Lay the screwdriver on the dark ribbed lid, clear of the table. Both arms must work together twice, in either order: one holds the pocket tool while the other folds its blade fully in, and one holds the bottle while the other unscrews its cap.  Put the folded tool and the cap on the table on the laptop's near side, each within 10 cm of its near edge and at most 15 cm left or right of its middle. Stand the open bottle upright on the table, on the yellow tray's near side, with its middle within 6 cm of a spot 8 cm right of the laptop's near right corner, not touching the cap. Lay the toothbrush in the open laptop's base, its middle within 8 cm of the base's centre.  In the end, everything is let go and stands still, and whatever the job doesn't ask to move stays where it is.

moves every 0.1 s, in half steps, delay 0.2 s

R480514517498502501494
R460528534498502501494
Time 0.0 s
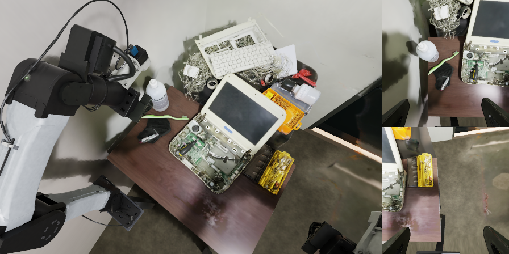C568 R574621236526589538579503439092 L463619320529587539580500440093

R446534545498506501500
R460516527501510497500
R464512525502514496494
R461518531502514496494
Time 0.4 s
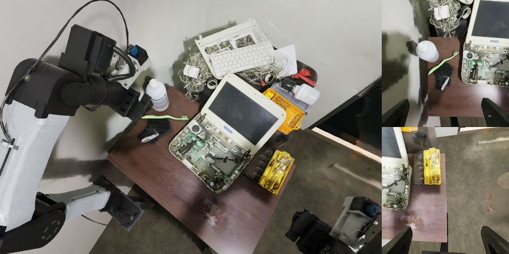C568 R565628243522591536581504441087 L463619320529587539580500440093

R450526540501514497500
R466518525501514497500
R469518526501516497494
R464522534501514497494
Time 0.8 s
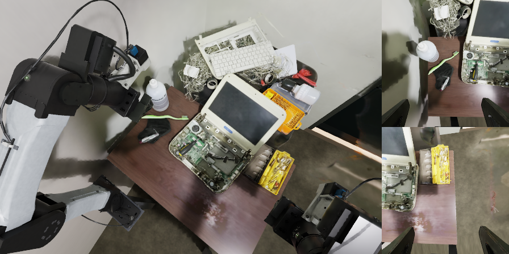C568 R557633249523591535580503440082 L463619320529587539580501440093

R452530544501512497500
R470526532499512498500
R470528532499514498494
R465528538501514497494
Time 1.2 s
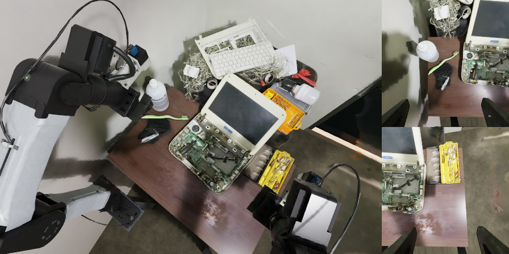C568 R549638255523591534578503438076 L463619320529587539580501440093

R452536548499512498500
R469526533499512498500
R469526533499514498494
R463526539501514497494
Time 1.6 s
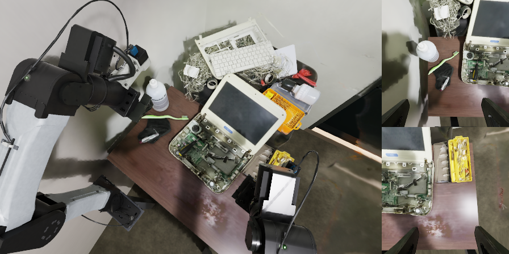C568 R542643262523592531577503436071 L463619320529587539580501440093

R451534551501512497500
R467524539502510496500
R467520539502512496494 L495530496502508499489
R463520544502512496494 L490558492502514499489
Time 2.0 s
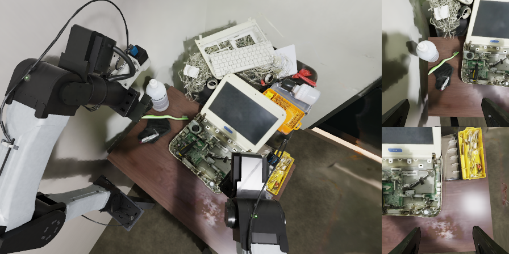C568 R535649267523593529575502434066 L463619320529587539580501440093

R452526555503510498500 L485578488501522497495
R465510550508508498500 L493554488500520496500
R464502553511510498494 L496554486501524494489
R458502558510510496494 L500560488504526491489
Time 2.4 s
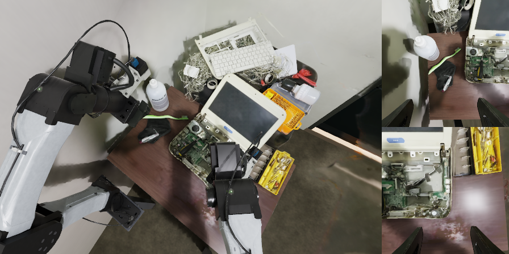C568 R527657272524594524573499432060 L460630319530588537576501435082

R448514567508508498500 L495574484502528492495
R461510552508508498500 L499554487500524493500
R461508552509508499494 L501554486503524493490
R457506559511508498494 L500558488505526492490
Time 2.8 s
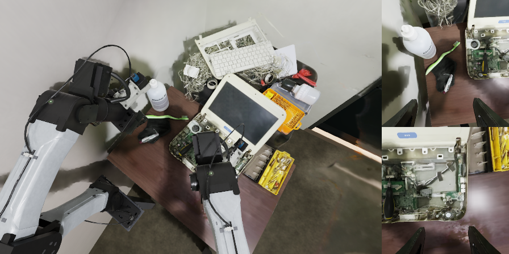C568 R519662279524595522572498430055 L458642318535587534569500428072

R446514568511508498500 L495574484502528492495
R459512551508508498500 L500552488502524492500
R459510551508508498493 L502554487504526491489
R454510559508508498493 L501558490505526490489
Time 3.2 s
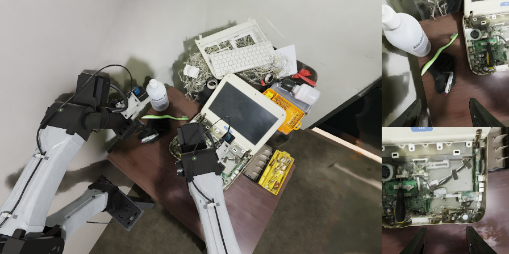C568 R512667286524595521570498428050 L455654316539587530562500421062

R444518565506508499500 L497574483504528491495
R458516547505506497500 L501552486502524492500
R460514546506506499494 L502550487502524492489
R461508547506506499494 L502552492504524491489
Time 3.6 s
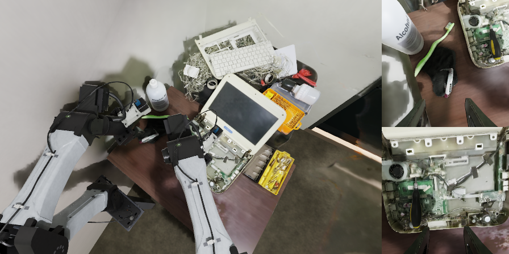C568 R505671292524595521568499427044 L454663315543586528555500416051

R458510549506506499500 L500558488502524492495
R460512541505504497500 L503550489502522492500
R468508536506504499500 L505538492504518491500
R479498527506504499500 L506522494501514490500
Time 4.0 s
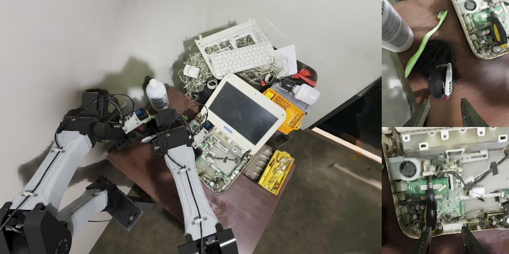C568 R498676299524595519566498425038 L452674313547585524545501411041

R488502519506504499500 L509518495499508491500
R493506516505502497500 L511516498500506493500
R493512511505500497500 L510518496500504493500
R493516511505500497500 L509520495498502492500
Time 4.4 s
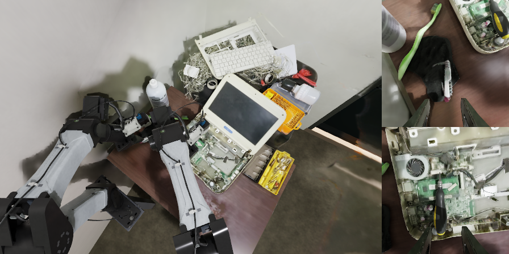C568 R496677300524595519565499424038 L452678313549584523541501409041

R495518508 L509518495498502492500
R498524501 L509518495498502492500
R498524501 L508516498498502492500
R497520499 L508510498498502492500
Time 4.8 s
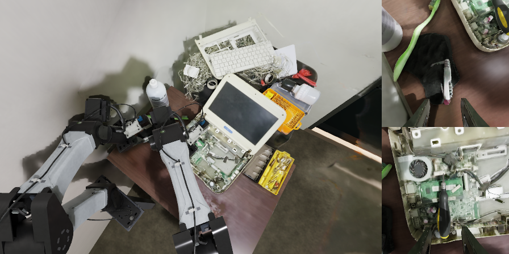C568 R496679302523595521565501424038 L452680313549584523540501409041

R498514501 L508504498499500494500
R498510501 L508500498499500494500
R498510501 L508500498499500494500
R498510501 L506498499499500494500
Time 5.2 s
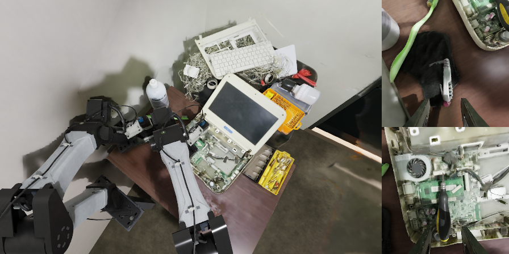C568 R496680302523595521565501424038 L452682313549584522540501408041

R497510502 L506498499499500494500
R498508501 L506500499499500494500
R500506500 L504500500
hold
hold
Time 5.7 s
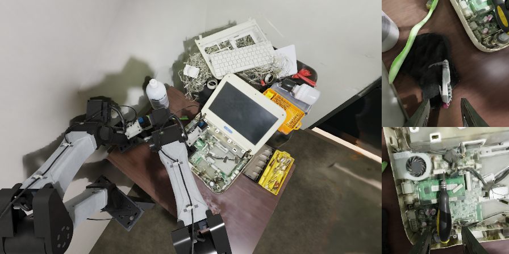C568 R495681302524595521565500424038 L453682313551583522540500408041

hold
hold
hold
R495512503 L500514500
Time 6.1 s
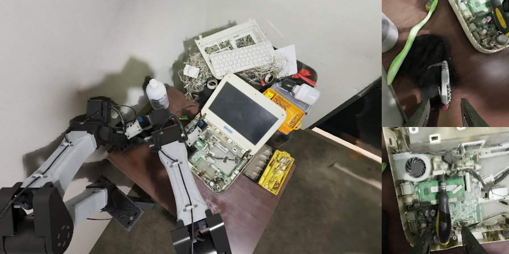C568 R495681302525594521565500424038 L453682313552583522540499408041

R492522502 L500524500
R491530501 L500530496497496499500
R493524497 L500520496
R496520498499502498500 L500516496
R498516501 L501514497
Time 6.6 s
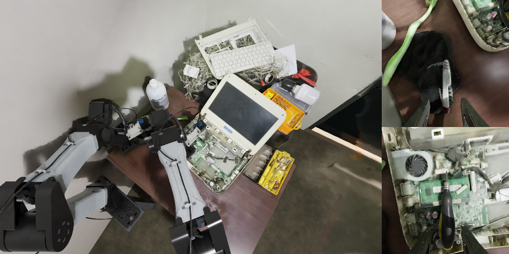C568 R494685302525594522565500424038 L453686313552583523540500409041

R500518500 L501518497
R499520498 L501518497
R501520497 L501518497
R499516498 L501514497
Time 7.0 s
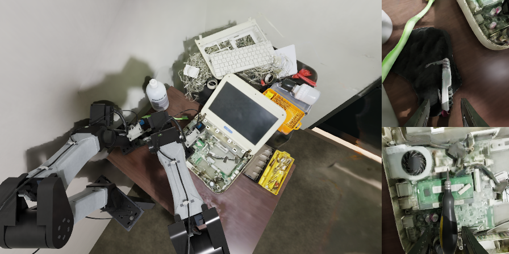C568 R494688303526594522564500423038 L453688313552582523541500409041

R499510498 L501510497
R499506498 L501504497
hold
hold
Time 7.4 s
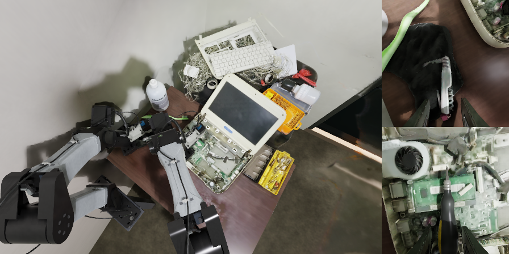C568 R494689303526594522564500423038 L453690313552583523541499409041

hold
hold
R500500500500500500462 L499500498500500500460
R500502500500500500462 L500500500500500500460
R500502500498500501479 L500500500500500500486
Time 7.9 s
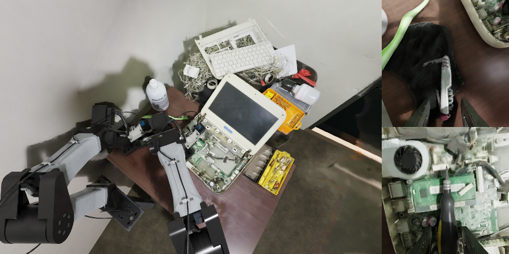C568 R494690302526594522564500423021 L453690313552583523541499409016

R500500500498500501479 L500500500501500502486
R500500500500500500479 L500500500501500502486
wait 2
R496478509504500502490
R491454520508500505490
R506430510510496501490
R521412504514492501490
R522418498512492500490
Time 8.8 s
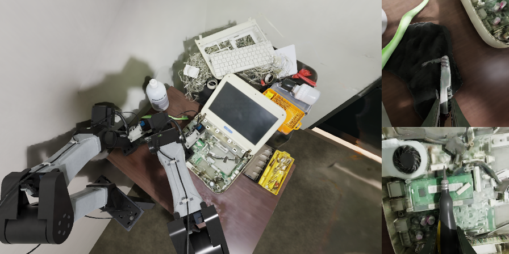C568 R494689302527594521564499423022 L453690313552583523542499409015

R543418486513490499490
R563428473514490496490
R571440470511490495490
R579446468513490494490
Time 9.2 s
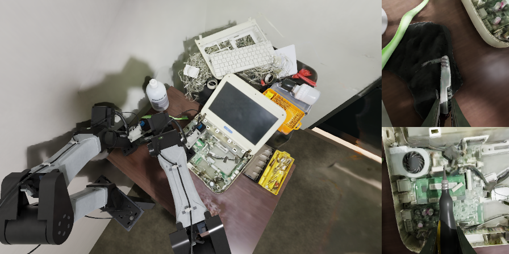C568 R497683299526594524568500427022 L453690313551583523542499409015

R581452467513490494490
R583458459510488494490
R585458459510488494490
R584460458510488494490
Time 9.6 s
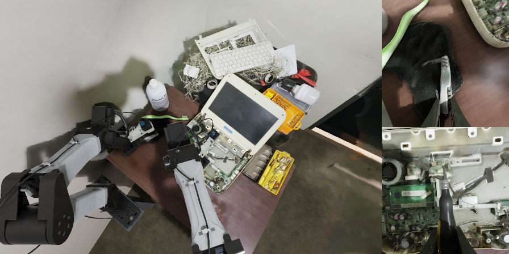C568 R509681292526592527570501429022 L453690313551583523542499409015

R583460459510488494490
R580462458510486494490
R580466458510486494490
R577468457510484494490
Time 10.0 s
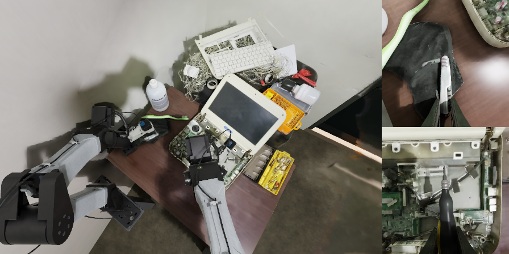C568 R522679284528591531573500432022 L453690313551583523542499409015

R576472460509484495490
R577474462507482496490
R567476468508484498490
R567484487508484498490
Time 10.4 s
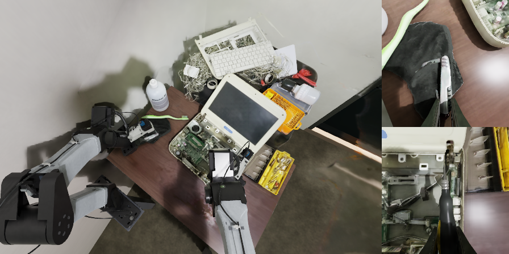C568 R535679277530589534575499434022 L453690313551583523542499409015

R570488504508484498490
R555490509506486499490
R549502522504486500490
R545516538503488501490
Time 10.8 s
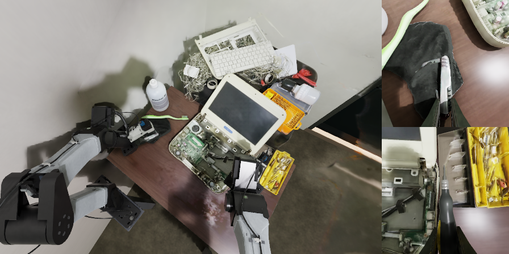C568 R546678276531588537577500436022 L453690313551583523542499409015

R545520543501490502490
R538514547504492502490
R531500551511492503490
R527498547513494502490
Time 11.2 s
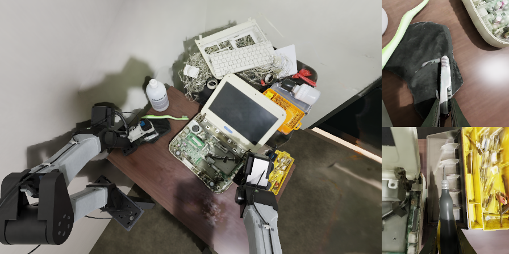C568 R554686279530589535579497439022 L453690313551583523542499409015

R522498540510496501490
R520492537510496501490
R520488532510496501490
R516494523508496502490
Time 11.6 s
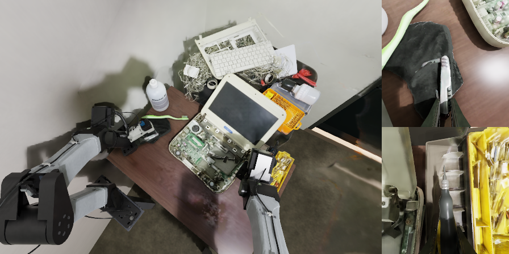C568 R556689284529588536580498440022 L453690313551583523542499409015

R513494520508496502490
R510492520510498501490
R508494516507498500490
R507498512506498501490
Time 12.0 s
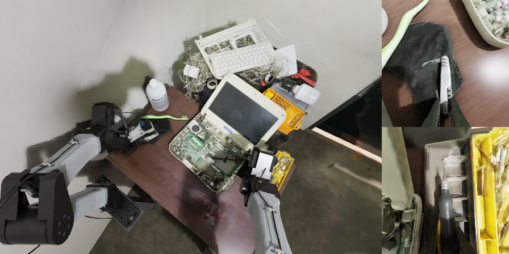C568 R558692285529588537580499440022 L453690313551583523542499409015

R506496510506498501490
R507496507
R505496504
R505496504
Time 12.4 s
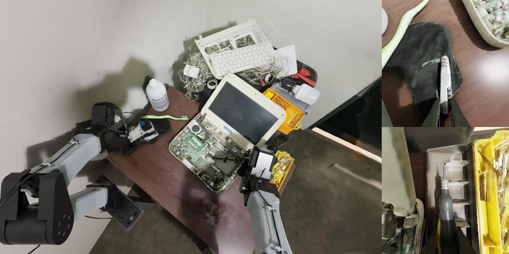C568 R558692286529588538580499440022 L453690313551583523542499409015

R505496504
R505496504
R504496502
R504496502
R501496502
R501496502
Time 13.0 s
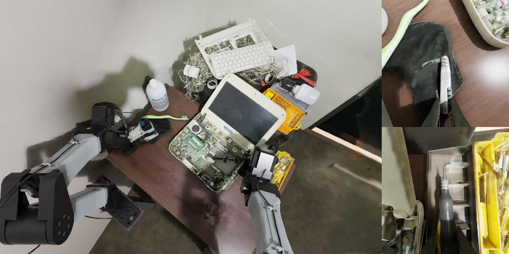C568 R558692286528587539581500441022 L453690313551583523542499409015

R501496502
R501496502
R501496502
R501496502
R501496502
R501496502
R501496502
R501496502502500499514
R501496502502500499510
R501496502502500499508
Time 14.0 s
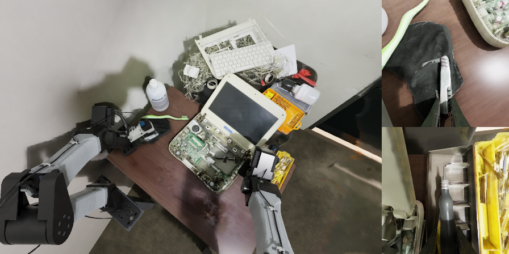C568 R558692286528588539581501441023 L453690313551583523542499409015

hold
hold
hold
R503472512504500500500
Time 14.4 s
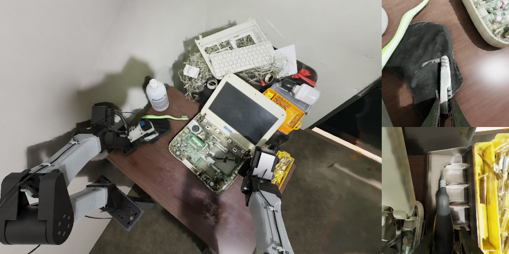C568 R558692287528587540581501441032 L453690313551583523542499409015

R507448524508500498500
R505430523504510510500
R502420522500520519500
R490424518499530529500
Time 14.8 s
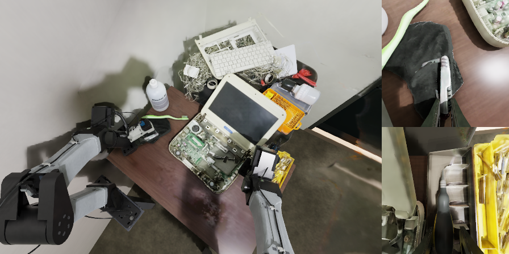C568 R558689287527589537581500441032 L453690313551583523542499409015

R479436515498536532500
R465456508496538535500
R455472504492540537500
R446488500489538540505 L499478514504500500490
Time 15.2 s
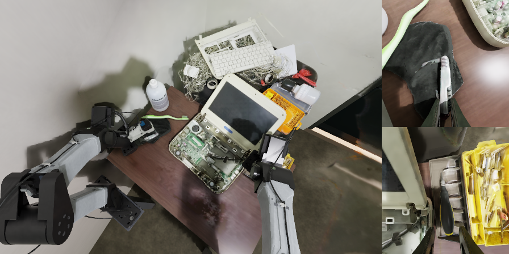C568 R557678286519594528570507429032 L453690313551583523542499409015

R441492499487540541505 L500454526509500499490
R437490501489538540506 L516432514509508492490
R437488504490534537500 L534416498509516485490
R446492507493526530500 L540428489507518481490
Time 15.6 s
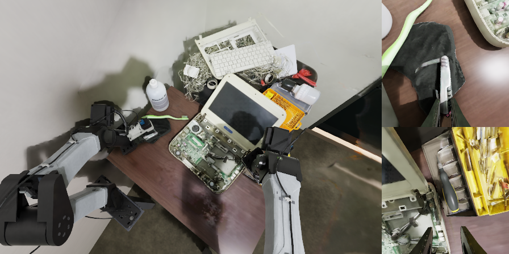C568 R551675283505598517553511416037 L452686314549584524542501409015

R448496506492524529500 L559442478508522479490
R447496502489524528500 L572452465507524477490
R446496500489524528500 L578458455503522475490
R447494502491524527506 L578468443499520475490
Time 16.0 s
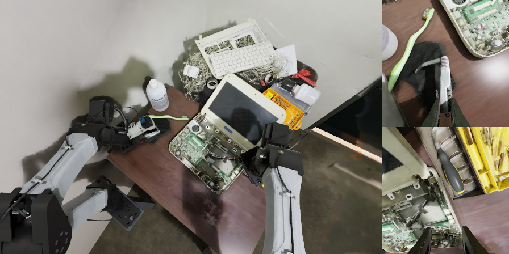C568 R545673281494599511540513409039 L459678311555581522533504406015

R447492502489524528506 L578482436493518476490
R446492500489524528500 L581486434492516475490
R457498503490518522500 L558488450489510479490
R456496501490516522500 L555490445486508481490
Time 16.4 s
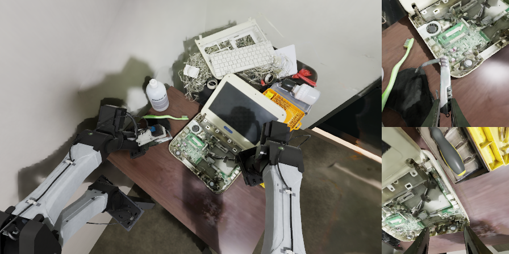C568 R540672280485598509529513405044 L469674305563576519523506403015

R453496500489518523500 L563490442488512481490
R450494498488520526500 L571490433488516481490
R456496501489516521500 L549494449487508487490
R455494499489516521505 L547496450488506488490
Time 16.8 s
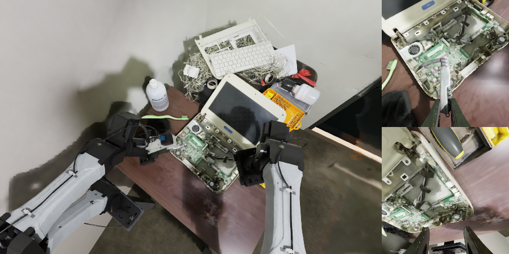C568 R535670279474596506517511402044 L482672296571569512513505401015

R452494499489518523505 L555496448490508487490
R451492497486520527500 L560496442490512487490
R457494498488516522500 L542502453488508491490
R460494499489514521500 L533504461487506494490
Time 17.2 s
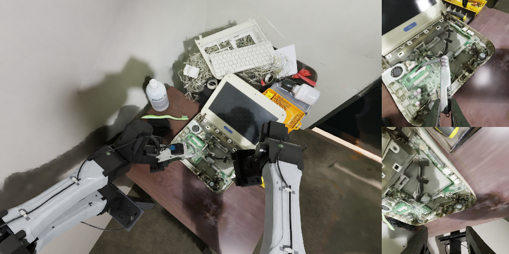C568 R530669277465594505508508401048 L492670289577564507505505400015

R463496501490512518500 L530508465488504496490
R464496499490512518500 L530506465491506496490
R467498499491510515500 L523508469490504499490
R468500498490508513500 L518508475490504499490
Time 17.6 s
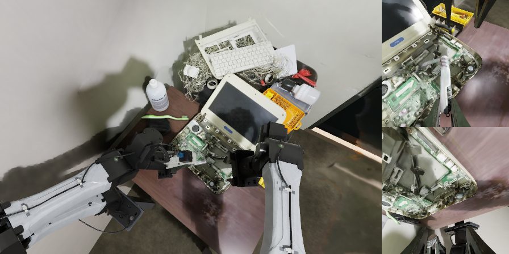C568 R527668277459591504501505400048 L497669284579561503501503400015

R470500497491506512500 L514508480492504498490
R472500496490506511500 L512506481494504499490
R472502496492504510500 L511506479494504499490
R474502495492504510500 L511508479494504499490
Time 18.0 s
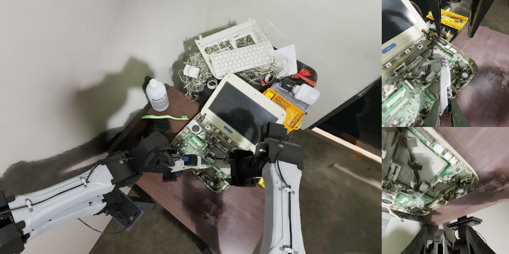C568 R525667277455589505496504400048 L501669281581559501499502400015

R472502493490504511500 L512508481493504500490
R475504494492504510500 L506510482493504500490
R477504493491502508500 L502508487494502501490
R480506494493500507500 L501506490
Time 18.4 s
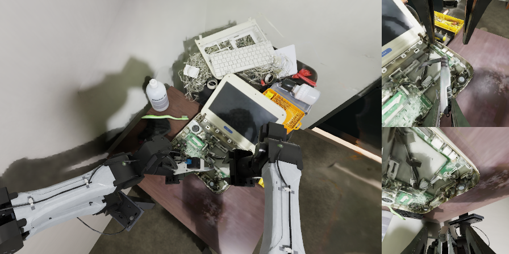C568 R524667277453588505494503400048 L503669279581559499498502400015

R480506494491500505500 L499506491
R481506493491500505500 L499506491
R481506493493500504500 L499506491496504500490
R486506497495500503500 L499506491
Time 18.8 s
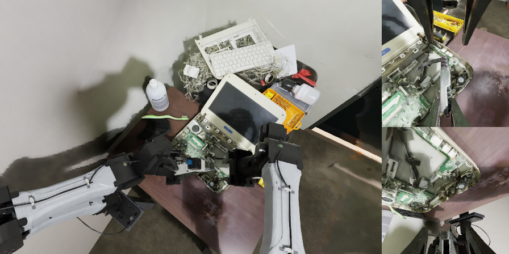C568 R523666277452588505494502400048 L504669279581559500498502400015

R491508496495500503500 L499504491
R495508496 L499502494
R498506497 L500500496
hold
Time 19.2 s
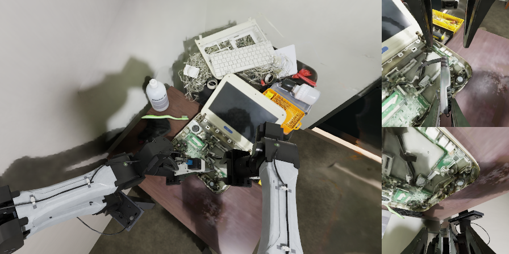C568 R522667276451587503494500400048 L503669279581559498497501400015

hold
hold
hold
hold
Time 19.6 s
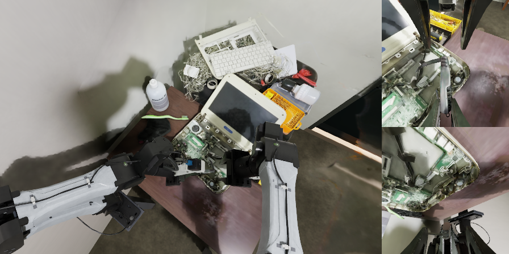C568 R521667276451587503494500400048 L504669278581559497496500400015

hold
R484512505
R472522508
R474520507
R475514506
R478510506
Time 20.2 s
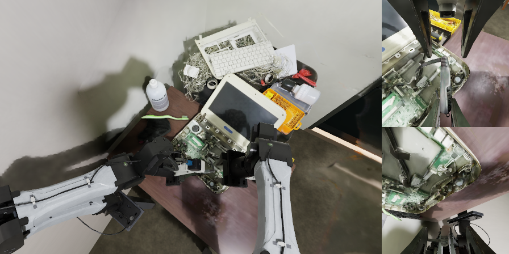C568 R517670276450587501495498400048 L504669278581559497496500400015

R481506507
R479502504
R479500504
R477500505
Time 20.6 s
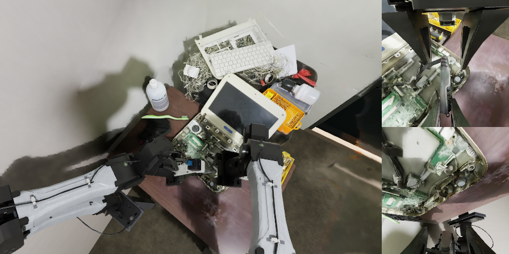C568 R515672276451587501494497400048 L503669278581559497496500400015

R483496506
R483492506504500502491
R483492506506500501491
R484492505506500501495
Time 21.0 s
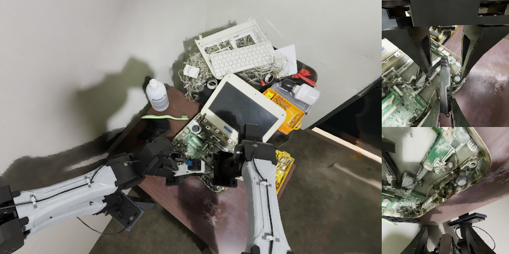C568 R513674276451587500493496400045 L503670278581559496496500400015

R485492502504500502489
R489490505506500501489
R490488504506500501483
R492488502506500501488 L500498504
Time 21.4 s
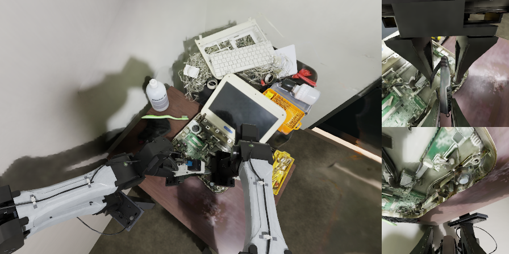C568 R511675277451587500493496400030 L503669277581559496495499400015

R495488503506500501476
R498486504506500501481
R499484503506500501487
R499486506506500501487
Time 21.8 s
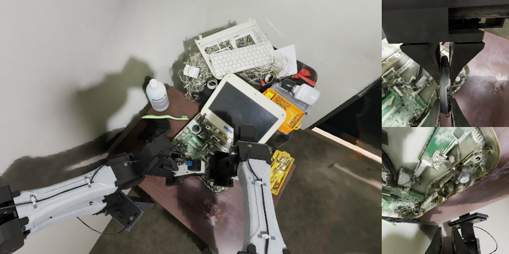C568 R510675277451587500494496400014 L503670278581559496496500400015

R499486506506500501487
R499486506
R499486503
R499486503
R498486504
R498488504
R498488504
R498490504
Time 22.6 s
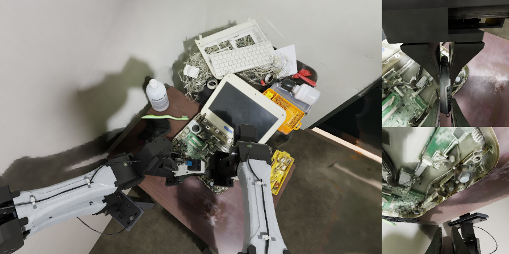C568 R510675277451587500494497400014 L503669278581559497495500400015

R498492504
R498492504
R498492504
R498492504
R498494504
R498494504
R498494504 L500504500
R498494504
R498494504
R498496504
R498496504
R498496504
R498496504
R498496504
R498496504
R497496502
R497498502
R497498502 L497504499
R496498500 L497504499
R496498500 L498504497
L498504497
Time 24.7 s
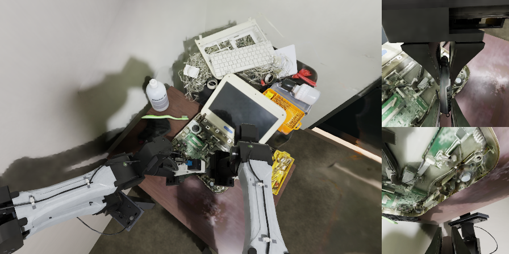C568 R511674277451587501494498400014 L504668278582558497496501400015

L497504499
L497504499
L499504498
L498504497
R497498499500500500525 L497504499
R497498499500500500525 L497504499
R502502499499500498518 L499504498
R521528492493500485500 L500496496
R530544488487500480500 L502492496502504496490
R529544487487500480500 L502492496
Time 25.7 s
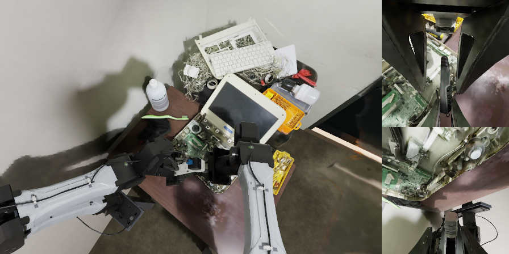C568 R506668279443582506494503400037 L503670278580560498498499400015

R530544488487500480500 L502492496502504496490
R528542488488500481500 L501494497
R521534489491500485500 L501494497
R517524490493502488500 L502496496
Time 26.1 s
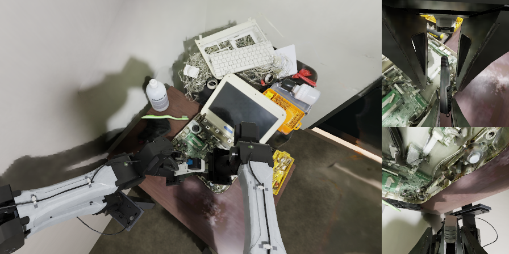C568 R508670279446584505494502400037 L503670278580559498498499400015

R512516493496502493500 L503496498
R507510496
R503504498
hold
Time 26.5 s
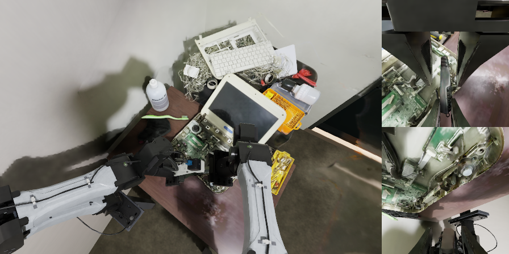C568 R510673277450587502494499400037 L503670278581559497497499400015

hold
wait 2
L476518491501500513490
L453536484502500527490
L452536487504498526490
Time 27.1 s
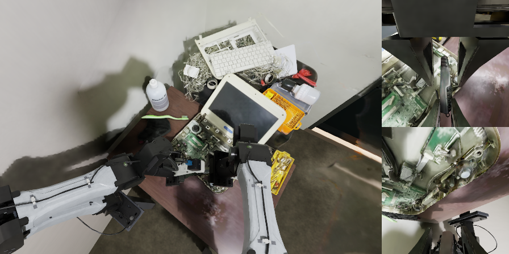C568 R510673277450587501494498400037 L503670277580560496496498400015

L452540490508498528490
L445550487505498532490
L449548489506498529490
L458546493507498524490
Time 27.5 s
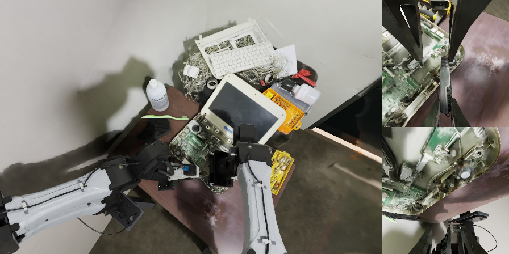C568 R510673277450587502494498400037 L494677274569572495496497400015

L466544495507498519490
L467546497505498520490
L470540497504498518490
L475534497503498517490
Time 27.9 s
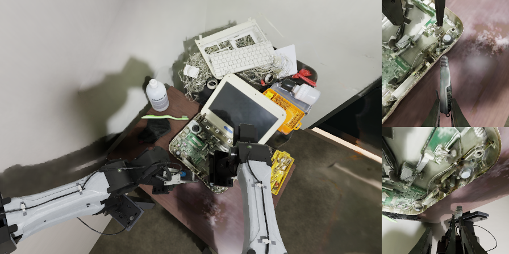C568 R510673277450587502494498400037 L489683272562578497496499400015

L477530497501498513490
L483528499502498511490
L486528499502500508490
L491526501501500506490
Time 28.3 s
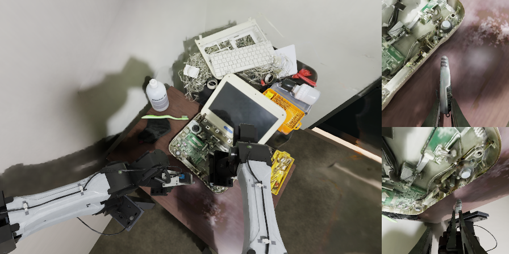C568 R510673277450587502494498400037 L486686271559581497497499400015

L494526501501500506490
L494524501501498506490
L491518501501498506490
L491514501501498506490
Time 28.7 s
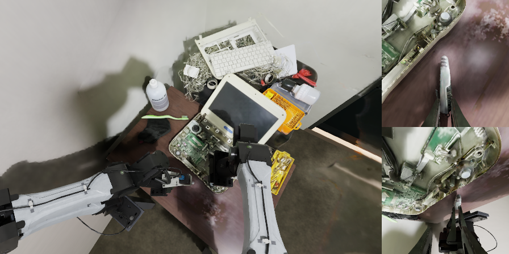C568 R510673277450587502494498400037 L486689272558581497496500400015

L494510501
L494508501
L494508501
L494508501
L496508500
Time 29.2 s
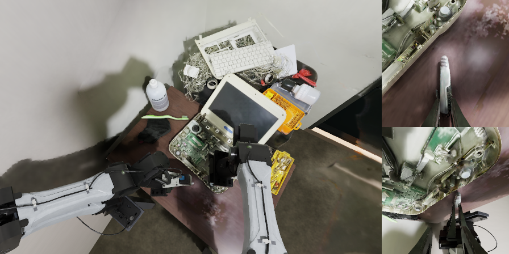C568 R510673277450587502494498400037 L486690271557582497496500400015

L496504500
hold
hold
hold
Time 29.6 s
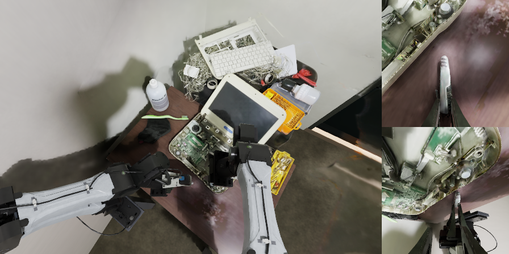C568 R510673277450587502494498400037 L486691272557582498496501400015

hold
R520500479503510505510 L499502498498500501524
R539502457506520513510 L499502498498500501524
R547492447508524516505 L500500500500500500517
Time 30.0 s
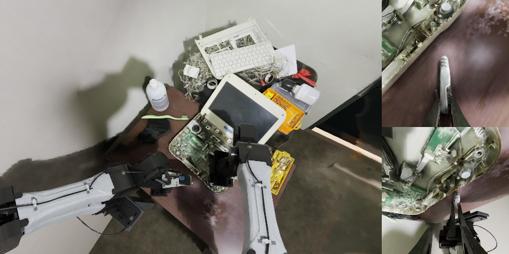C568 R510675276450587502493498400042 L486691272557582499497501400021

R550476451513528518509 L507480503501500497500
R545474451515528521509 L514460508503500493500
R541478452515524521505 L523448511504500491500
R543482452515524521510 L527422533506492487500
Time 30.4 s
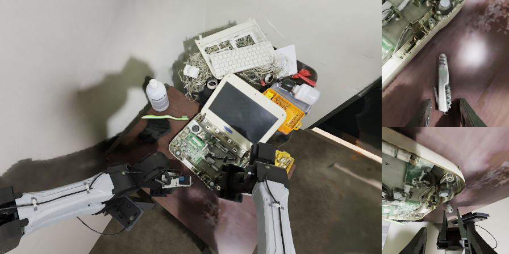C568 R519676266445583512476498403054 L484692271554584497497499400037

R542482451518524522510 L514414543503484493500
R541482456519522519505 L510414548503482493500
R542480458520522518510 L507418561505480492500
R542482458520522518510 L499426571503478493500
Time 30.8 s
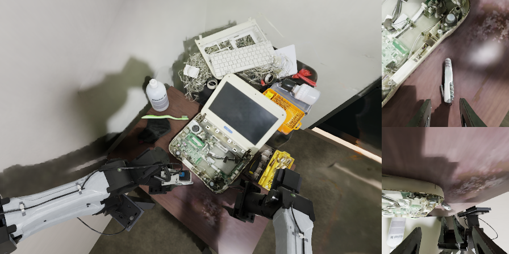C568 R528677256440576524460497408064 L485681275555584500502499400037

R543482455519522516505 L497428572503480493500
R542482453519522516509 L497430572504486495506
R542482453521520515509 L496434573504488495506
R544484454523522514505 L493436577504488495500
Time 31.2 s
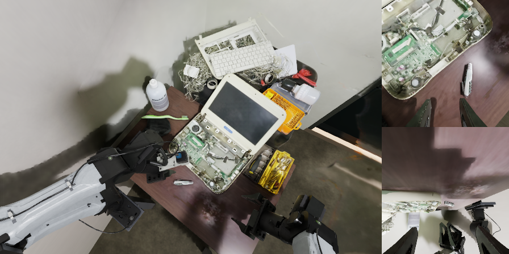C568 R536677247438569537446497416078 L483672286554584508517499401041

R546486456522522512510 L492434578505488497500
R547490455520522514510 L492434578505488497500
R546494453520520514505 L492432578507488496500
R530496472517512508500 L490436579505488497506
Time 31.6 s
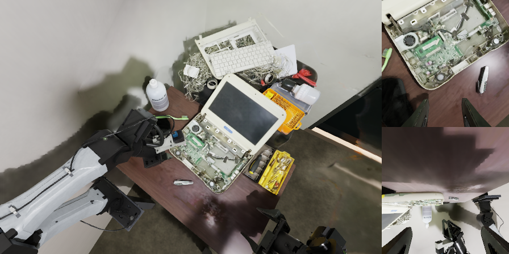C568 R544676238440561551433496426091 L480664298551585513528498404043

R514496492515502502500 L487436578505486497506
R502492503512498500500 L488436580505486497500
R500492504508500502500 L487436578505486497500
R500492504507502503500 L485436579505486497500
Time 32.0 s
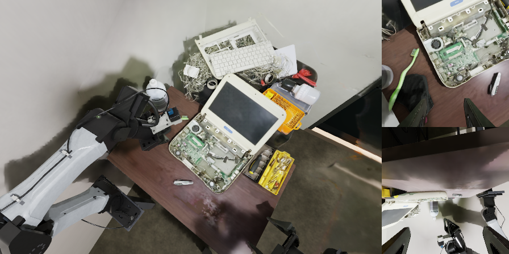C568 R547676234440557557430497429091 L476656310548586518538498408048

R500492504507502503500 L484438580504484500500
R502494503 L485440582504484500505
R501496502 L481442584504484500505
L477446585506482501500
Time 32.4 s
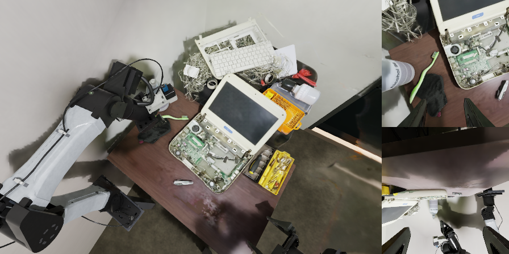C568 R547675234440555558430498429091 L474648322546586522547497412051

L475454586506480501500
L474460588504478502500
L472466588502476503500
L472474588502478503500
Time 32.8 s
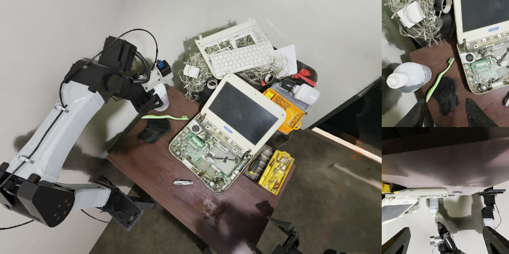C568 R547675235440554559429499429091 L471642333543587526554498416053

L472480581502478503500
L473486571501480502500
L476488560501484502500
L479488550503486501500
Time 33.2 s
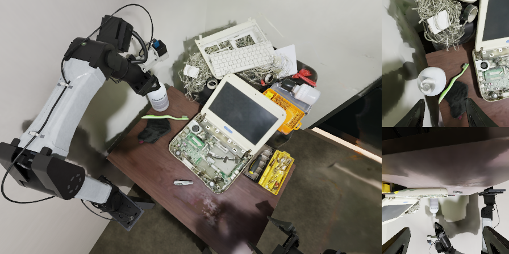C568 R547675235440554559429499429091 L468639347538588529563498423053

L483498534503490501500
L488506522503492501500
L489510516504494500500
L490516513
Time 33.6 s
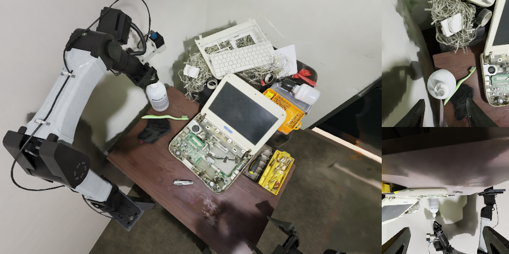C568 R547675235440554559429499429091 L466639352537588531566499425053

L488520507
L488514507
L488510507
L487504506
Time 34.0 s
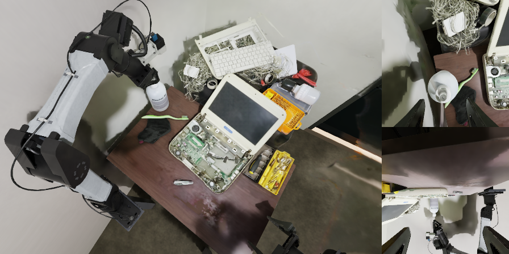C568 R547675235440554559429499429091 L467643353537588531567499425053

L488496507
L488492507
L488492507
L488492507
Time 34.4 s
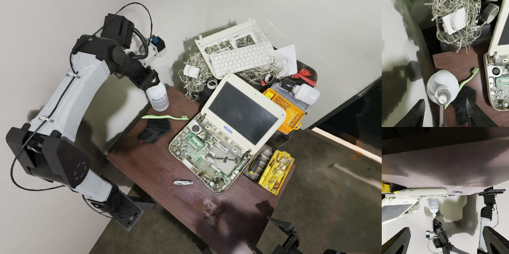C568 R547675235440554559429499429091 L467645353536588530567498425053

L488492507
L490492504
L496492500
L498492501
L498494501
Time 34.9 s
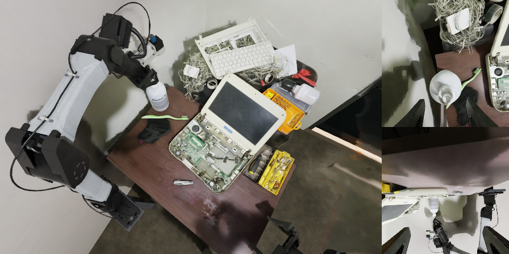C568 R547675235440554559429499429091 L465644353536588532568499427053

hold
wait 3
L503514501
L504526500
L504536495497502502500
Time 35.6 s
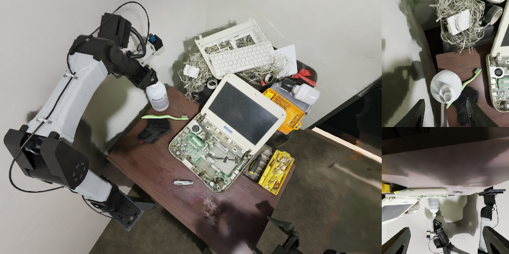C568 R547675235440554559429499429091 L465644354536587534568500427053

L503528493
L504524495
L505524497
L504526495
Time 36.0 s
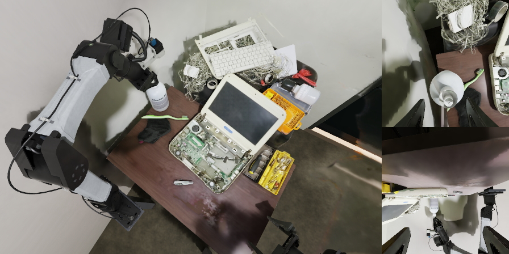C568 R547675235440554559429499429091 L465648354536587533568500427053

L505524497
L504522495
L504522495
L506518494
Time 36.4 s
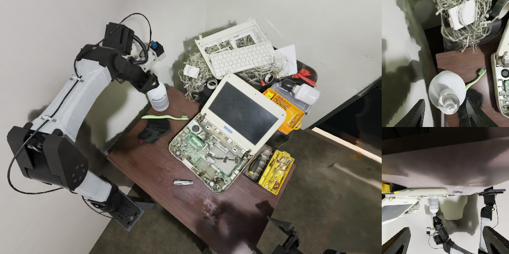C568 R547675235440554559429499429091 L465651354536587533568500427053

L504510495
L505506497
L505504497
L505504497
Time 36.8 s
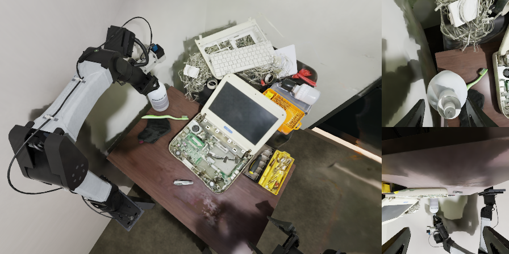C568 R547675235440554559429499429091 L465653354535588533568500427053

L505504497
L504504495
L503504498
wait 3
L502500499500502500460
L502500499500502500460
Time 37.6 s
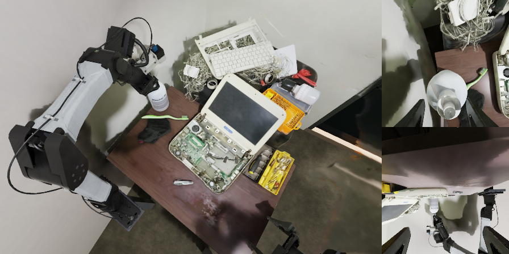C568 R547675235440554559429499429091 L465653354535588532568499427053

L502500499500502500469
L502500499500502500476
L502500499500502500476
L502500499500500500476
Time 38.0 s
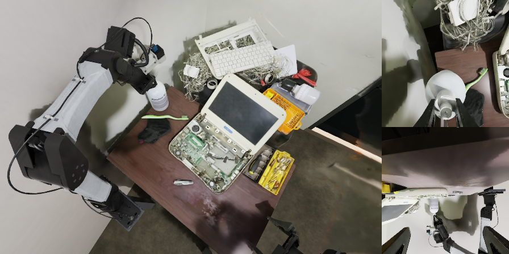C568 R547675235440554559429499429091 L465653354535588532568500427026

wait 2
L504474507504500500490
L504448514508500498490
L514422501510516496490
L526404493511534495490
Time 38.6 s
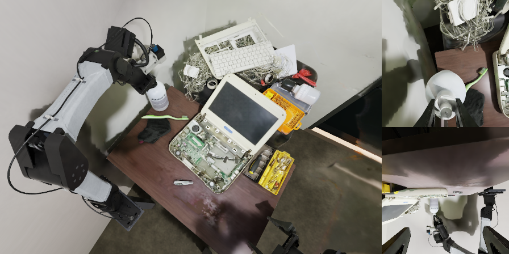C568 R547675235440554559429499429091 L465653353535588531568499427026

L542420469510544496490
L557442456509550495490
L552466459506542494490
L551468452507538493490
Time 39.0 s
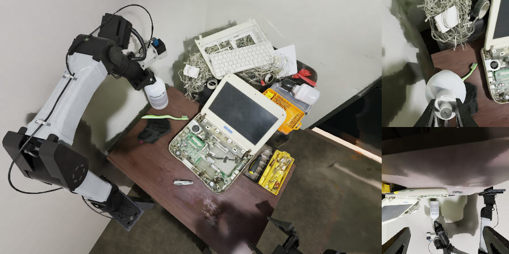C568 R547675235440554559429499429091 L469643348539589526554501416026

L552466447509536492490
L554468432506538491490
L553474423505538492490
L552482421503538493490
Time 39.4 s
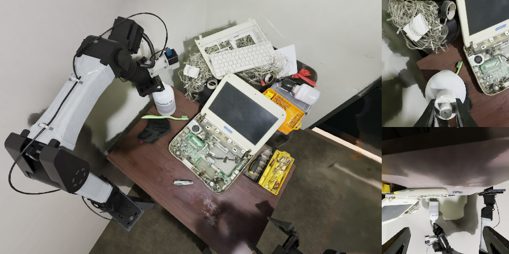C568 R547675235440554559429499429091 L477641340543588519537502407026

L552486424501536494490
L551486422500536493490
L551486422500536493490
L549486423499534494490
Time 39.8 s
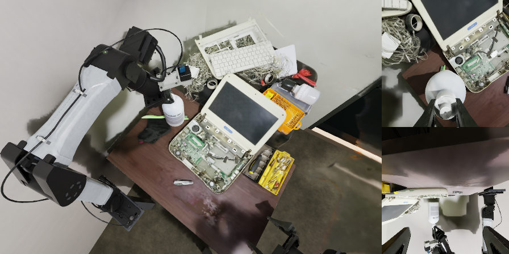C568 R547675235440554559429499429091 L485641328546588511518502402026

L551486422499536494490
L551486422499536494490
L547488424499534494490
L546486422499534494490
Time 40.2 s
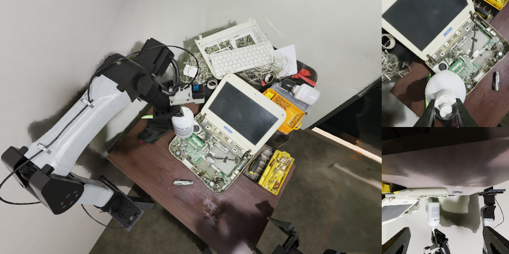C568 R547675235440554559429499429091 L494641316547588501499502400026

L547486420497534495490
L545486421497534495490
L546486422496534493490
L547486424496534493490
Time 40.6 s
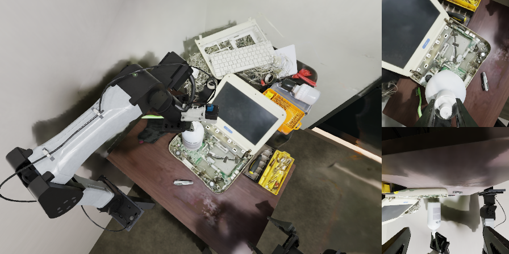C568 R547675235440554559429499429091 L502641303546589492479502402026

L548486426497534495490
L551486426497534495490
L558486429497534495490
L555486433495532496490
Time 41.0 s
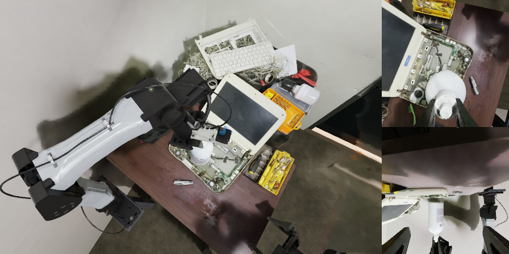C568 R547675235440554559429499429091 L508641291543589483461502408026

L554486432495534496490
L556486430494534494490
L556486430494534494490
L555488429494534494490
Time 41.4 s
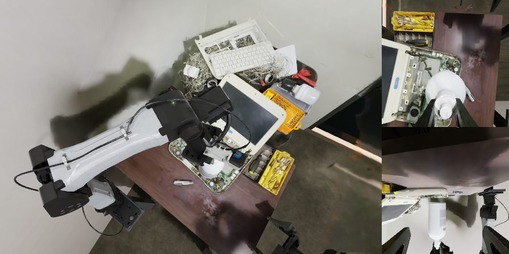C568 R547675235440554559429499429091 L517641279538589475444501417026

L556488426495534496490
L554488427495532496490
L554488427493534497490
L554490427493534497490
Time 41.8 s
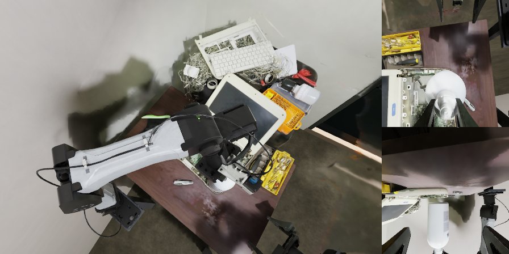C568 R547675235440554559429499429091 L525641267533589468430501429026

L553492430492534495490
L552504428492536495490
L552512428492538495490
L544516438493534497490
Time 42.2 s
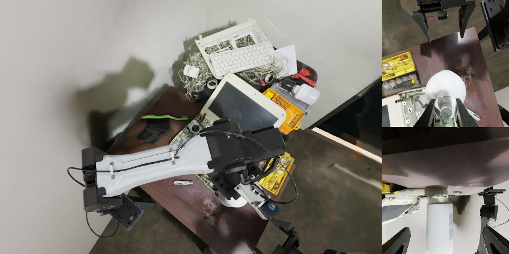C568 R547675235440554559429499429091 L532641258527589463419500441026

L536522447493532497490
L529522456493526497490
L526520463492524495490
L521518466492520498490
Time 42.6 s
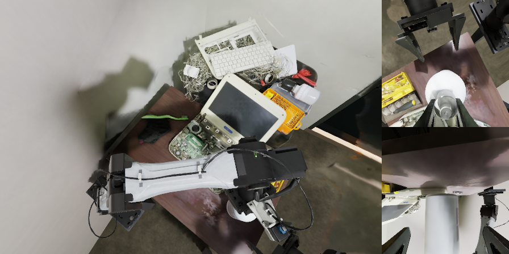C568 R547675235440554559429499429091 L538647248519589459409500458026

L518514472492518498490
L518508475491514496490
L514504477492512498490
L510504482492508498490
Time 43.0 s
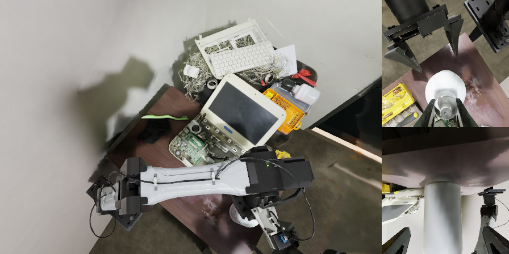C568 R547675235440554559429499429091 L541651245515589457406499466026

L509506485492504498490
L506510487492502498490
L504516488491502501490
L500510488491502501490
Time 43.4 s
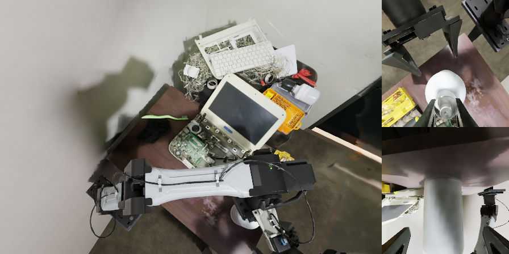C568 R547675235440554559429499429091 L541652244514589457405500469026

L498510489494502501490
L498510492495500503490
L498510492495500503490
L498510492495500503490
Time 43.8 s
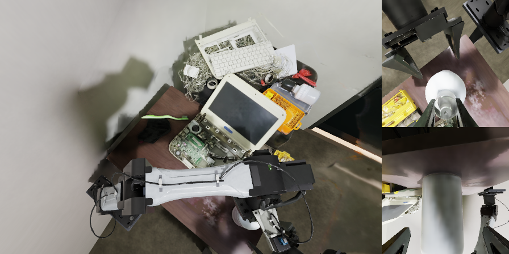C568 R547675235440554559429499429091 L542653243515588456405501469026

L498510492495500503490
L497508495496500505490
L497508495
L498508497
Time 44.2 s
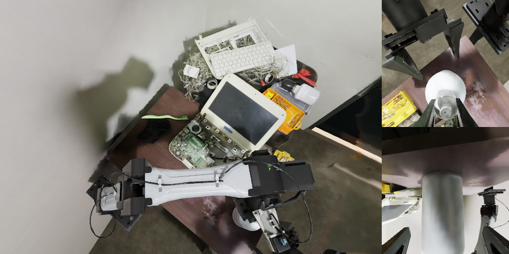C568 R547675235440554559429499429091 L542653243516588455405501469026

L498508497
L498508497
L500508496
L501508497
L499506498
L500506500
L500506500
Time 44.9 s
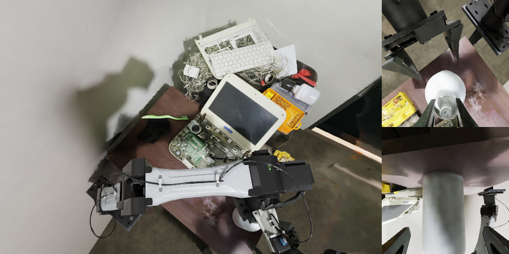C568 R547675235440554559429499429091 L542653242515587453405500469026

L500506500
L500506500
L500506500
L500506500
L500506500
L500506500
L500506500
R489500521 L500506500
R480500536 L500506500
R475498536 L500506500
R464492534499502506500 L500506500
R461494529500504507500 L501506502
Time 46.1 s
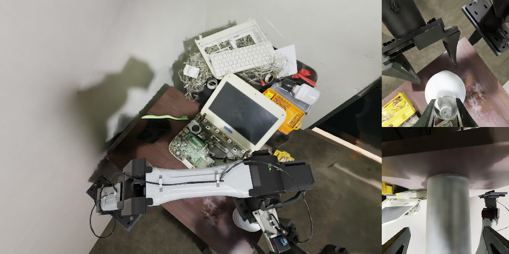C568 R547676238441557558430501429091 L542653242515587453405500469026

R460494527500504507500 L500506500
R463492520499504510500 L500506500
R469492514499504510500 L500506500
R471494513501502509500 L500506500
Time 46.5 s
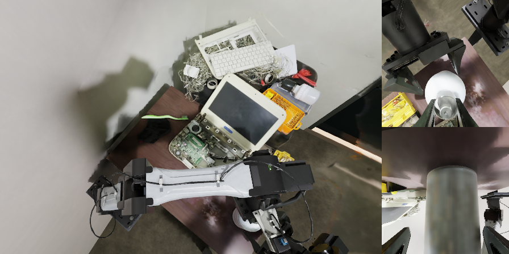C568 R544676242442557558429500429091 L542653242515587453405500469026

R472496515501502506500 L500506500
R470496516 L500506500
R469494514501500506500 L500506500
R472494508501500506500 L498506501
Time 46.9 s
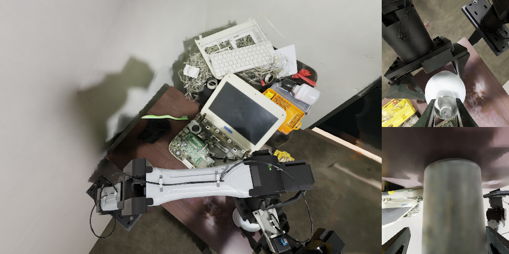C568 R542676244442557558429499430091 L542653242515587453405500469026

R479496504501500506500 L498506501
R482496502503500505500 L500506500
R482498502503498505500 L499506503
R482498502505498504500 L499506503
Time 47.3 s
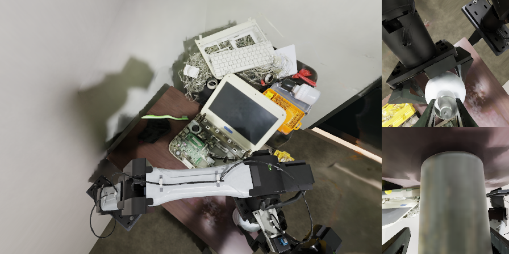C568 R541676245442557558428498430091 L542653242515587453405500469026

R482498502505498504500 L499506503
R487496501 L498506501
R492496502 L498506501
R497498502 L498506501
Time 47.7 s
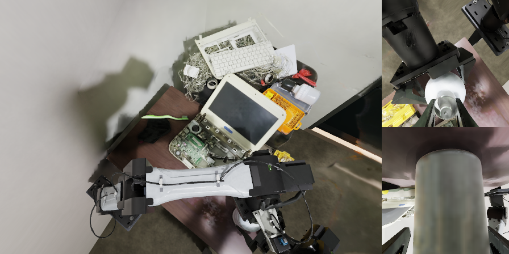C568 R539676245441556558429498430091 L542653242515587453405500469026

L500506500
L499506503
L498506501
L498504501
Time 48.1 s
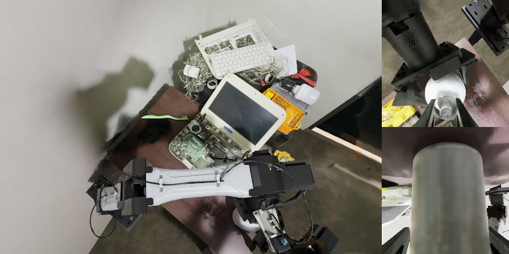C568 R539675246441555559429498430091 L542653242515587453405500469026

L498506501
R500500500500500500463 L499506503
R500500500500500500463 L498506501
R500500500500500500482 L498506501
R500500500500500500485 L498506501
R500500500500500500485 L498506501
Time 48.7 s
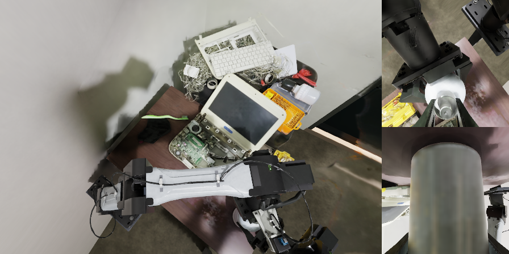C568 R538675245440555559429498430071 L542653242515587453405500469026

R502500499500500500485 L498506501
L501506502501484502490
L501504502501468502490
L498506501500454504490
L498506501500446507490
L499506503500442507490
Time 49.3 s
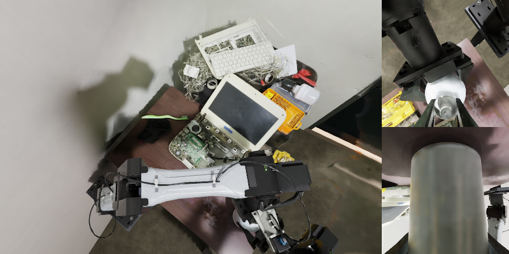C568 R538675245440555559429498430071 L542653242521587455408502461026

L499506503501440509490
L499506503501438509490
L500504504501438506490
L500506504501440506490
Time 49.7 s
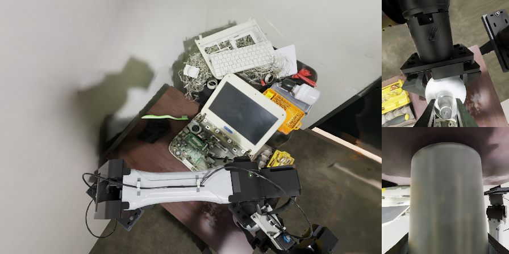C568 R538675245440555559429498430071 L542653243532586461422501438026

L499506506501440506490
L499504506503440505490
L499504506502440503490
L500504507502440503490
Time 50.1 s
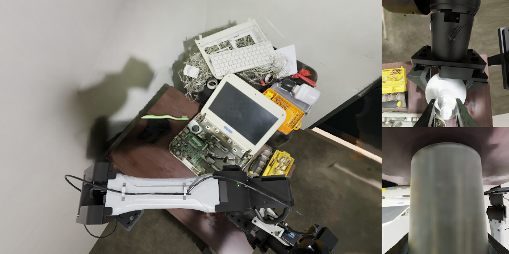C568 R538675245440555559429498430071 L542653243540587471442500419026

L500504507501440502490
L500504507501440502490
L498504508501440502490
L499504510500442500490
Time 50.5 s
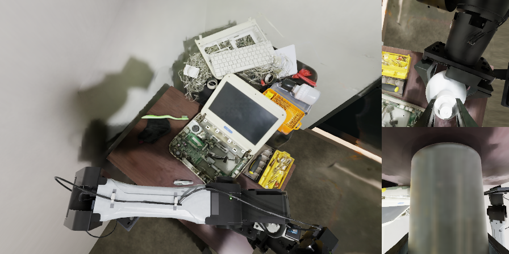C568 R539675245441555559429498430071 L543653243545587482463500407026

L499502510500442500490
L499502510500442500490
L499500510502440499490
L499500510500440500490
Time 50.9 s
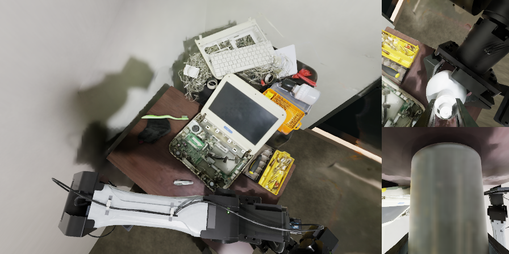C568 R539675245441555559429498430071 L542653243548588497493501400026

L500498512500440500490
L502498511499440498490
L502498511499440498490
L506484510499454494490
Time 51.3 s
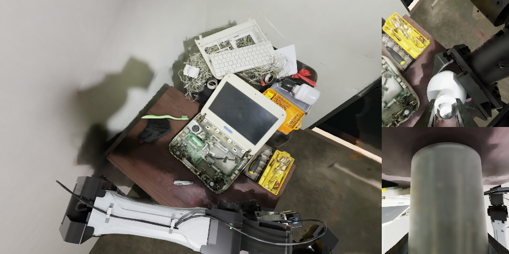C568 R539675245441555559429498430071 L542652244547587511520502402026

L511472507496472490490
L511472507496484490490
L510464508499490491490
L510456508499494491490
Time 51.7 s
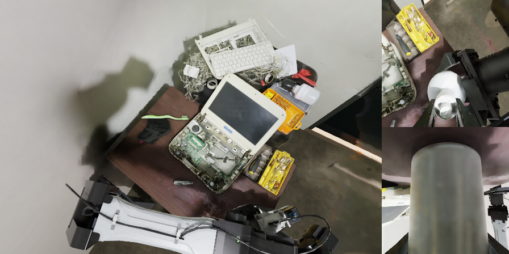C568 R539675245441555559429498430071 L542652244544588518536501407026

L510450508501496490490
L509444506500498488490
L510444508500498488490
L505440509500498488490
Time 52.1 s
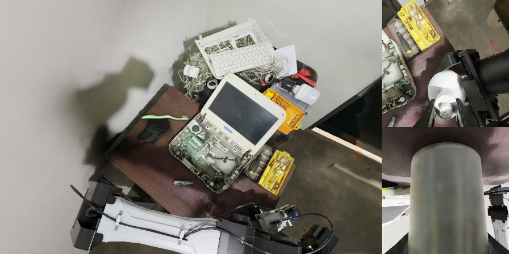C568 R539675245441555559429498430071 L542652244542589519538502407026

L504434510500498488490
L504428510502498487490
L504432510502498487490
L504440510501498486490
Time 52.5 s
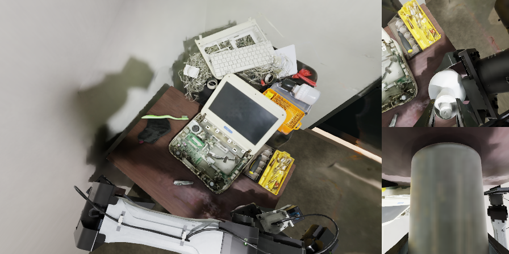C568 R538675245440555559429498430071 L542650244540590519538503407026

L504446510501498486490
L504448510501498486490
L504448510501498486490
L504448510501498486490
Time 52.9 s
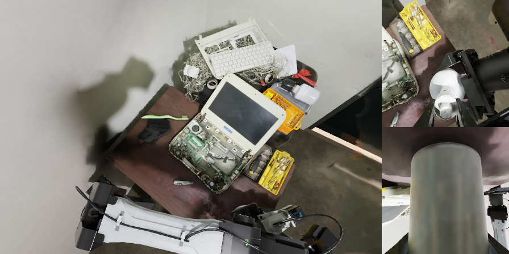C568 R538675245440555559429498430071 L542649244540590519538503407026

L502450508499498487490
L502456508500498488490
L502460508500498488490
L502470508500498493490
L500486507
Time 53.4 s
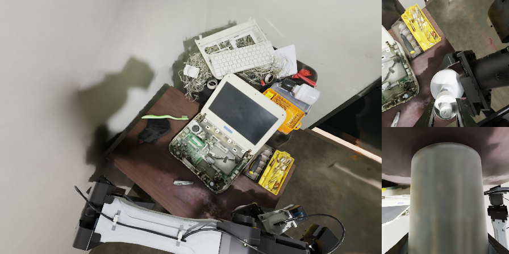C568 R539675245440555559429498430071 L542645244543588518538501407026

L501498506
L500504504
L499504503
L498504501
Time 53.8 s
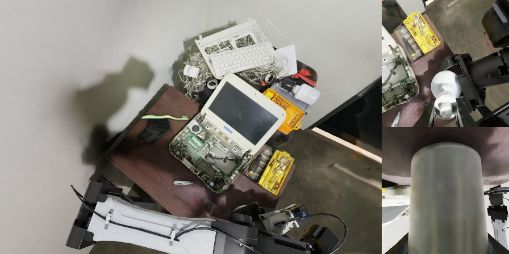C568 R539675245440555559429498430071 L542642244545588518538500407026

L501504502
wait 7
L500504500
R500500500499500498522 L471508511
R498500501499500498522 L445514522500502500490
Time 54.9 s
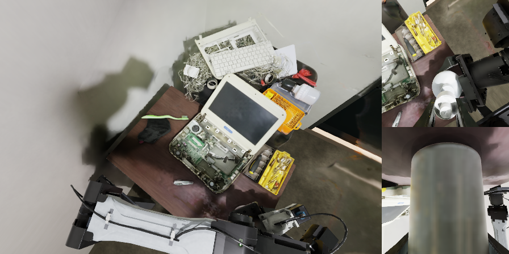C568 R539675245440555559429498430071 L542642244545588519538501408026

R500500500500500500515 L427512531
L423506535501504497490
L421512536501506497490
L429520530500508500490
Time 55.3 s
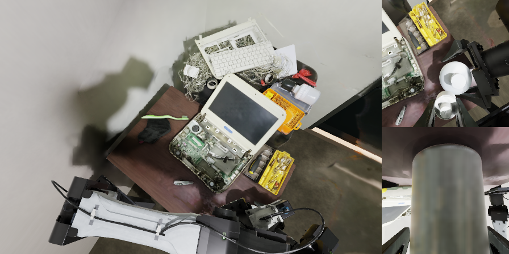C568 R539675246441555559429498430091 L532644248544587520539501408026

R512500488 L433538525498510501490
R523500476 L436552523498510501490
R528500476 L443552518498510504490
R535500474503498493500 L450560514498510504490
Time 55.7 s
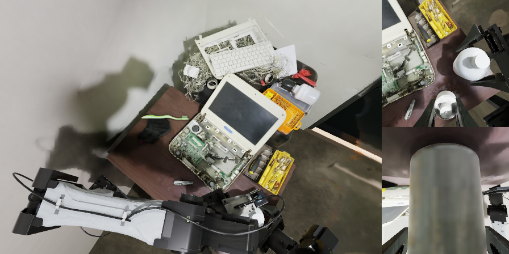C568 R539675244440554558428495430091 L522649253546587519537501407026

R536496471503496493500 L458570512498510501490
R538496470503496493500 L457576510498510504490
R539490469505496492500 L459580509499510506490
R540484466504494495500 L463582509498510504490
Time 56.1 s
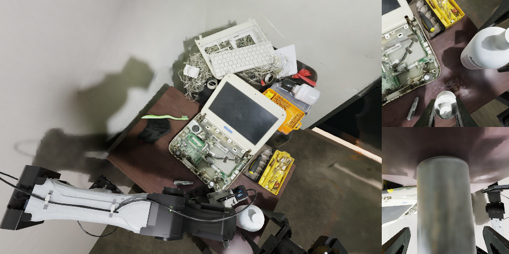C568 R544673239440555559428495431091 L515658256546587518535501406026

R540482466506494494500 L462582507498508504490
R544474464505494492500 L462586507498508504490
R542464462505494492500 L466584507498508504490
R544464464505494492500 L468582505498508504490
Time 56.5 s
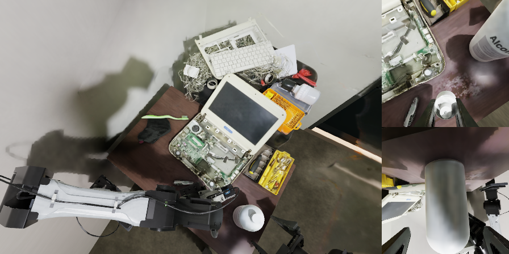C568 R550669234440554559428495431091 L511671258547587517534501406026

R531480474503494493500 L473558502498508504490
R517496485501494494500 L478554499499506506490
R506502491 L485550498498506504490
R503502493 L483554499499506506490
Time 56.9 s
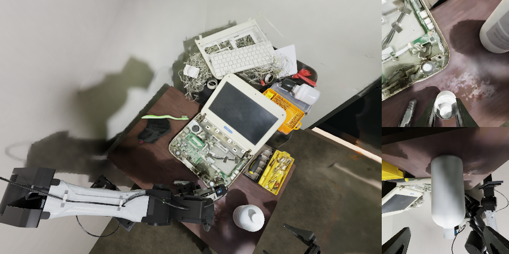C568 R555664230441555559428498430091 L508680259548586517532500405026

R504502495 L478554499498506508490
R504502495 L480548498500504507490
R504502495 L483542499499504506490
R504502495 L482540497499504506490
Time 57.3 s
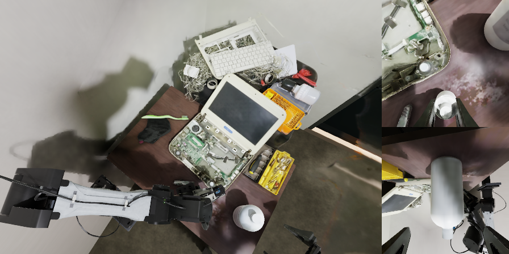C568 R555664230441555558429499429091 L508684259548586517532501405026

L482540497497504507490
L482540497497504507490
L483536496497504507490
L482530497499504506490
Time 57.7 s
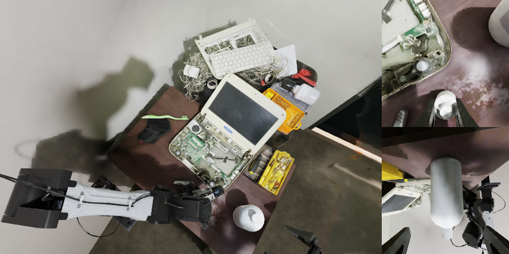C568 R555664229440555558429498429091 L508688259548586517532501405026

L483524499499504506490
L485522498499504506490
L485520498499504506490
L485520498499504506490
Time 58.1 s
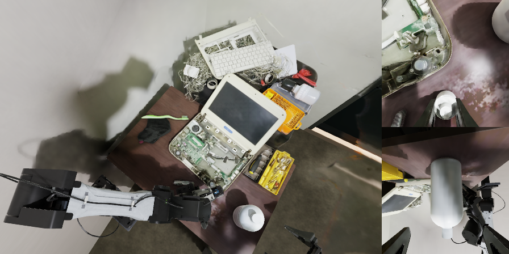C568 R555664229440555558429498429091 L508689259548586517532501405026

L486514497498504504490
L493508497
L497504499
L496504498
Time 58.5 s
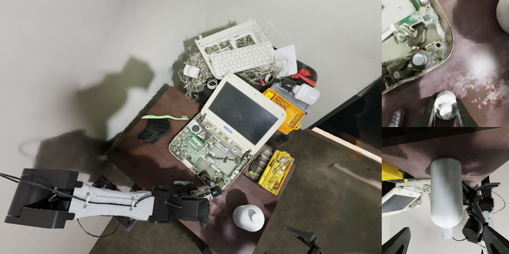C568 R555664229440555558429498429091 L506691259546587516531501405026

L496504498
L497504499
L497504499
L496504498
L496504498
L497504499
L496504498
L496504498
L496504498498500501523
L496504498498500501523
L497504499498500501518
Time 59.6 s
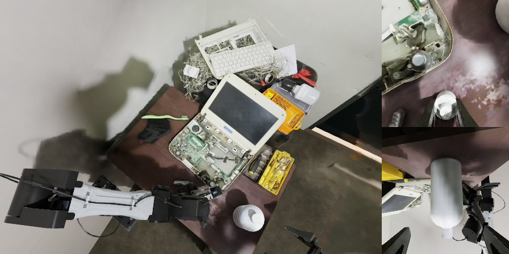C568 R555664229440555558429498429091 L506691259547587516530501405028

hold
hold
hold
L514474501501500494500
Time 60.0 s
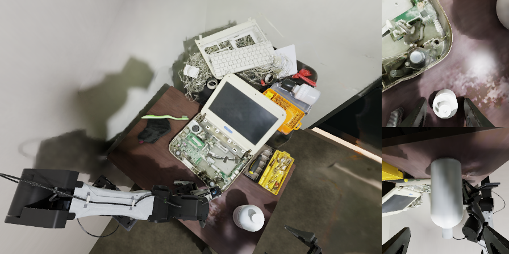C568 R555664229440555558429498429091 L506692259546587515530500405048

L528448499501500490500
L523418514501508497500
L517390527500518500500
L509400549499524498500
L502424557499528498500
L494452551501530502500
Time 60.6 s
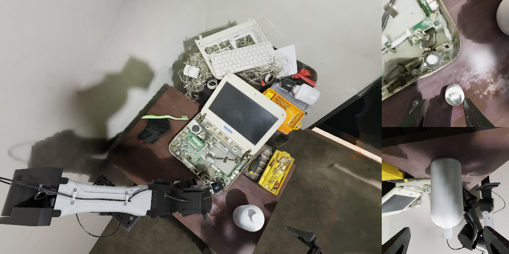C568 R555664229440555558429498429091 L505681265542590514528502404048

L491464550501532502495
L490468556500532500495
L486470565500530500500
L495472545502528499500
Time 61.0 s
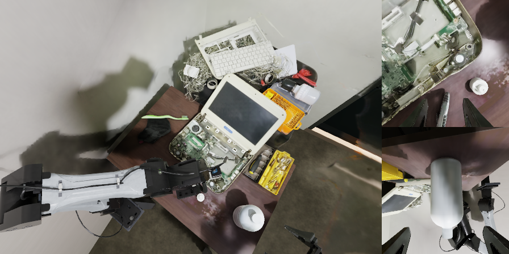C568 R555664229440555558429498429091 L500679276537592509520502402043

L495476545502528499500
L490482553501528502500
L484482569500528504500
L494480551501526502500
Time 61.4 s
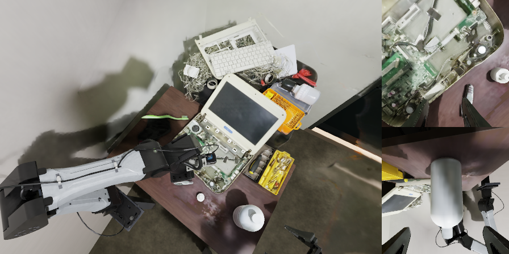C568 R555664229440555558429498429091 L496678286534594506511502401043

L495480553503528501494
L492482559503528501494
L484484573502526503500
L493484554503524501500
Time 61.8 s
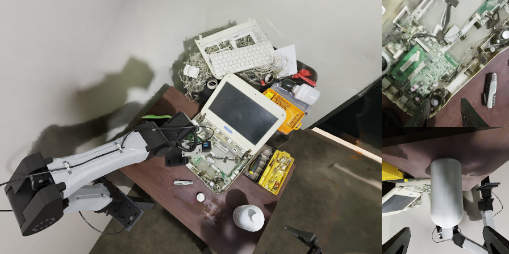C568 R555664229440555558429498429091 L492678297530595502503501400038

L492482556503524501500
L488482561503526501500
L483484579502526503500
L491484557503522501500
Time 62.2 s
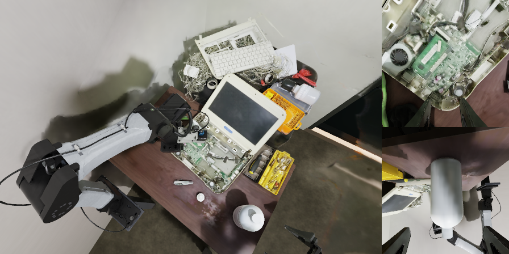C568 R555664229440555558429498429091 L488678306526596500496501400038

L491486557503524501494
L485484563502524503494
L481486580503524505500
L488488561504520502500
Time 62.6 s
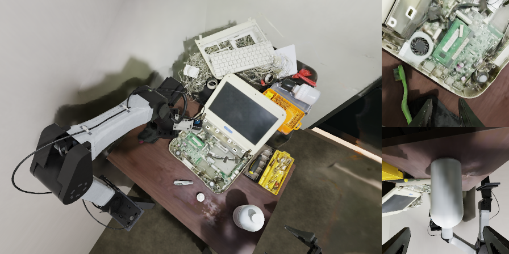C568 R555664229440555558429498429091 L484677318522598496486499401032

L486488561505522504500
L481488561503520505500
L478490567506520506500
L482492558506518506500
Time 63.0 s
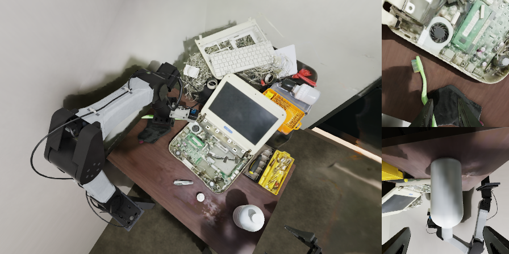C568 R555664229440555558429498429091 L480677328518598494478498402032

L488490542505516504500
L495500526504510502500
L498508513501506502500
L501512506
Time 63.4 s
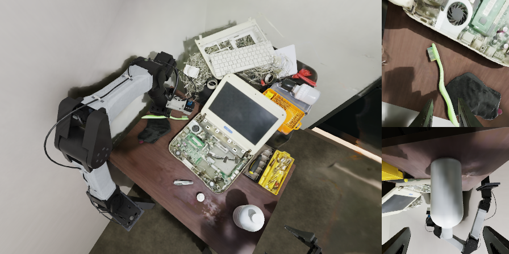C568 R555664229440555558429498429091 L477678335516599494472499404032

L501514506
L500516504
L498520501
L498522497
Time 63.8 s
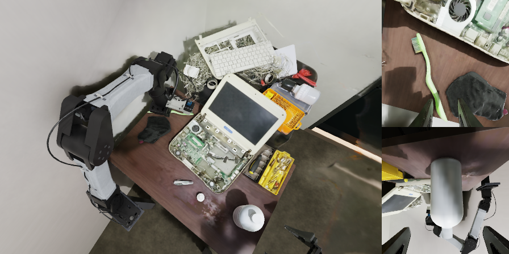C568 R555664229440555558429498429091 L478679336515599495470500404032

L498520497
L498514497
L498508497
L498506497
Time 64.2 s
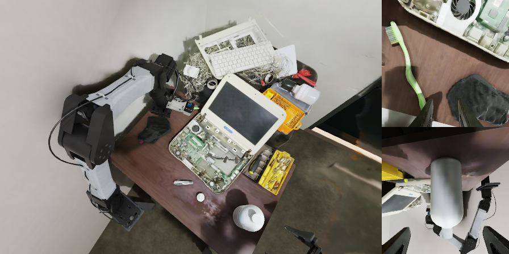C568 R555664229440555558429498429091 L478682336515599495470500405032

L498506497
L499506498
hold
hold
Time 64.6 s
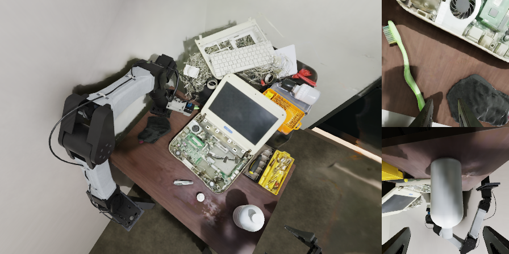C568 R555664229440555558429498429091 L478682336515599494470499405032

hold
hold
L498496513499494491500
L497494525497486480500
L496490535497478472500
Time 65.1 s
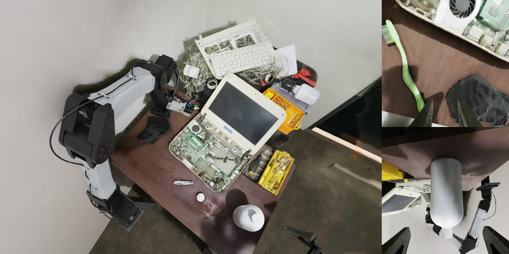C568 R555664229440555558429498429091 L477683336515599494470499404032

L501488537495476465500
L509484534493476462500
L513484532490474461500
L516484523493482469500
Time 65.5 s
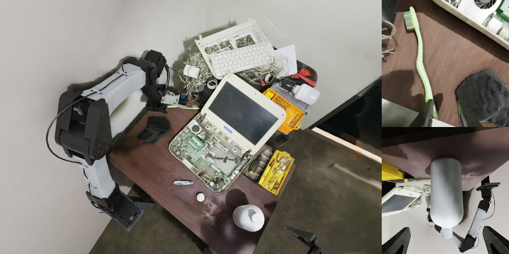C568 R555664229440555558429498429091 L474683342526596496480501402032

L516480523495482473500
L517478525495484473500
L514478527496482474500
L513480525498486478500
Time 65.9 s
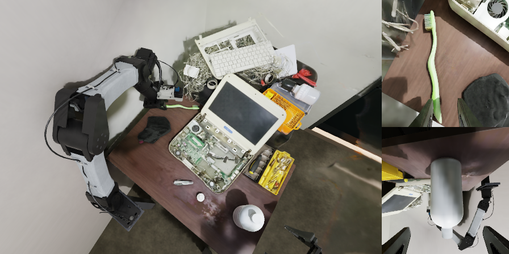C568 R555664229440555558429498429091 L474682346540592496491500400032

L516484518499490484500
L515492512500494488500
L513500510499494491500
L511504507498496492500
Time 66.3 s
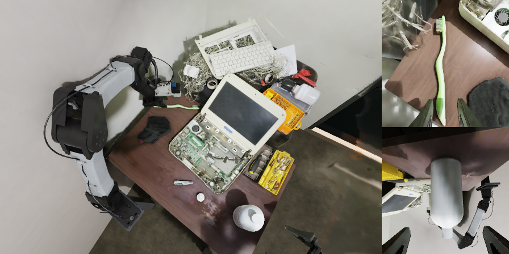C568 R555664229440555558429498429091 L474682348545589498495500400032

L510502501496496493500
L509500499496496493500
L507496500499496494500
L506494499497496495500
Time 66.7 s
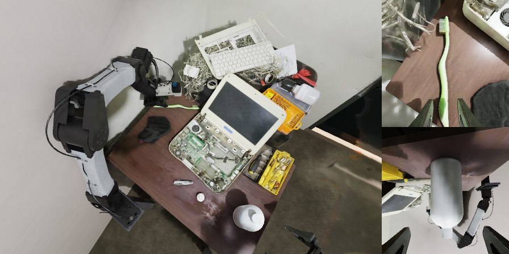C568 R555664229440555558429498429091 L475683349546589498495500400032

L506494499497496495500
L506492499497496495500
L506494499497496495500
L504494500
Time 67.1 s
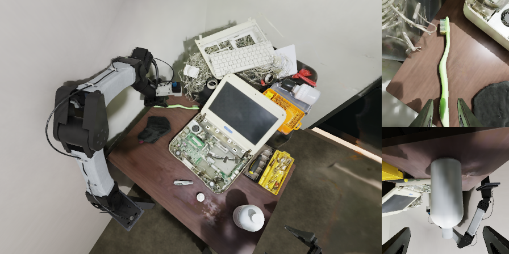C568 R555664229440555558429498429091 L475683349547588498496500400032

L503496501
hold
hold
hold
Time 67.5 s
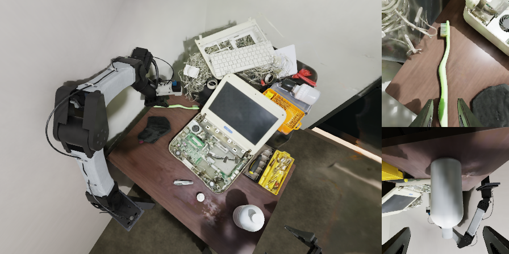C568 R555664229440555558429498429091 L475683349548587498497499400032

L499512503
L500526504500502500500
L499534503
L498532497
L498528497498504501500
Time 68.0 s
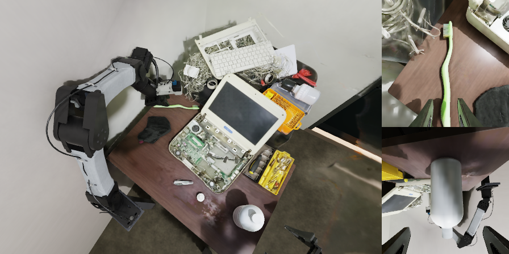C568 R555664229440555558429498429091 L476685350549587499498500400032

L499524498
L498528497
L499530494
L500528496
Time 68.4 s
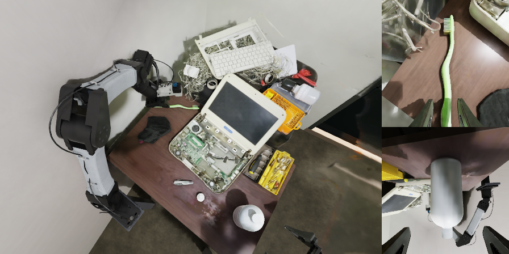C568 R555664229440555558429498429091 L476687350549587498498499400032

L500528496
L500522496
L500516496
L500512496
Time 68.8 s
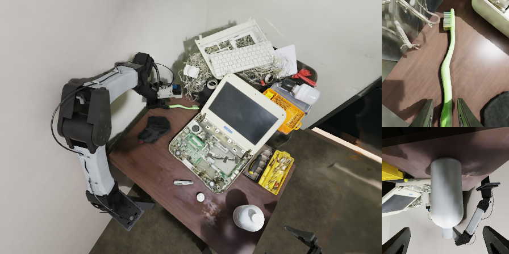C568 R555664229440555558429498429091 L475691350549587498498499400032

L500510496
L500510496
L501510497
L501508497
L501506497
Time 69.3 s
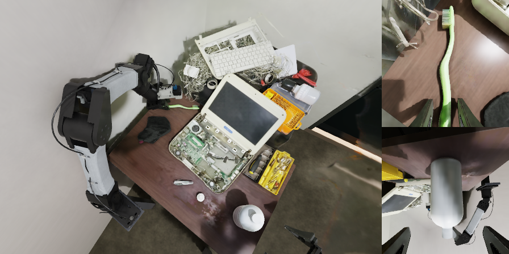C568 R555664229440555558429498429091 L475691350549587498497499400032

hold
hold
hold
L500500500500500500468
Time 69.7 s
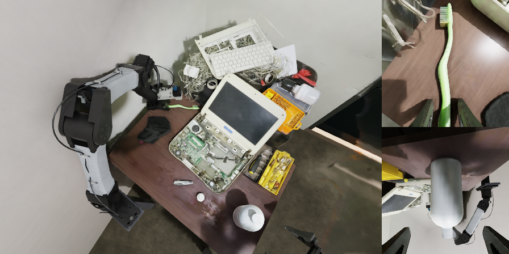C568 R555664229440555558429498429091 L475692350549587497496499400032

L500500500500500500468
L500500500500500500490
L500500500500500500490
L500500500500500500490
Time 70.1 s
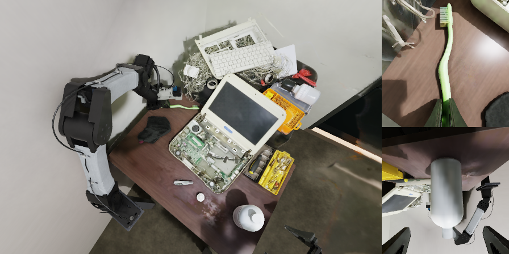C568 R555664229440555558429498429091 L475692350549587497496499400011

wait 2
L502482508503500501490
L503462517506500499490
L487436487504500500490
L471410457
L476402437508502498490
L486410436511504498490
L497436441506506499490
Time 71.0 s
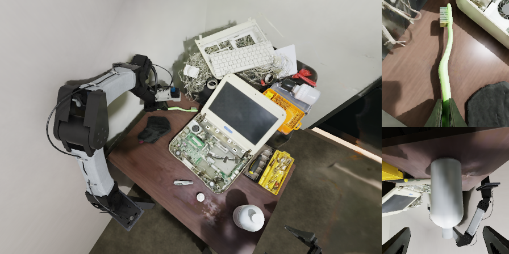C568 R555664229440555558429498429091 L473687344548588495496496400011

L515458437502508499490
L534466432503510498490
L546466430503510498490
L555468433503508498490
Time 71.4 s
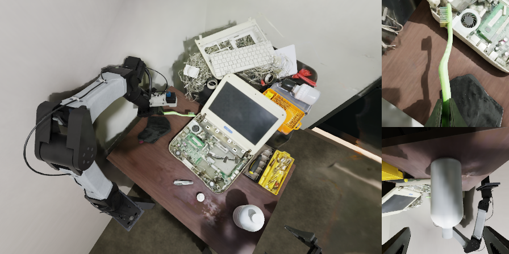C568 R555664229440555558429498429091 L473679332548588494492497400011

L560472442504504500490
L565478441503504498490
L543480459
L540482462503498501490
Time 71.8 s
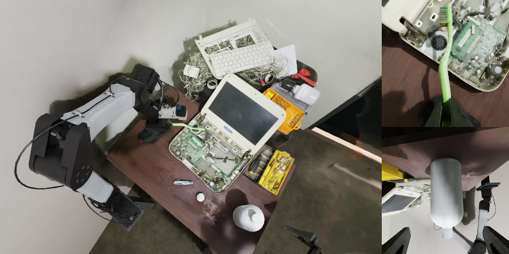C568 R555664229440555558429498429091 L483677321548587490483498401011

L548486456503500501490
L560488445503502501490
L541486460
L540492462503498501490
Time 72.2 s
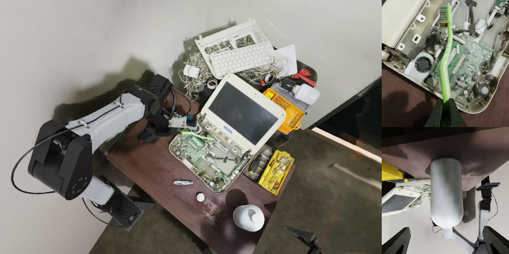C568 R555664229440555558429498429091 L492678313548587488478498402011

L546498460506500501490
L554502450503502501490
L536496466
L526504477501494502490
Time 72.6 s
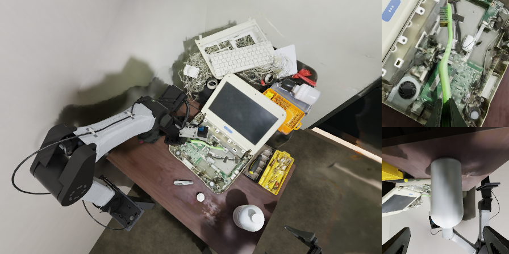C568 R555664229440555558429498429091 L500680305547587486474499404011

L522514482504496502490
L521520477
L518522480
L514520484499496503490
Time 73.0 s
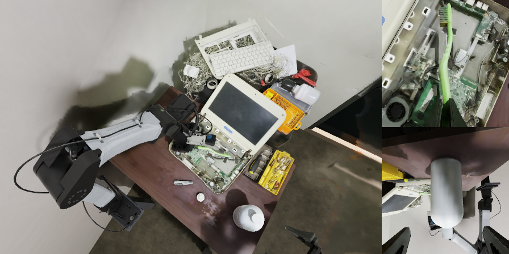C568 R555664229440555558429498429091 L504681302548587487473500404011

L512516488
L506514494
L502514496
L502514499
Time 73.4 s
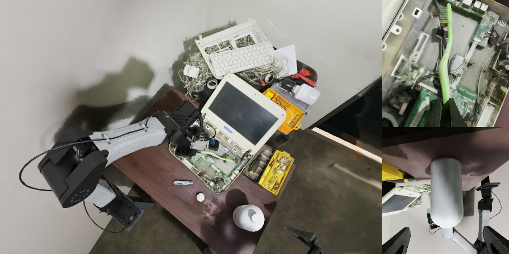C568 R555664229440555558429498429091 L507685299548587486472500404011

L502516499
L502514499
L499508498
L499506498
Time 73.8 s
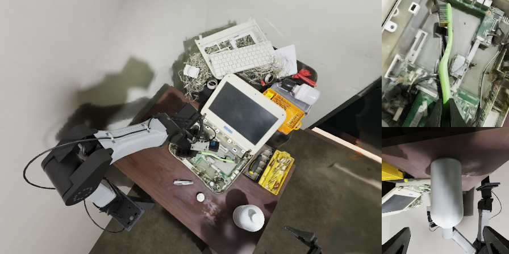C568 R555664229440555558429498429091 L507688299548586486473500404011

L498506497
L498504497
L496504498500496504490
L496504498500496504490
L496504498
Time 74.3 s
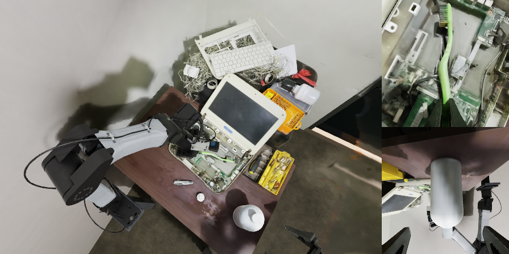C568 R555664229440555558429498429091 L507688299549586486473500404011

L497504499
L496504500
L496504500
L496504500
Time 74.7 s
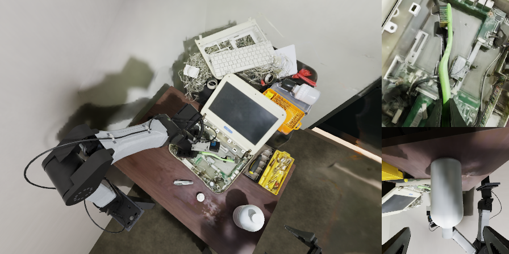C568 R555664229440555558429498429091 L508688299548587487474500403011

L496504500
L496504500
L496502500
L497502499499500503518
L497502499499500503518
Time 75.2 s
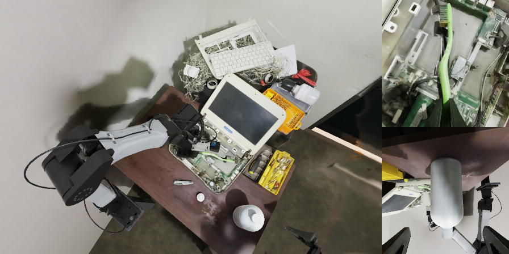C568 R555664229440555558429498429091 L508688299548587487474500403011

L498502501501500502514
L498500508
L498500508
L495500508
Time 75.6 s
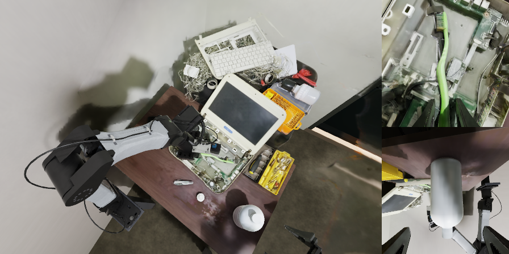C568 R555664229440555558429498429091 L508688297548587486472499404028

L508476516503498498500
L517452525507498493500
L505418523507498493500
L492386517507500489500
L484360508509504480500
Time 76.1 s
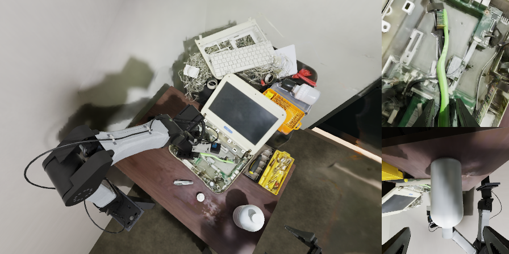C568 R555664229440555558429498429091 L505687298542590486475497403028

L482350504512506474500
L471356499510508475500
L465362493509510476500
L464362491509512476500
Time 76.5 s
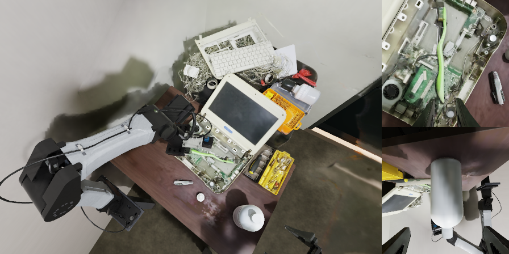C568 R555664229440555558429498429091 L495671298541591488479497402028

L465362489509514473500
L490394495511514472500
L515426498511514472500
L525452494507514477500
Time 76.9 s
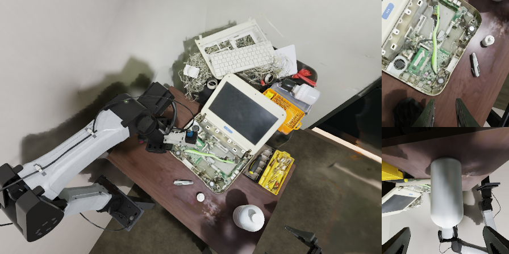C568 R555664229440555558429498429091 L485658297541591489479497402028

L524458493504510479500
L525458494504510479500
L525458494504508479500
L522464494503508482500
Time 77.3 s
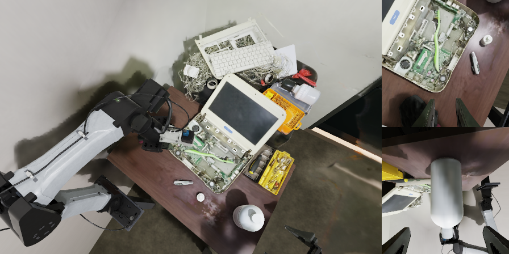C568 R555664229440555558429498429091 L485654297543590490476500403028

L515474493502506487500
L509486495500504493500
L505496497
hold
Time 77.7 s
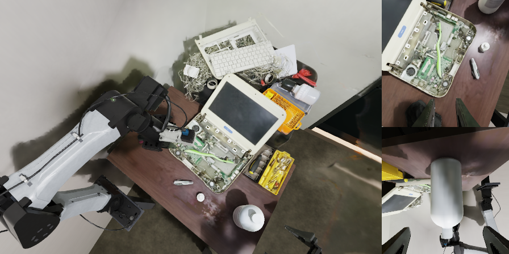C568 R555664229440555558429498429091 L487650296549587490473504404028

hold
hold
hold
hold
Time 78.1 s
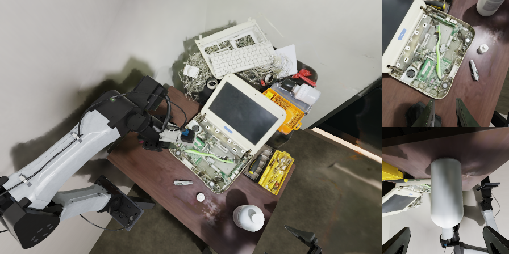C568 R555664229440555558429498429091 L487650296550586489473503404028

hold
hold
hold
hold
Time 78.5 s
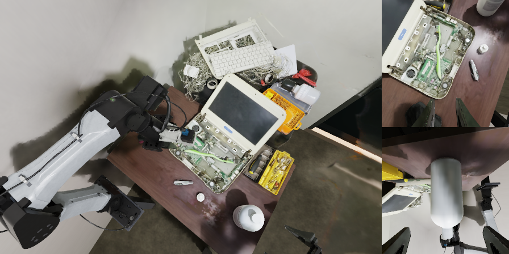C568 R555664229440555558429498429091 L487650296550586489473503404028

hold
hold
hold
hold
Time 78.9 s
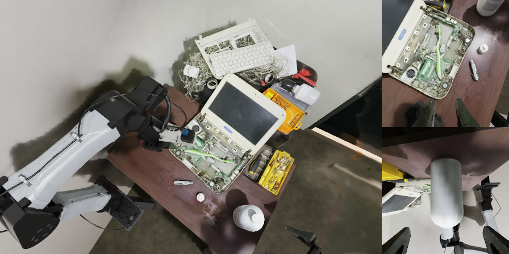C568 R555664229440555558429498429091 L487650296550586489473503404028

hold
hold
hold
hold
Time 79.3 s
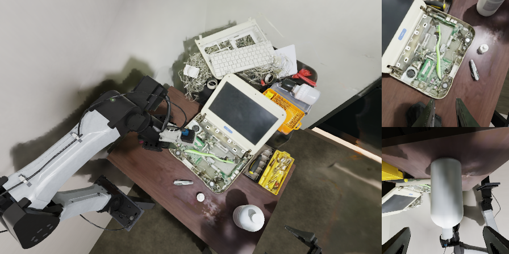C568 R555664229440555558429498429091 L487650296550586489473503404028

done
